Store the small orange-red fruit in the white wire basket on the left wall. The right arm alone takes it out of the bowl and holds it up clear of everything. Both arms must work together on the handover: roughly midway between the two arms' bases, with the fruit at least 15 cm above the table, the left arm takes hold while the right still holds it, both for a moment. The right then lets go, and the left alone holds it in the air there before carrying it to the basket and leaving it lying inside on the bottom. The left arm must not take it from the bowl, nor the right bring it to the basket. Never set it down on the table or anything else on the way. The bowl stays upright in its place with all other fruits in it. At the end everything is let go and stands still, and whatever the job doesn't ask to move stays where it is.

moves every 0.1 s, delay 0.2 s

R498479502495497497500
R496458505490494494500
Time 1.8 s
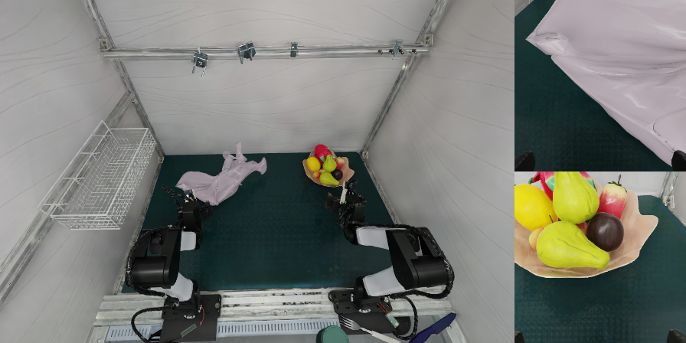C549 R592699387514539591599498486092 L431705381478545586596496527092

R492442511487491491500
R490442513483489490500
R488473509475488488460
R486497506470487487460
R485511506469487486466
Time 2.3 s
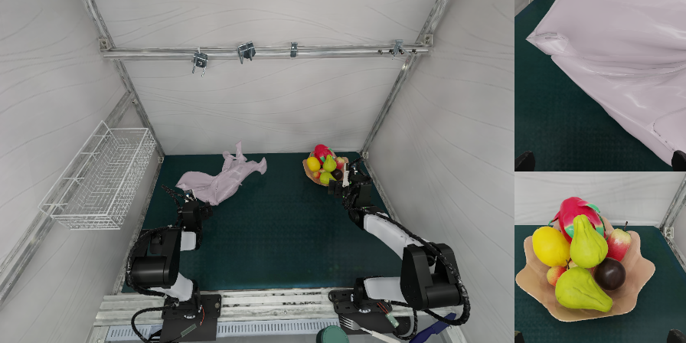C549 R589675395509544589599490495075 L431705381478545586596496527092

R482513508470486486487
R481510510472486486493
R481507512474487487500
R482509512475487487500
R482511511475487487500
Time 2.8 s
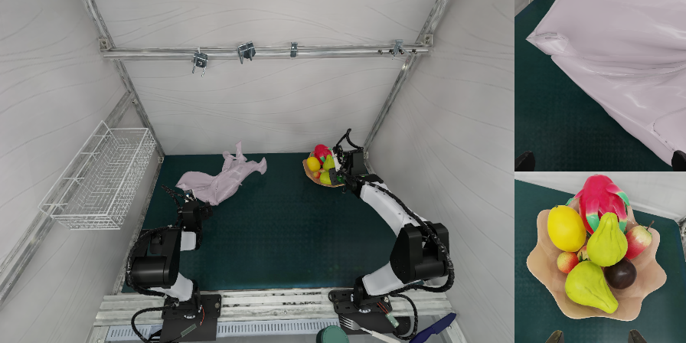C549 R583674403506568573596476516041 L431705381478545586596496527092

R484515510475487487500
R484517510475487486500
R485521508476488486500
R487522505477489487500
R492521499480491488500
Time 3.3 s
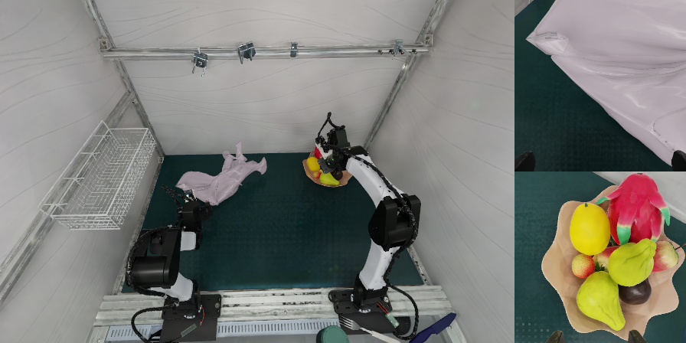C549 R575676415505583556588470537041 L431705381478545586596496527092

R497519495483493489500
R499516493485494491500
R499514494487495492500
R499513495489496493500
R499513494490497493500
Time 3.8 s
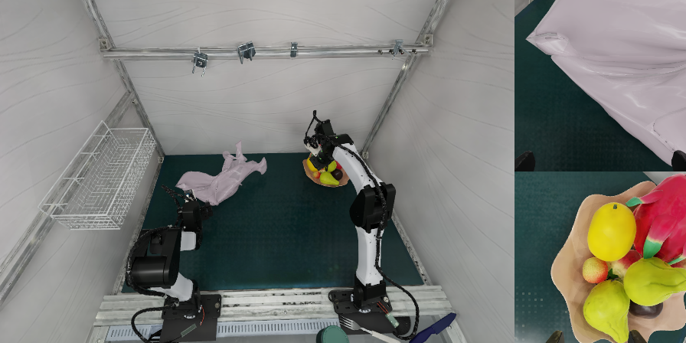C549 R571682419508590543581469550041 L431705381478545586596496527092

R499512494491497494500
R499511495491497494500
R500511495491497494500
R501510494492498494500
R502510490493498495500
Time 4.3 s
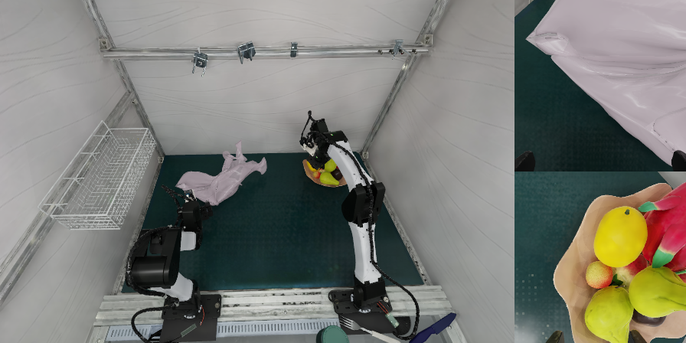C549 R569685421510592539578469554041 L431705381478545586596496527092

R503507488493499495500
R503505490495499496500
R502503491496499496500
R502504492496499497500
R502504493496500497500
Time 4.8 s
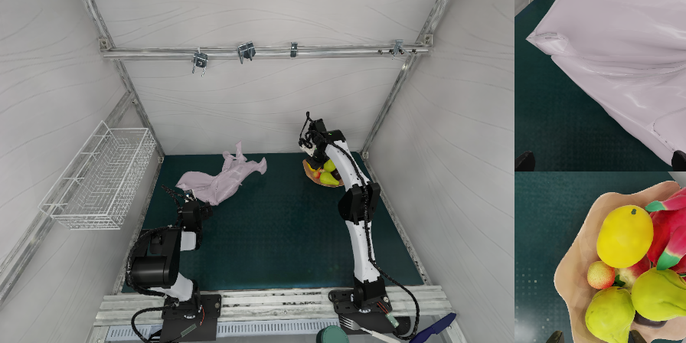C549 R569686421511593536577469556041 L431705381478545586596496527092

R502503494497500498500
R502502497
hold
hold
hold
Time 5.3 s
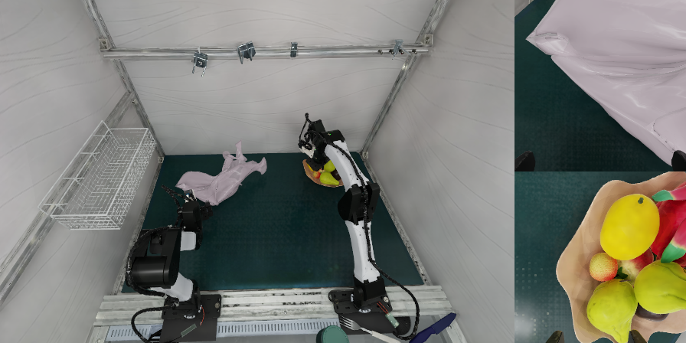C549 R570687419513593533576469557041 L431705381478545586596496527092

R505514506499501500500
R510525512498502500500
R511527513
R512530515498502500500
R513523515
R511518515501502501500
R509513514
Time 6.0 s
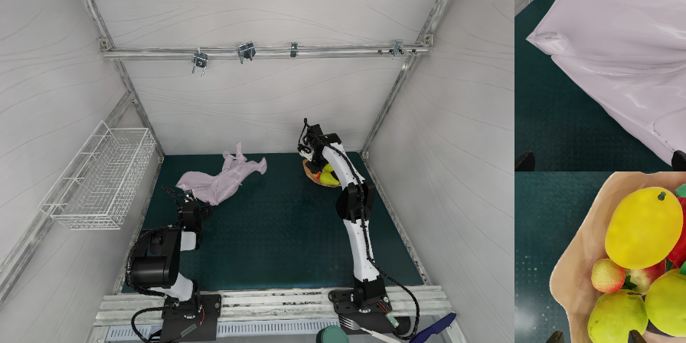C549 R571695421515595529576471558041 L431705381478545586596496527092

R507513512
R505510511
R505507510503501501500
R505509509
R506510508
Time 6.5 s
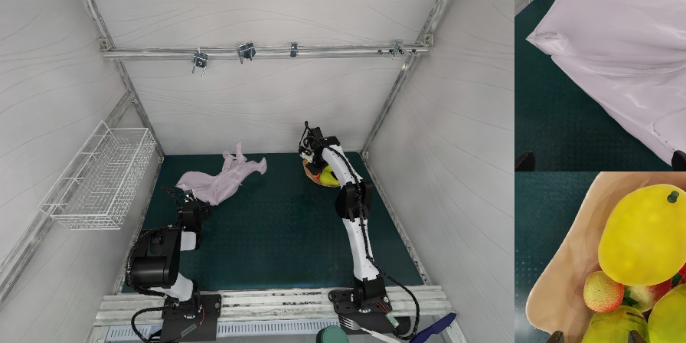C549 R573701423515595528576471558041 L431705381478545586596496527092

R506510508
R507512507
R507511506
R506508505
R505505505
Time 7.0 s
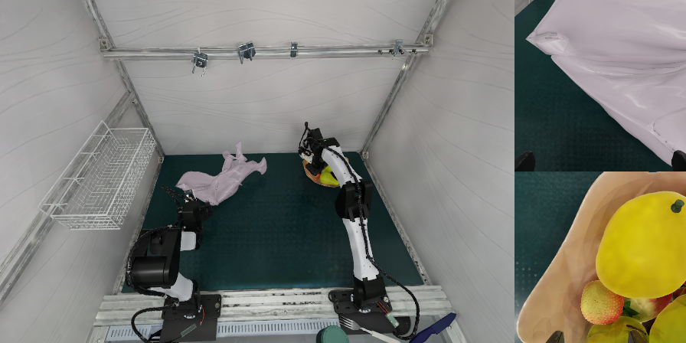C549 R573704425515595529576470558041 L431705381478545586596496527092

R505504504
R505504503
R505504503
R504504503
R502502502
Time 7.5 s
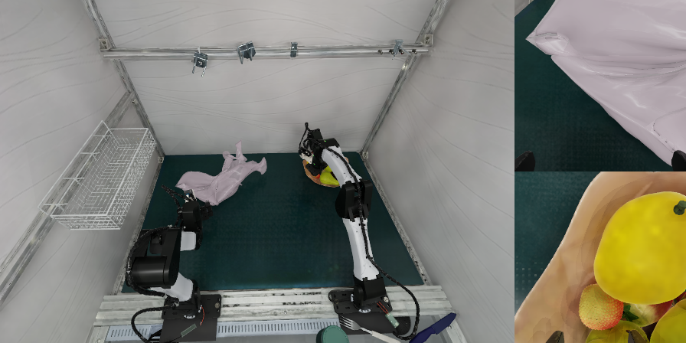C549 R574705425515594529576470557041 L431705381478545586596496527092

hold
hold
hold
hold
hold
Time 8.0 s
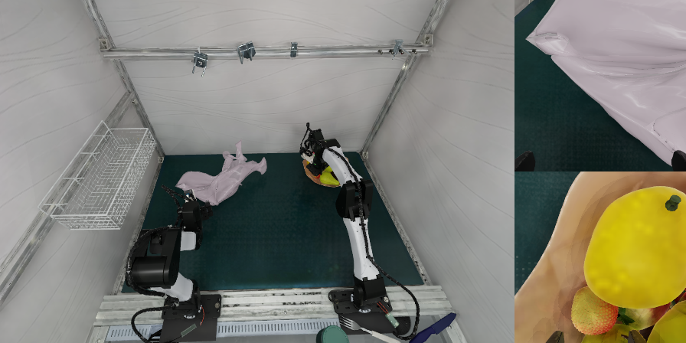C549 R575705426515594530577470556041 L431705381478545586596496527092

R500505501
R501508502499501500500
R501510502
R502510503
R503506504
R503503505
R503504505
R503507504
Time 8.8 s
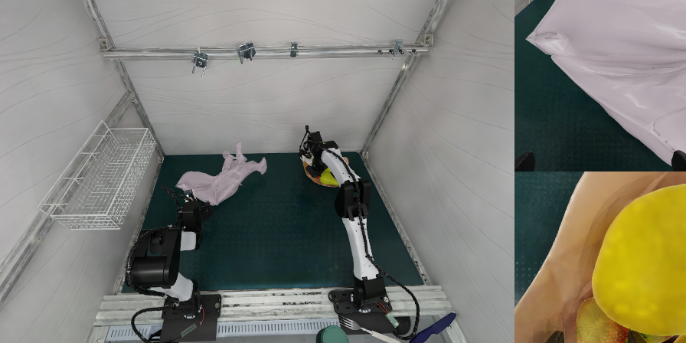C549 R575709427515595528577471557041 L431705381478545586596496527092

R503508502
R503506501
R503503500
R502501501
R502501501
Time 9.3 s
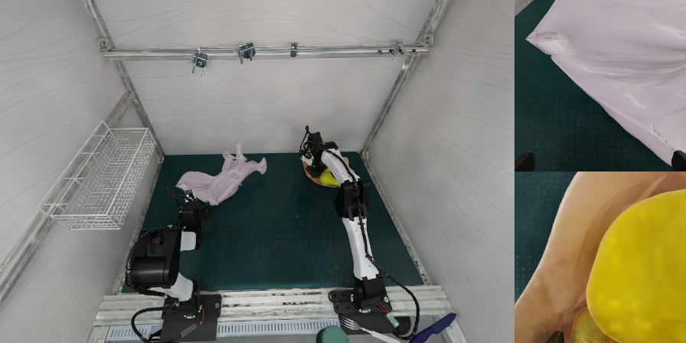C549 R575711428515595529577470556041 L431705381478545586596496527092

hold
hold
R501500501500500500495
R501500500500500500495
R500500500500500500494
R499499500500500500494
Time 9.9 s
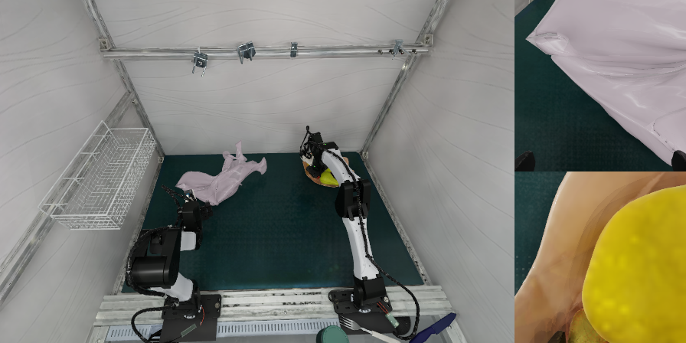C549 R576711428516595529577470556038 L431705381478545586596496527092

R499499500500500500494
R499499500500500500494
R499499500500500500494
R499499500500500500495
R499499500500500500507
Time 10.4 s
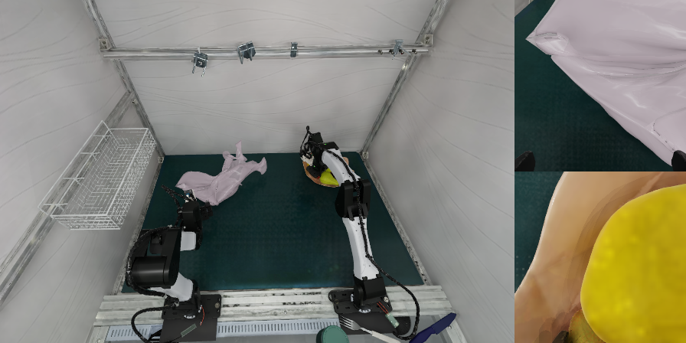C549 R576711428516595529577470556034 L431705381478545586596496527092

hold
hold
hold
hold
R497495498 L503486497501505500474
R495491496 L507471493502510499474
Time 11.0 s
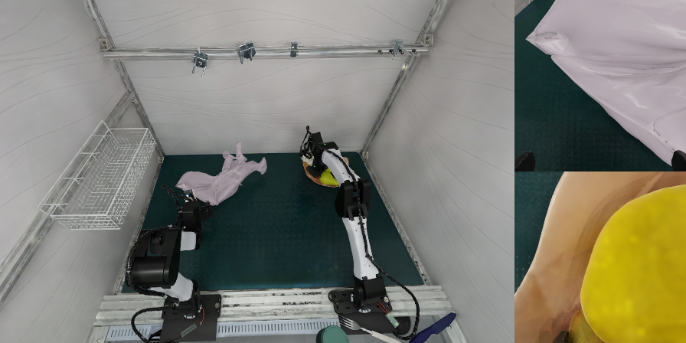C549 R576711428516595528577470556034 L431705381478545586596496527092

R494487494 L511458491504514499486
R495487495 L509467493503512500500
R491480493501500501500 L513474492501514500500
R488474491501501502500 L517476491499517500500
R487471490 L518467492501518500500
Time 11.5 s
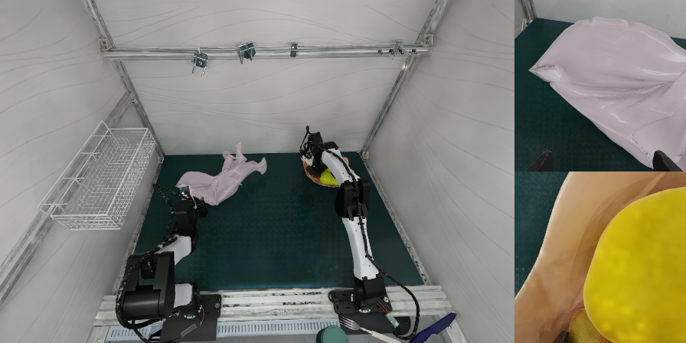C549 R575711427516595528577471557034 L433694378488540591598493516067

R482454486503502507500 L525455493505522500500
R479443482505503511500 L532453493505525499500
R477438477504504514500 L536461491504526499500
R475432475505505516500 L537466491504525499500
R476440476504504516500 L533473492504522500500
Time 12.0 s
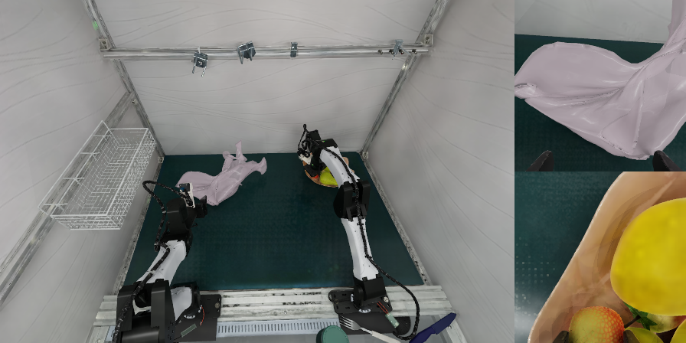C549 R571704424511596526579475556034 L439682375507537593599490497067

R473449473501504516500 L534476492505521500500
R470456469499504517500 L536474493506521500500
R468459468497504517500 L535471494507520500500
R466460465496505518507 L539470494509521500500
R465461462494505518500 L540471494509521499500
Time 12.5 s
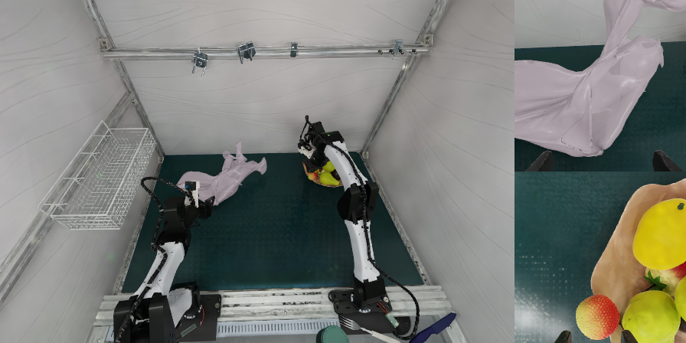C549 R561689415495596526585491551031 L451676372531534589595487472067

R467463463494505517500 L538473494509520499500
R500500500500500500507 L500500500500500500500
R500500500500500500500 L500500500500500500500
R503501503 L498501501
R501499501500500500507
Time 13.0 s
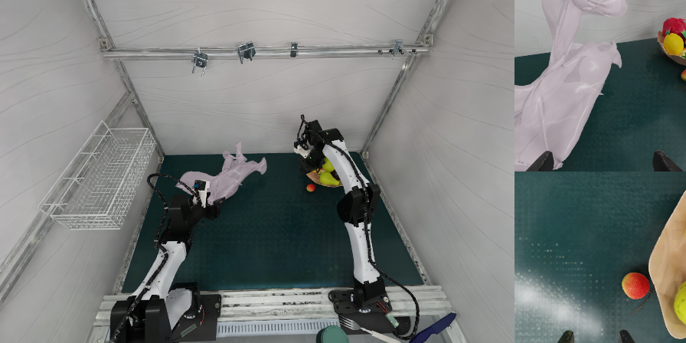C549 R553684408485597520587503549027 L460674370544532584590486459067

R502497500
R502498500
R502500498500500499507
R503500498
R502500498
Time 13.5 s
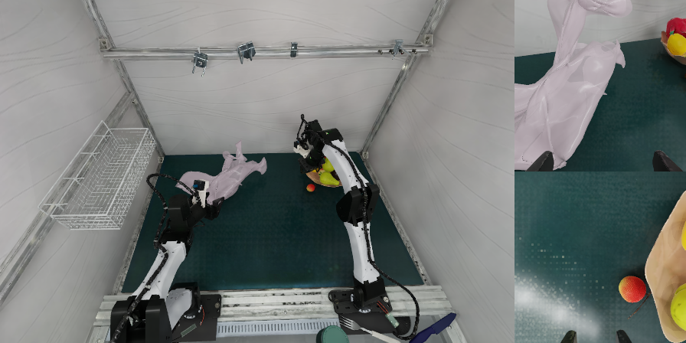C549 R553684409485597521587503549024 L460674370544532584590486459067

R501497500501500500507
R501495501
R501495501
R501495501502500500507
R501493500
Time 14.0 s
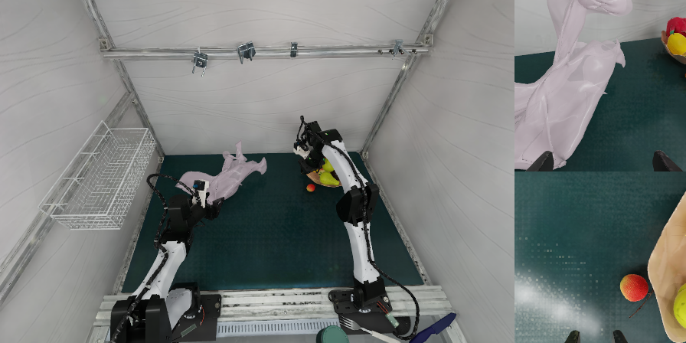C549 R553686408485597519587504549020 L460674370544532584590486459067

R501492500
R501492500502500501507
R501494500
R500497500
R500500500499500500507
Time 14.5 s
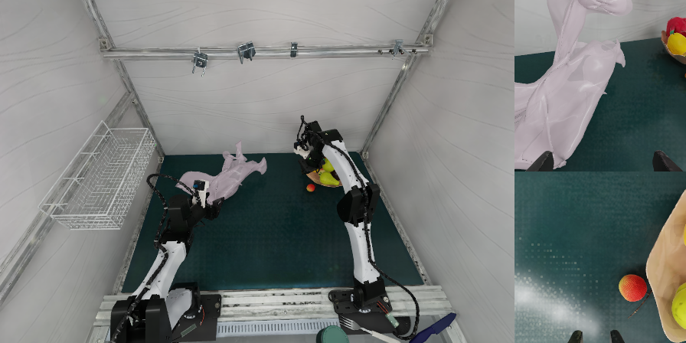C549 R554684408485597521587503549016 L460674370544532584590486459067

R499502499
hold
R499506499498500500507
R499507499
R499507499
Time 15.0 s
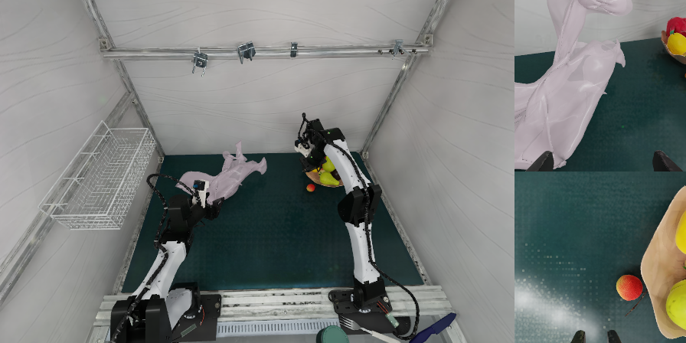C549 R554683409485596522587502549012 L460674370544532584590486459067

R499507500498500499507
R500507500
R499506500
R499505500499500500507
R499503500
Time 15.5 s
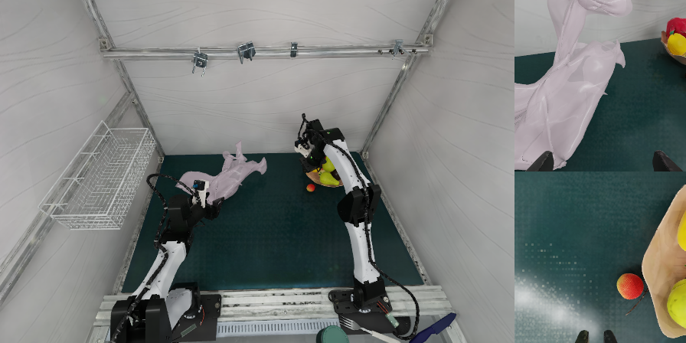C549 R554684408485597521587503549009 L460674370544532584590486459067

R500502500
R499502500500500500507
hold
hold
R500498502501501500507
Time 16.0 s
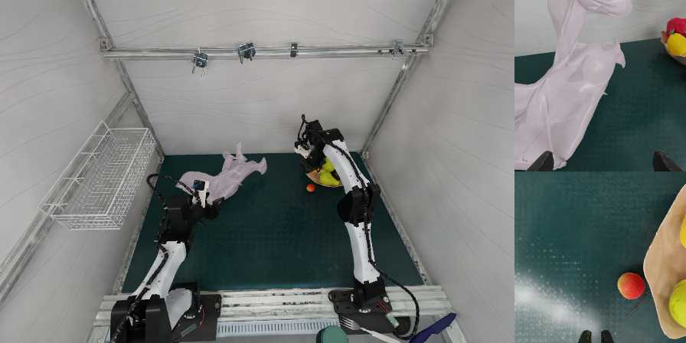C549 R554685408486597520587503549005 L460674370544532584590486459067

R500497502
R500497501
R500497501501500501507
R500497501
R500497501
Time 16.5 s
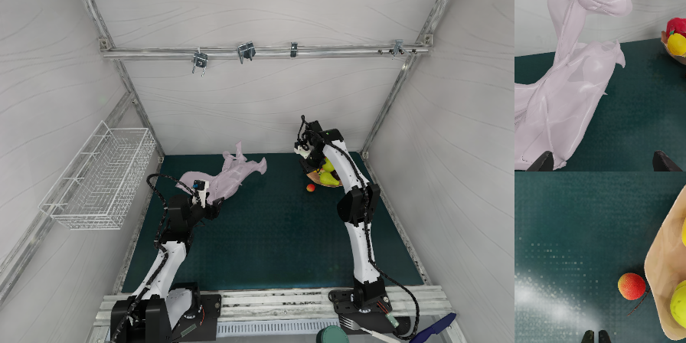C549 R554685408486597520587503549001 L460674370544532584590486459067

R499498500501500500507
R500498500
R502502500502507500540
R504506498504515500540
R505507498506521500540
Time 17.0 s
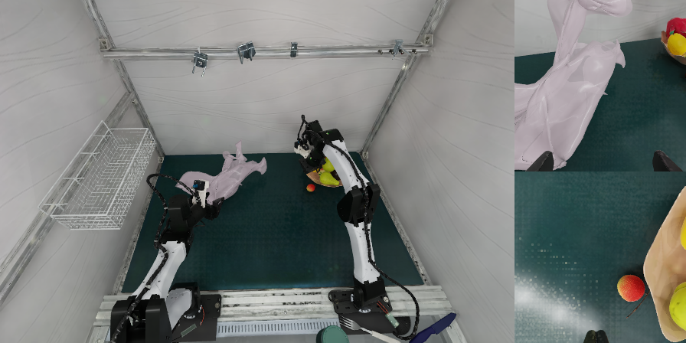C549 R554686409485597520588503548017 L460674370544532584590486459067

R504497503512524500521
R502490509516525501513
R502492509516526500500
R503495509515526500500
R504498509514527500500
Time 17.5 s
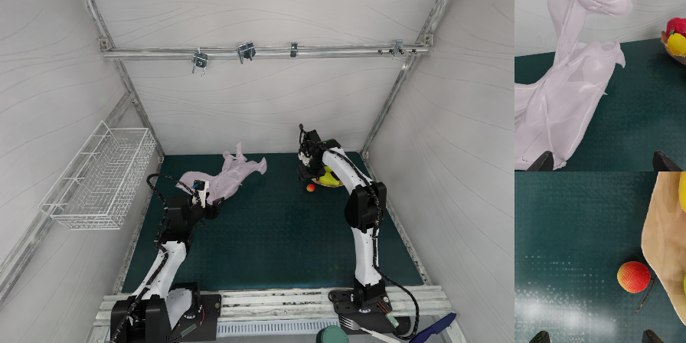C549 R556693405494596526597500523060 L460674370544532584590486459067

R505499507514527500500
R506498507514527500500
R507496506514528500500
R507495507514528500500
R508496505514528499500
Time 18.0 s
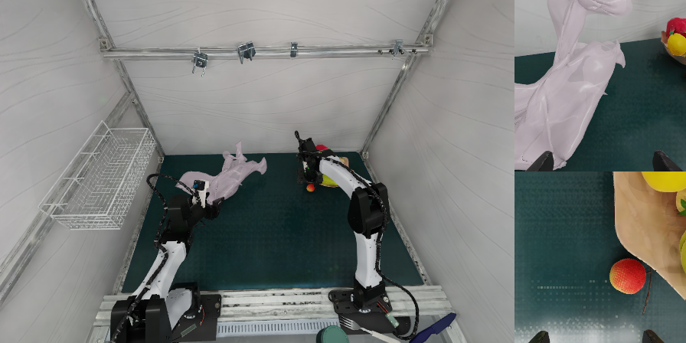C549 R558699405506594534600497493060 L460674370544532584590486459067

R508497504514528499500
R509497503514528499500
R509496503514528499500
R510497503513527498500
R510498502511524498500
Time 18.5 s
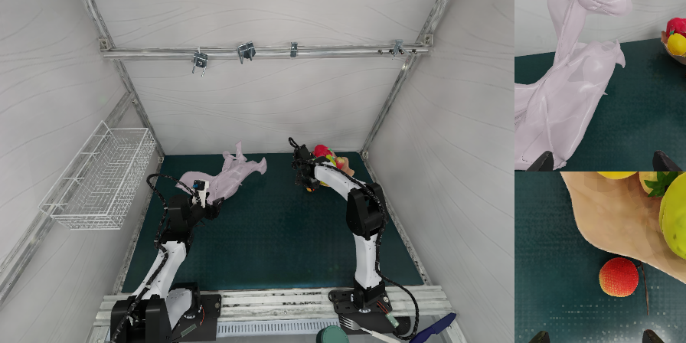C549 R559703405519590540593498462060 L460674370544532584590486459067

R510501501509521498500
R510505499508520497500
R510509498506519496500
R509513497505519496500
R508513497503514496500
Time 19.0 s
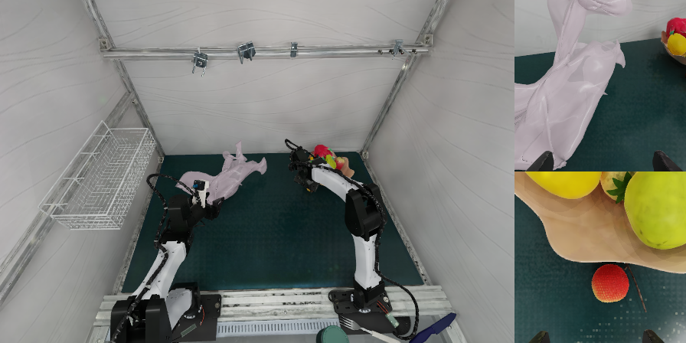C549 R561702406527586544581504442060 L460674370544532584590486459067

R507510497502509496500
R507504498501506495500
R506503498500503495500
R505504497500502495500
R505504498500502495500
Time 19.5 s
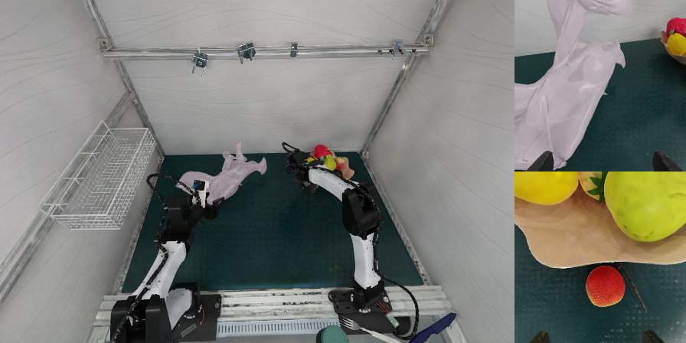C549 R561704406533584543573507432060 L460674370544532584590486459067

R504504497499501496500
R504505497499501497500
R503504498
R502502498
R501502499
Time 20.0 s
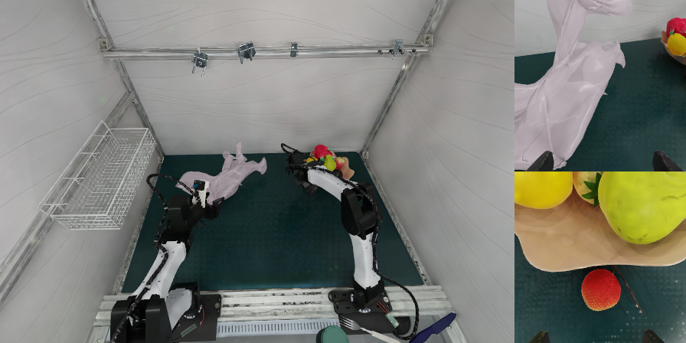C549 R562705406536583543572504431060 L460674370544532584590486459067

hold
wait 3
R503510503499499500500
R506519506
R507523509
R507521511499499501500
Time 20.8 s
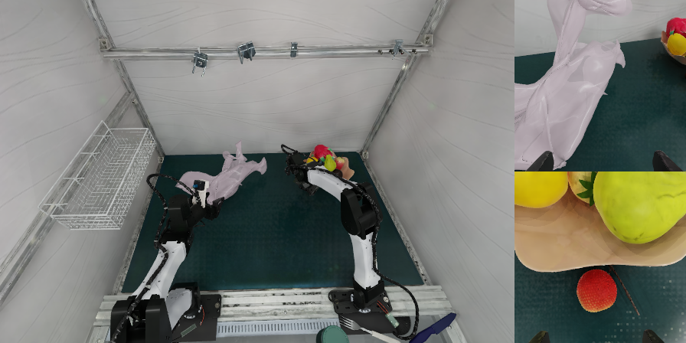C549 R563707405537583542572502431060 L460674370544532584590486459067

R507515513
R506510513
R503507511502498502500
R502505509501498502500
R502506508
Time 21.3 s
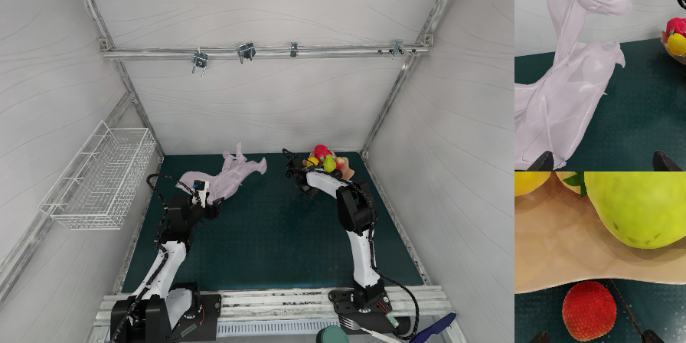C549 R566715407539583541572500431060 L460674370544532584590486459067

R502506509
R503507509
R503506509501499503500
R502503508501499503495
R501502507501499503495
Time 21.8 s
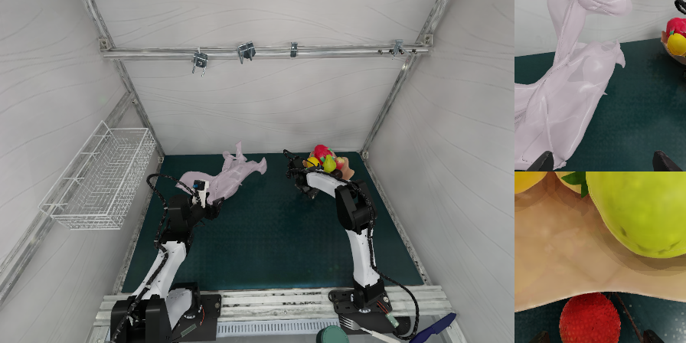C549 R567717408539583541573500431060 L460674370544532584590486459067

R499501505501499503492
R499501505501499503492
R499501504500499503492
R499501504500499503492
R499501504500499502492
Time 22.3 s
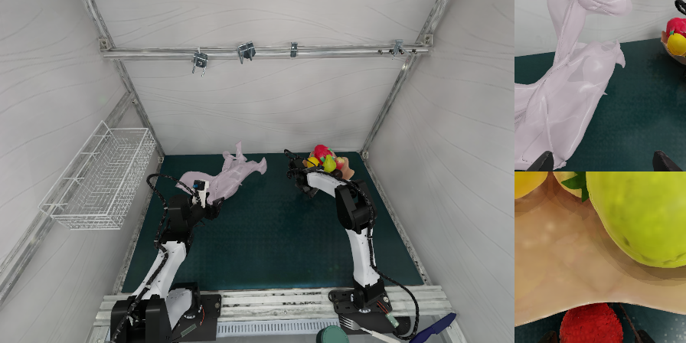C549 R567718409539582541572500431049 L460674370544532584590486459067

R499500503501499502492
R499499503501499501492
R499498502501499501492
R499498501501500501492
R499498501501500501492
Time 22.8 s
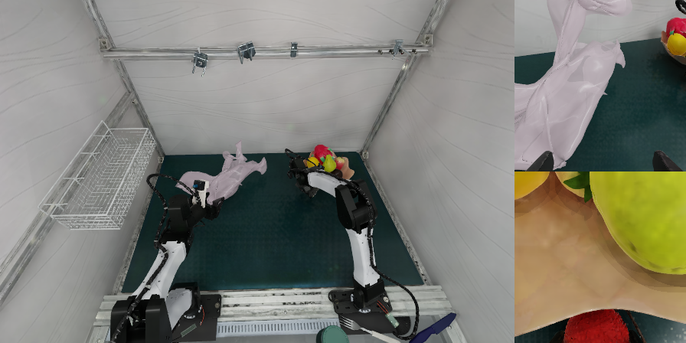C549 R567718410537583541573501432036 L460674370544532584590486459067

R499499501501500501492
R499499501501500501495
R499498501501500501495
R499499501501500501506
R499499501
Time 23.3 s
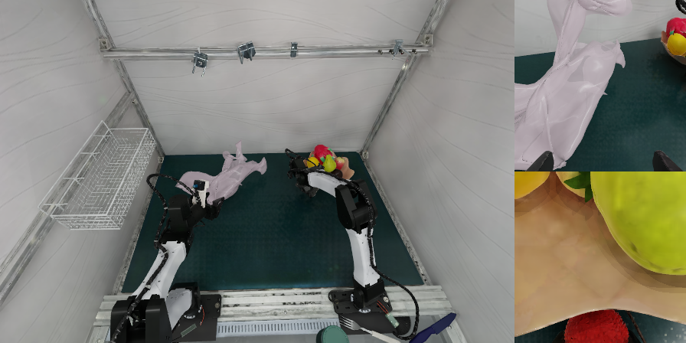C549 R567718410537583541573501432034 L460674370544532584590486459067

R499498501
R499498501
R499499501
R499499501
R499499501
R499499501
R499499501
R499499501
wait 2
R499499501
R496492497 L507497499501504500500
R493485494 L515494497502507499500
R489475490500499501500 L521491496503510499500
R489466486500499500500 L525488496505512499500
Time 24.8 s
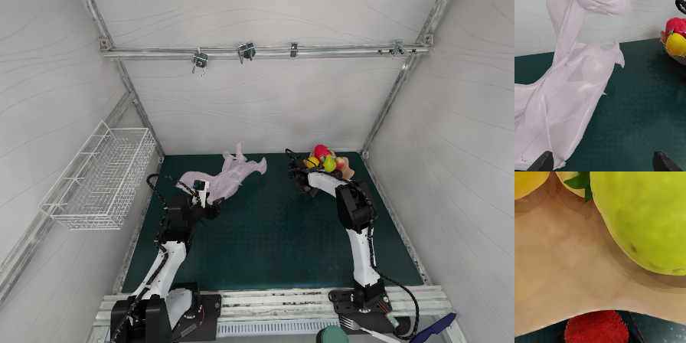C549 R567718410536583542573502432034 L461674370545532583589485457067

R487454483499495501500 L523487497506511499500
R486446482499492503500 L521486498506511499500
R489448483498491503500 L518486499506509500500
R487450482497489504500 L518485499506509500500
R483453479496486504500 L519483499507510500500
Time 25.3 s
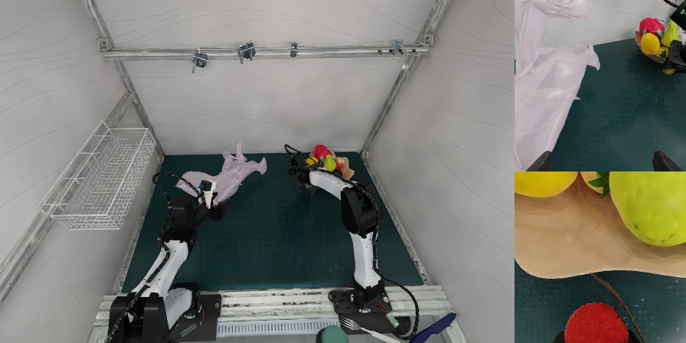C549 R561706407527585545576510436034 L469673368556529577583484446067

R483460478495485504500 L517482500507509500500
R479460475495483506500 L518480500508510500500
R475460473496481507500 L520478500509511500500
R480468476496484505500 L517478501508509500500
R476469474497482507500 L519478500508510500500
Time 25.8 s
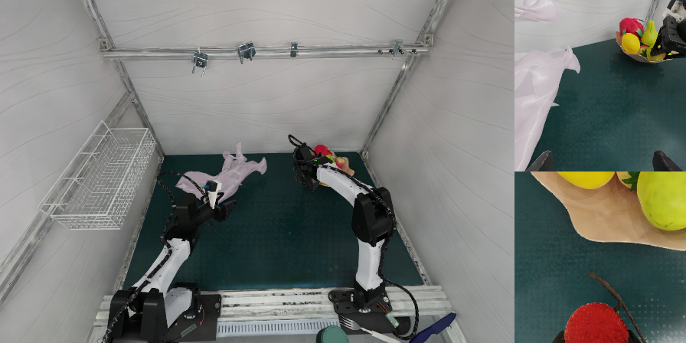C549 R555693402509588546584518449034 L475672367565526572576484437067

R473472471496480508500 L521478500509510499500
R480478475497484505500 L517480500508508499500
R477477472497482506500 L518480500508509499500
R474479469496481507500 L519478499508510499500
R481485473495485505500 L516479500508508500500
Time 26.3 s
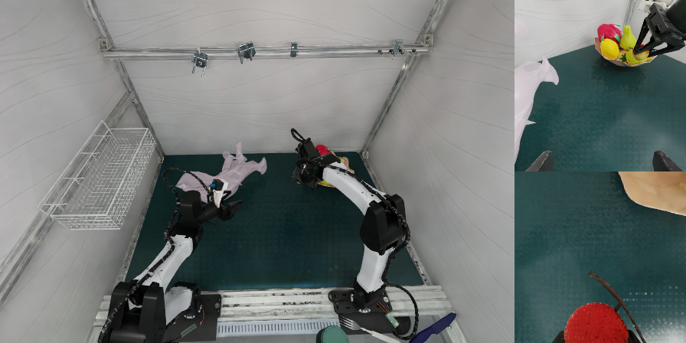C549 R545683396489588546589529466034 L481670366572523566569486429067

R478483470495483506500 L518479499508509500500
R475481468496481508500 L519479499508510499500
R480483472497484506500 L516481500507508499500
R477478470498482507500 L517481499508509499500
R474477468497480508500 L519480498509510499500
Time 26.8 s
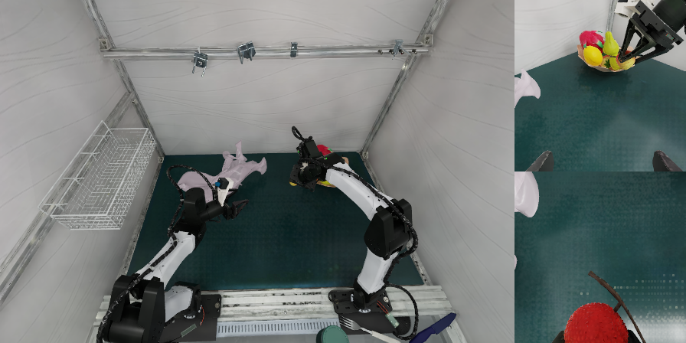C549 R536677389469587539590540482034 L487667366579520558561487422067

R480483473497484506500 L517481500508508499500
R476479471497483508500 L518480499508509499500
R474472469498481510500 L519480499508510499500
R479474474499484508500 L516481499508508499500
R478471473500483508500 L516482499508508499500
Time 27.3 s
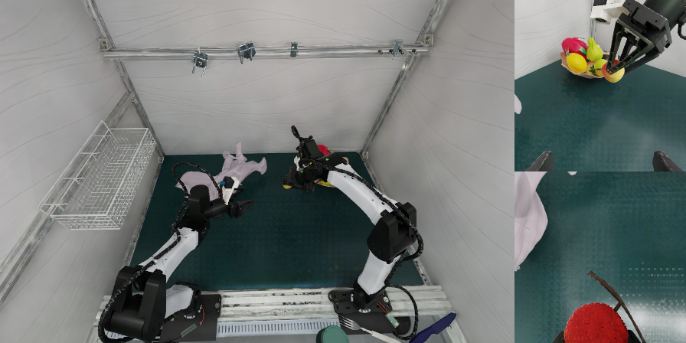C549 R528673381454584528587549496034 L493664365585516551552489416067

R479473474500484508500 L515483498507508499500
R479474473499484508500 L516482499507508499500
R484479478499488506500 L512484500506506499500
R487481479500489505500 L511485500506505499500
R488483481500490504500 L510486500506505500500
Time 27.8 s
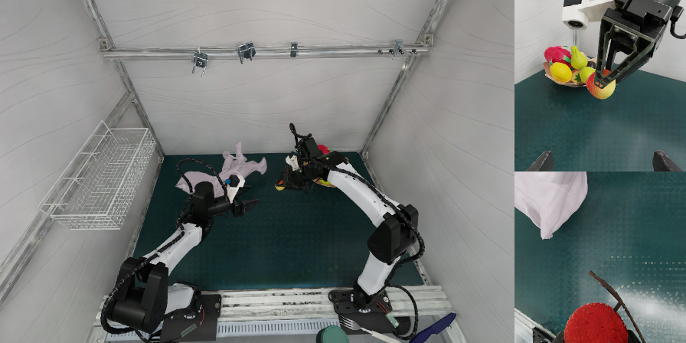C549 R520667375440578519580559509034 L498662364589514543545492411067

R489483481500490504500 L510486500506505500500
R490483482500491503500 L509486500506504500500
R491484484500492503500 L508487500505504499500
R492485484500492503500 L508488500505504499500
R492487484500492502500 L507488501505504499500
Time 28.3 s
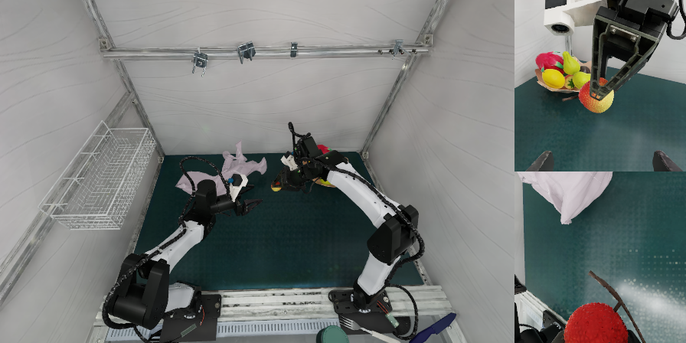C549 R517664372434574514575564515034 L501661364591512540541493409067

R492487484499492502500 L507487501505503500500
R493488486500494501500 L506487501505503500500
R495491488499495501500 L505488501504502500500
R497495490499496499500 L504491501503502500500
R498496491499497499500 L504492501503501500500
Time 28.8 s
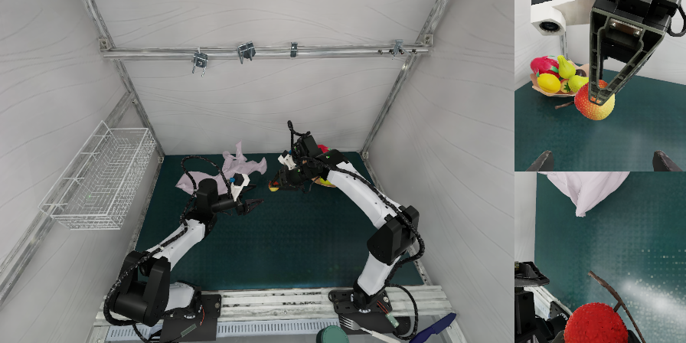C549 R515661370431572511572567519034 L502659364592511537538495408067

R499496492499497499500 L503492501
R499496492499497499500 L503492501
R499497493 L502493502
R499499495 L502496501
R500501497
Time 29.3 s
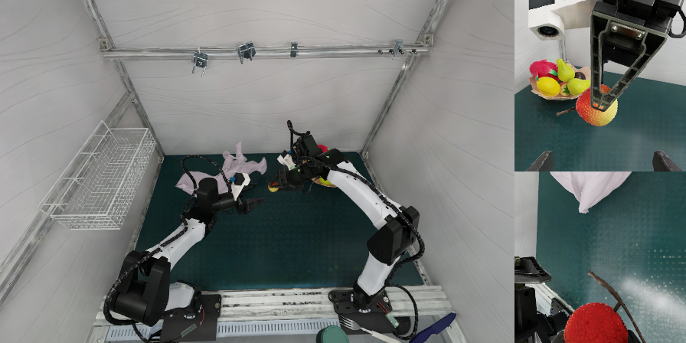C549 R514659369431572509572567520034 L503658364592510537537497407067

hold
hold
hold
hold
hold
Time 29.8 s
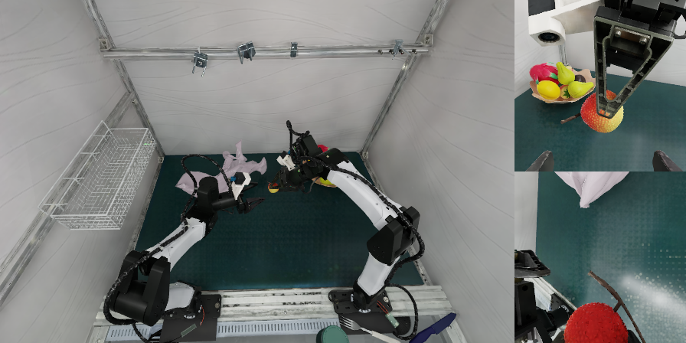C549 R514659368431572508572566520034 L503657364593510536537498407067

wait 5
L510501505
L519502508
L519501508
L516498508
L513494509501497499500
L514492509502498498500
L512492508502498498500
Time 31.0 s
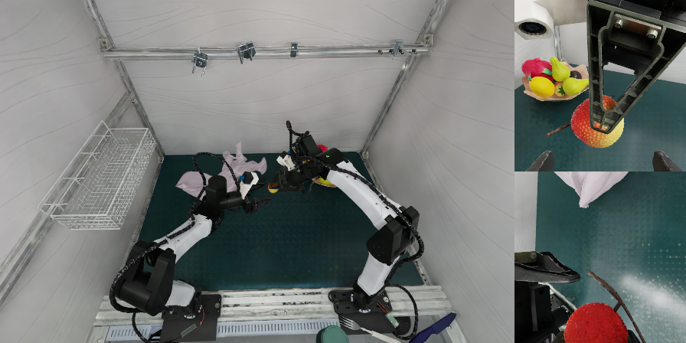C549 R514660368431572507572566520034 L510660365593513535536496407067

L509494507501498498500
L508493506501498498500
L508492506502498497500
L508493506502499497500
L508493506502499497500
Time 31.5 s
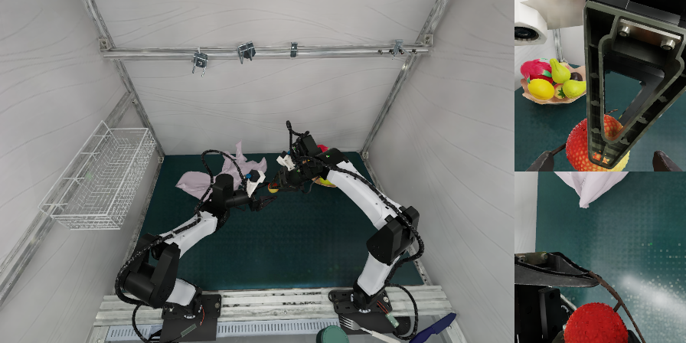C549 R514660368431572508572566520034 L515660367592514536537496407067

L505492505502499497495
L503490503502499497495
L501490502502499497494
L500490502502499497494
L500491501502500497494
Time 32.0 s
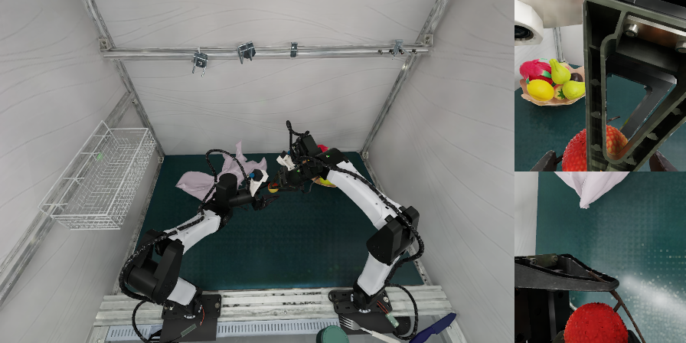C549 R514660368431572508572566521034 L516661368592514536537496407061

L500491501502500497494
L500492501502500498494
L500494501502500499494
L500496500501500499494
L500498500501500500494
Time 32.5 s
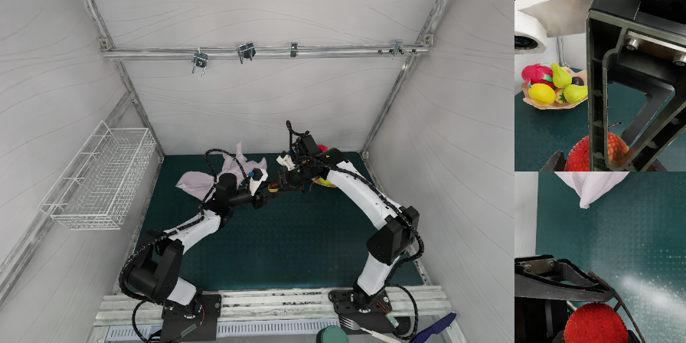C549 R514660368431572508572566521034 L517659369592512537537497407050

L500500500500500500494
L500501500500500500494
L500501500500500500494
L500501499500500500494
L500501499500500500495
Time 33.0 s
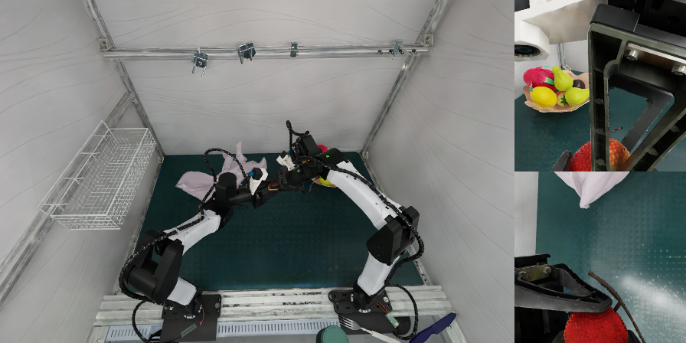C549 R514660368431572508572567520034 L517658369592511537538497407041

L500501499500500500495
L500501499499500500507
hold
hold
hold
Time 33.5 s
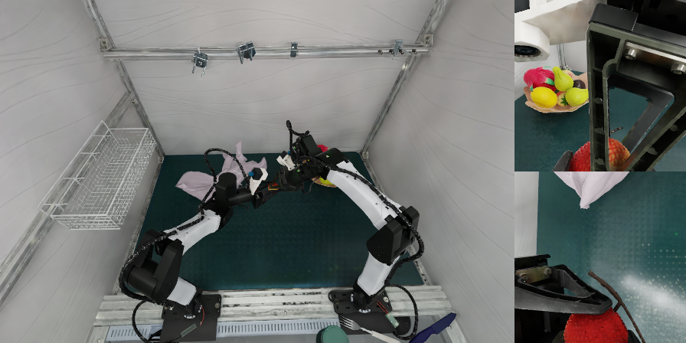C549 R514660368431572508572567520034 L517658369592511537538498407040

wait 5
R500501500501500500526
R500501500501500500526
R500501500500500500516
R501502499
R501502498
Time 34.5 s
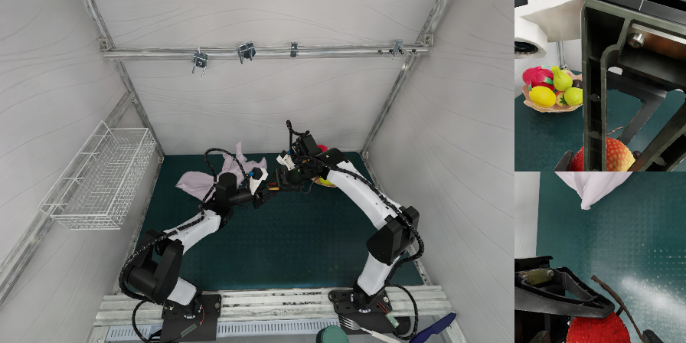C549 R514659368431572508571567522059 L517658369592511537538496407038

R501502498
R510493497
R518484496
R531474494
R541465494
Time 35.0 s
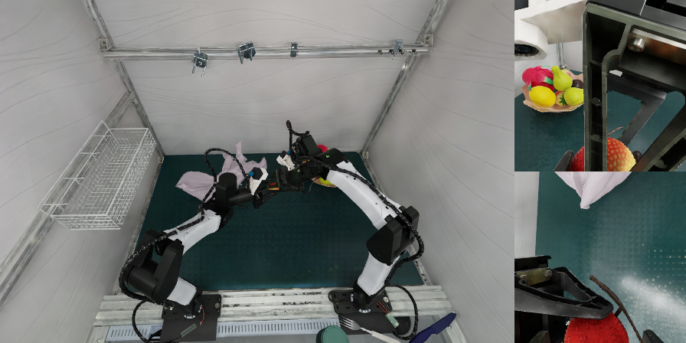C549 R515660368431572508572566521059 L517658369592511537538496407038

R538467491
R529473486
R520479483500497501500
R515482485
R513482487
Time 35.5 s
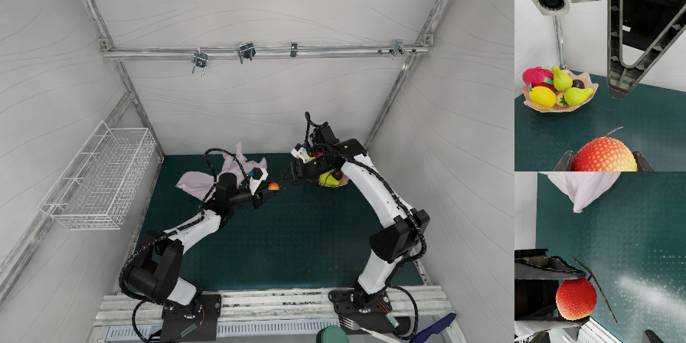C549 R527652369432573509573566519059 L517658369592511537538497407038

R513481490
R511482490
R511482490
R511483490
R508484491
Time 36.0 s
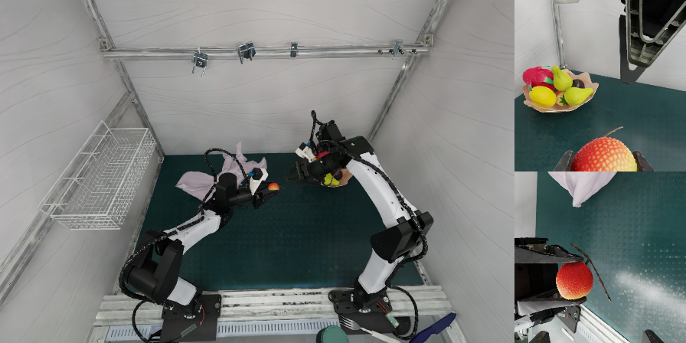C549 R531650368432573508573566520059 L517659369592511537538497407038

R506486491
R503488491
R503489492
R503489492
R503488492
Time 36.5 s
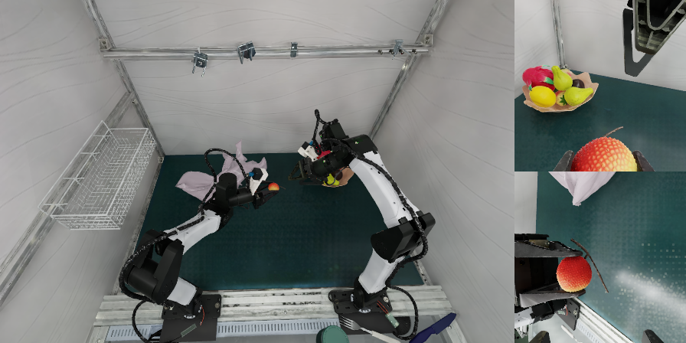C549 R532649368432573508573566520059 L517659369592511537538497407038

R502489493
R502491495
R501496497
hold
R500502501
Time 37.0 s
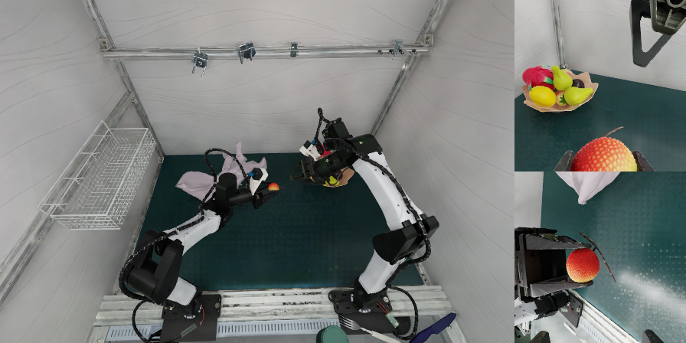C549 R533646366430571508571567521059 L517659369592511537538497407038

R500503502
R500502502
R499502502
R499502502
R499502502
R499502502
R499502502
R499502501
R499502502 L480488499499495501500
R499502501 L460476497498489503500
R499502501 L444465495498484504500
R499502501 L438463495498482505500
R500502501 L440471496495483506500
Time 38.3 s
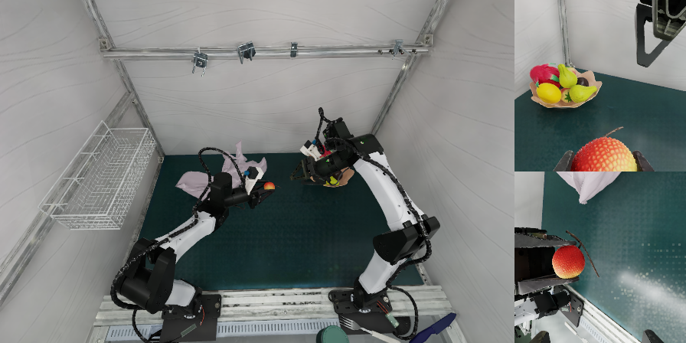C549 R533646366430571508571567521059 L507651367589511545545498411038

R500502501 L441476499492483507500
L441474500491482506500
L440472497491482506500
L447476496492484505500
L454481496491486505500
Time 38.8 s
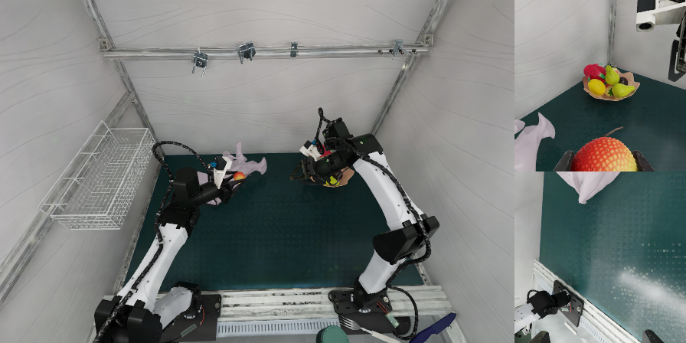C549 R533646366430571508571567521059 L481636366574517566567499426038

L461486496491489504500
L475493497492493503500
L475491497493493502500
L472489497493492502500
L464481497494489503500
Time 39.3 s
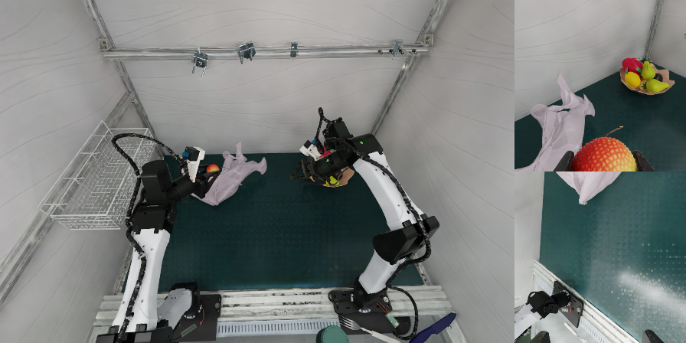C549 R533646366430571508571567521059 L466628365560524577579498439038

L473485499496493502500
L475489498494493502500
L472491499492492501500
L463485500492489501500
L473487500495492501500
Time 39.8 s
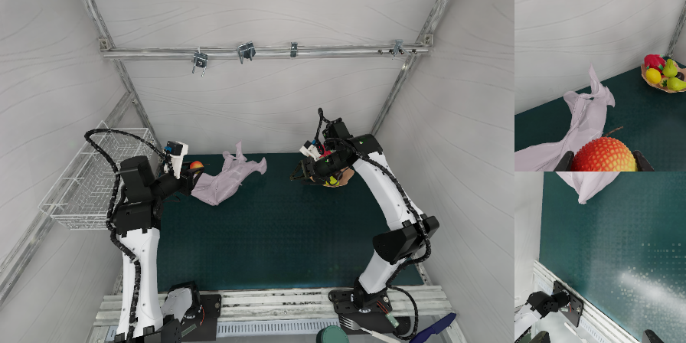C549 R533646366431571508571567521059 L452622363546530584588497453038

L474490499494493501500
L472491499493491501500
L463485500493488501500
L472489500495491501500
L470492499494492502500
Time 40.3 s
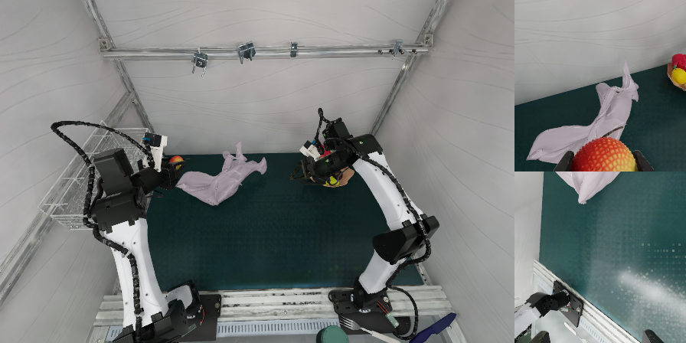C549 R533646366431571508571567521059 L438614362531535588595497468038

L466495499493491502500
L457491501493488503500
L469496501494492502500
L469500500493493502500
L465502500493493503500
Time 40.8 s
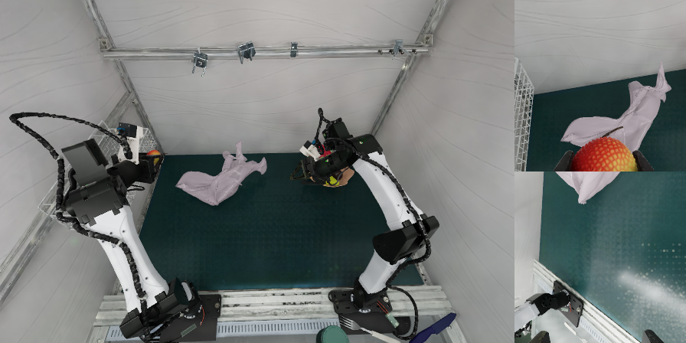C549 R533646366431571508571567521059 L424608361516540590598500483038

L455500500493491504500
L466503501494493503500
L466507501494495504500
L464509501494495505500
L457506501495494506500
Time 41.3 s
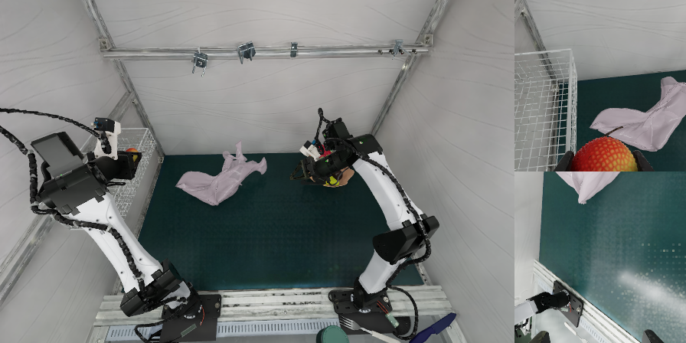C549 R533646366431571508571567521059 L411608360505546589600503493038

L464508502495496505500
L470509502495497504500
L474508502496498504500
L475506502497498504500
L477506502497498503500
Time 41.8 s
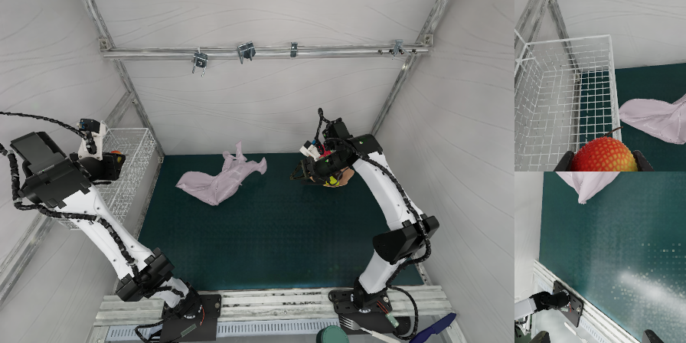C549 R533646366431571508571567521059 L398609360495549587599510500038

L480506503497499503500
L483505503498499502500
L484505503
L485505503498499501500
L484505503
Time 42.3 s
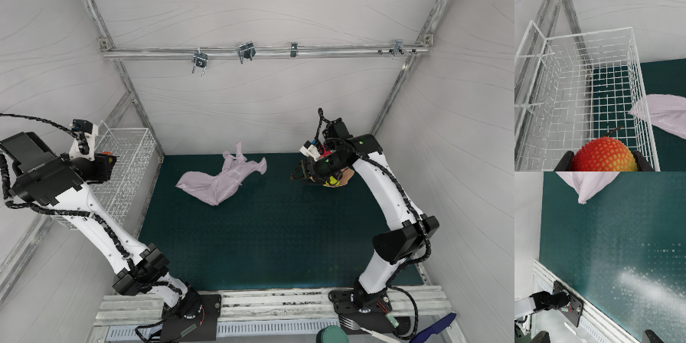C549 R533646366431571508571567521059 L392610359491551586599514502038

L485505503498499501500
L487505503
L491505503
L493504503
L493504503
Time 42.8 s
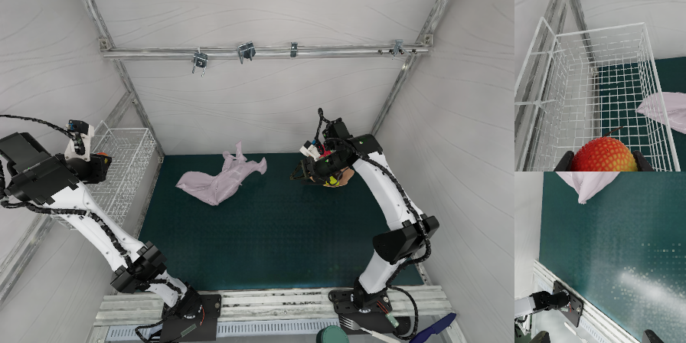C549 R533646366431571508571567521059 L389610359489551585599516503038

L493504503
L494504503
L495504503
L497503502
hold
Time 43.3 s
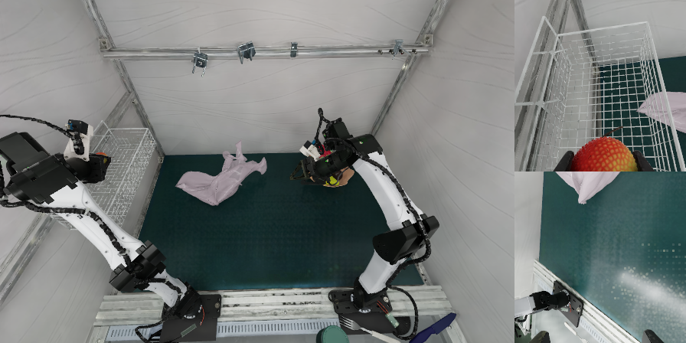C549 R533646366431571508571567521059 L388611360489552585599516503038

hold
hold
hold
hold
L497513505495499499500
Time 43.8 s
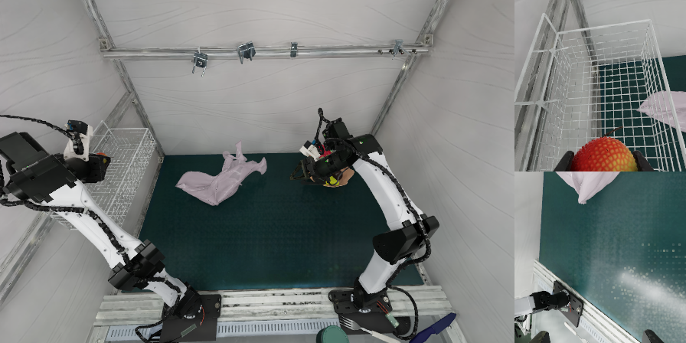C549 R533646366431571508571567521059 L387611360489552585599516503038

L493527511491499497500
L492532514489498496500
L492540517487499495500
L493542516486498495500
L494539513487498495500
L496535511489498496500
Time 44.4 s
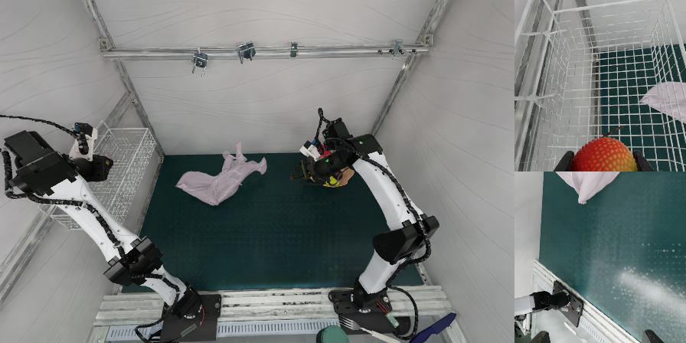C549 R533646366431571508571567521059 L384619364489560579599514503038

L498530508491498496500
L500526507492498497500
L499520507494499498500
L499517508495499498500
L499514507497499498500
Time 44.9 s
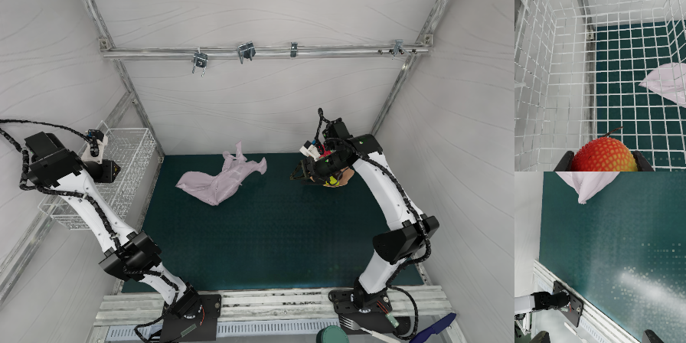C549 R533646366431572508571567521059 L383630366491570571599511503038

L500514506498499498500
L501514506
L501511506
L502506506
L504499504503499501500
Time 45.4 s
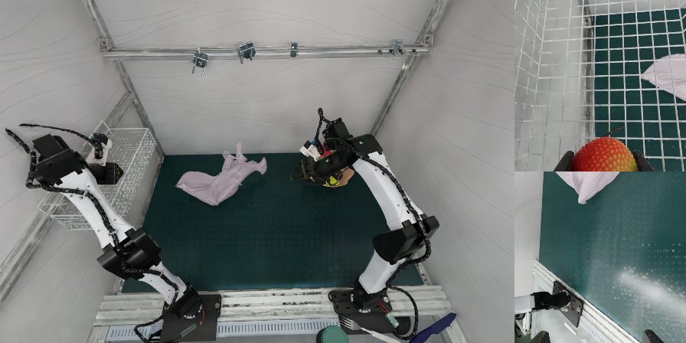C549 R533646366431572508571567521059 L382637368493575566600507502038

L505494503503499502500
L505493502503499502500
L505494502
L505494501
L505494501
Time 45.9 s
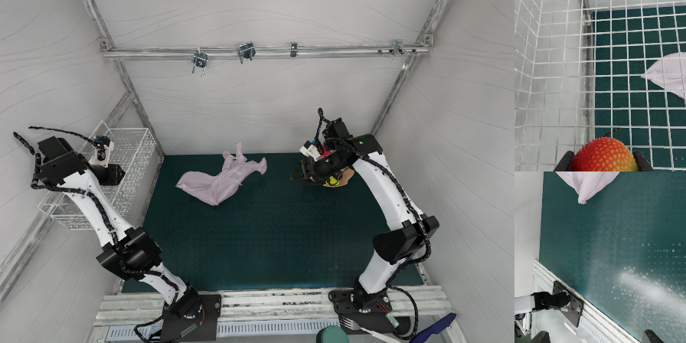C549 R533646366431572508571567521059 L382638369492574567600508503038

L505494500
L503496500
hold
hold
L499502501
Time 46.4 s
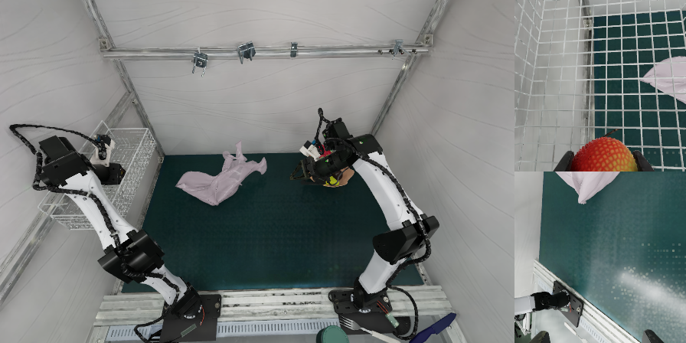C549 R533646366431572508571567521059 L383636369491572568599509504038

hold
hold
L499501500499501499520
L500501500499501499520
L500501500499501499512
hold
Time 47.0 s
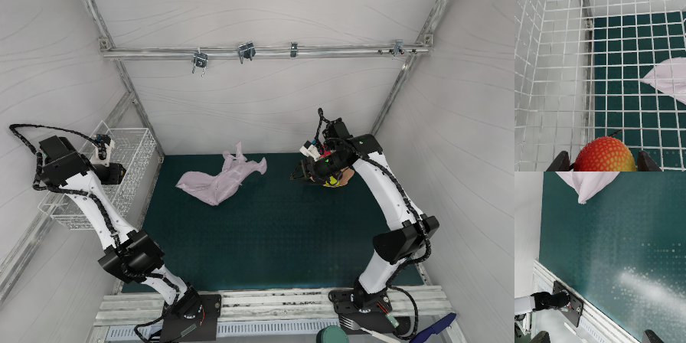C549 R533646366431572508571567521059 L383636369490572568599509504057

hold
L500503501
L500492494502501500500
L501480487504501501500
L504466482508502502500
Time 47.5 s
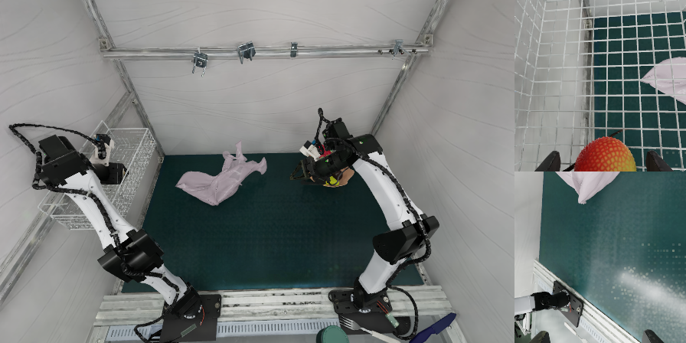C549 R533646366431572508571567521059 L383637369491573568600509504057

L506457477510502503500
L512452476512504503500
L518447474513505503500
L521443474515506504500
L522444474516506503500
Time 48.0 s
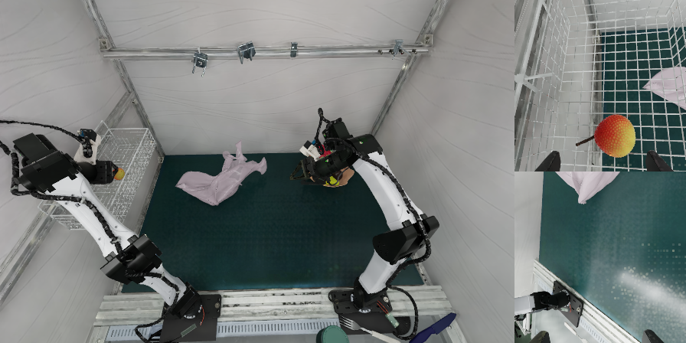C549 R533646366431572508571567521059 L383620361487564576599514506057

L517469484510506500500
L512491494504505497500
L507507501499504494500
L503507502499503495500
L502504502500502497500
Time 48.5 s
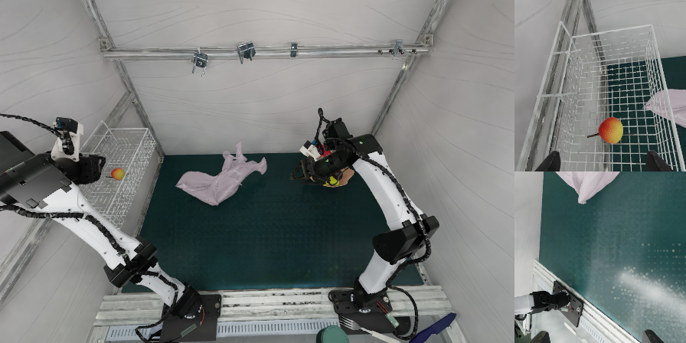C549 R533646366431572508571567521059 L388605354486551585598519505057

L502501502
L503500501
L503496499
L502496499
L502493499502501503500
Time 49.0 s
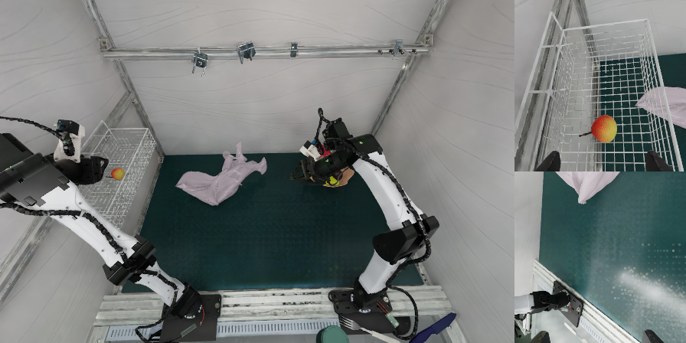C549 R533646366431572508571567521059 L388608355490554584599513503057

L501493499502500503500
L500495500
L499498500
hold
hold
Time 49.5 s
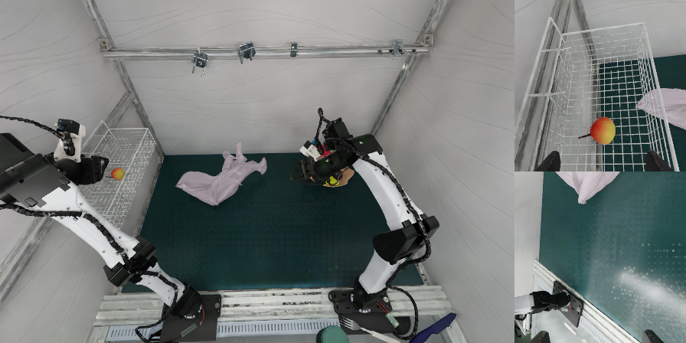C549 R533646366431572508571567521059 L388606355489552585599516503057

L499502500
L499502500
hold
hold
hold
hold
L499502500
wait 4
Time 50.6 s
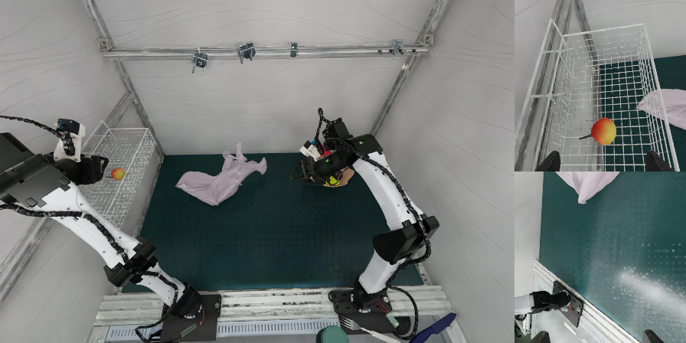C549 R533646366431572508571567521059 L388606355489552585599516503057

hold
hold
hold
hold
hold
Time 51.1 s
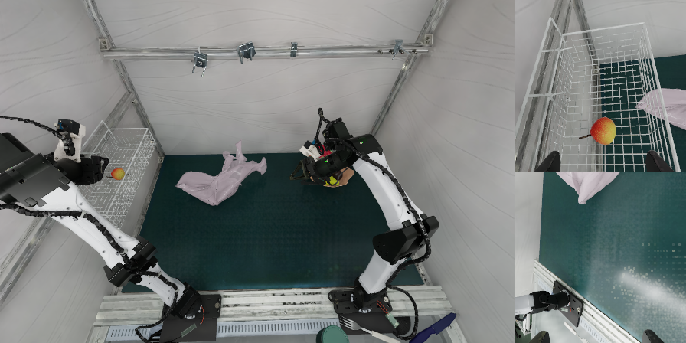C549 R533646366431572508571567521059 L388606355489552585599516503057

done
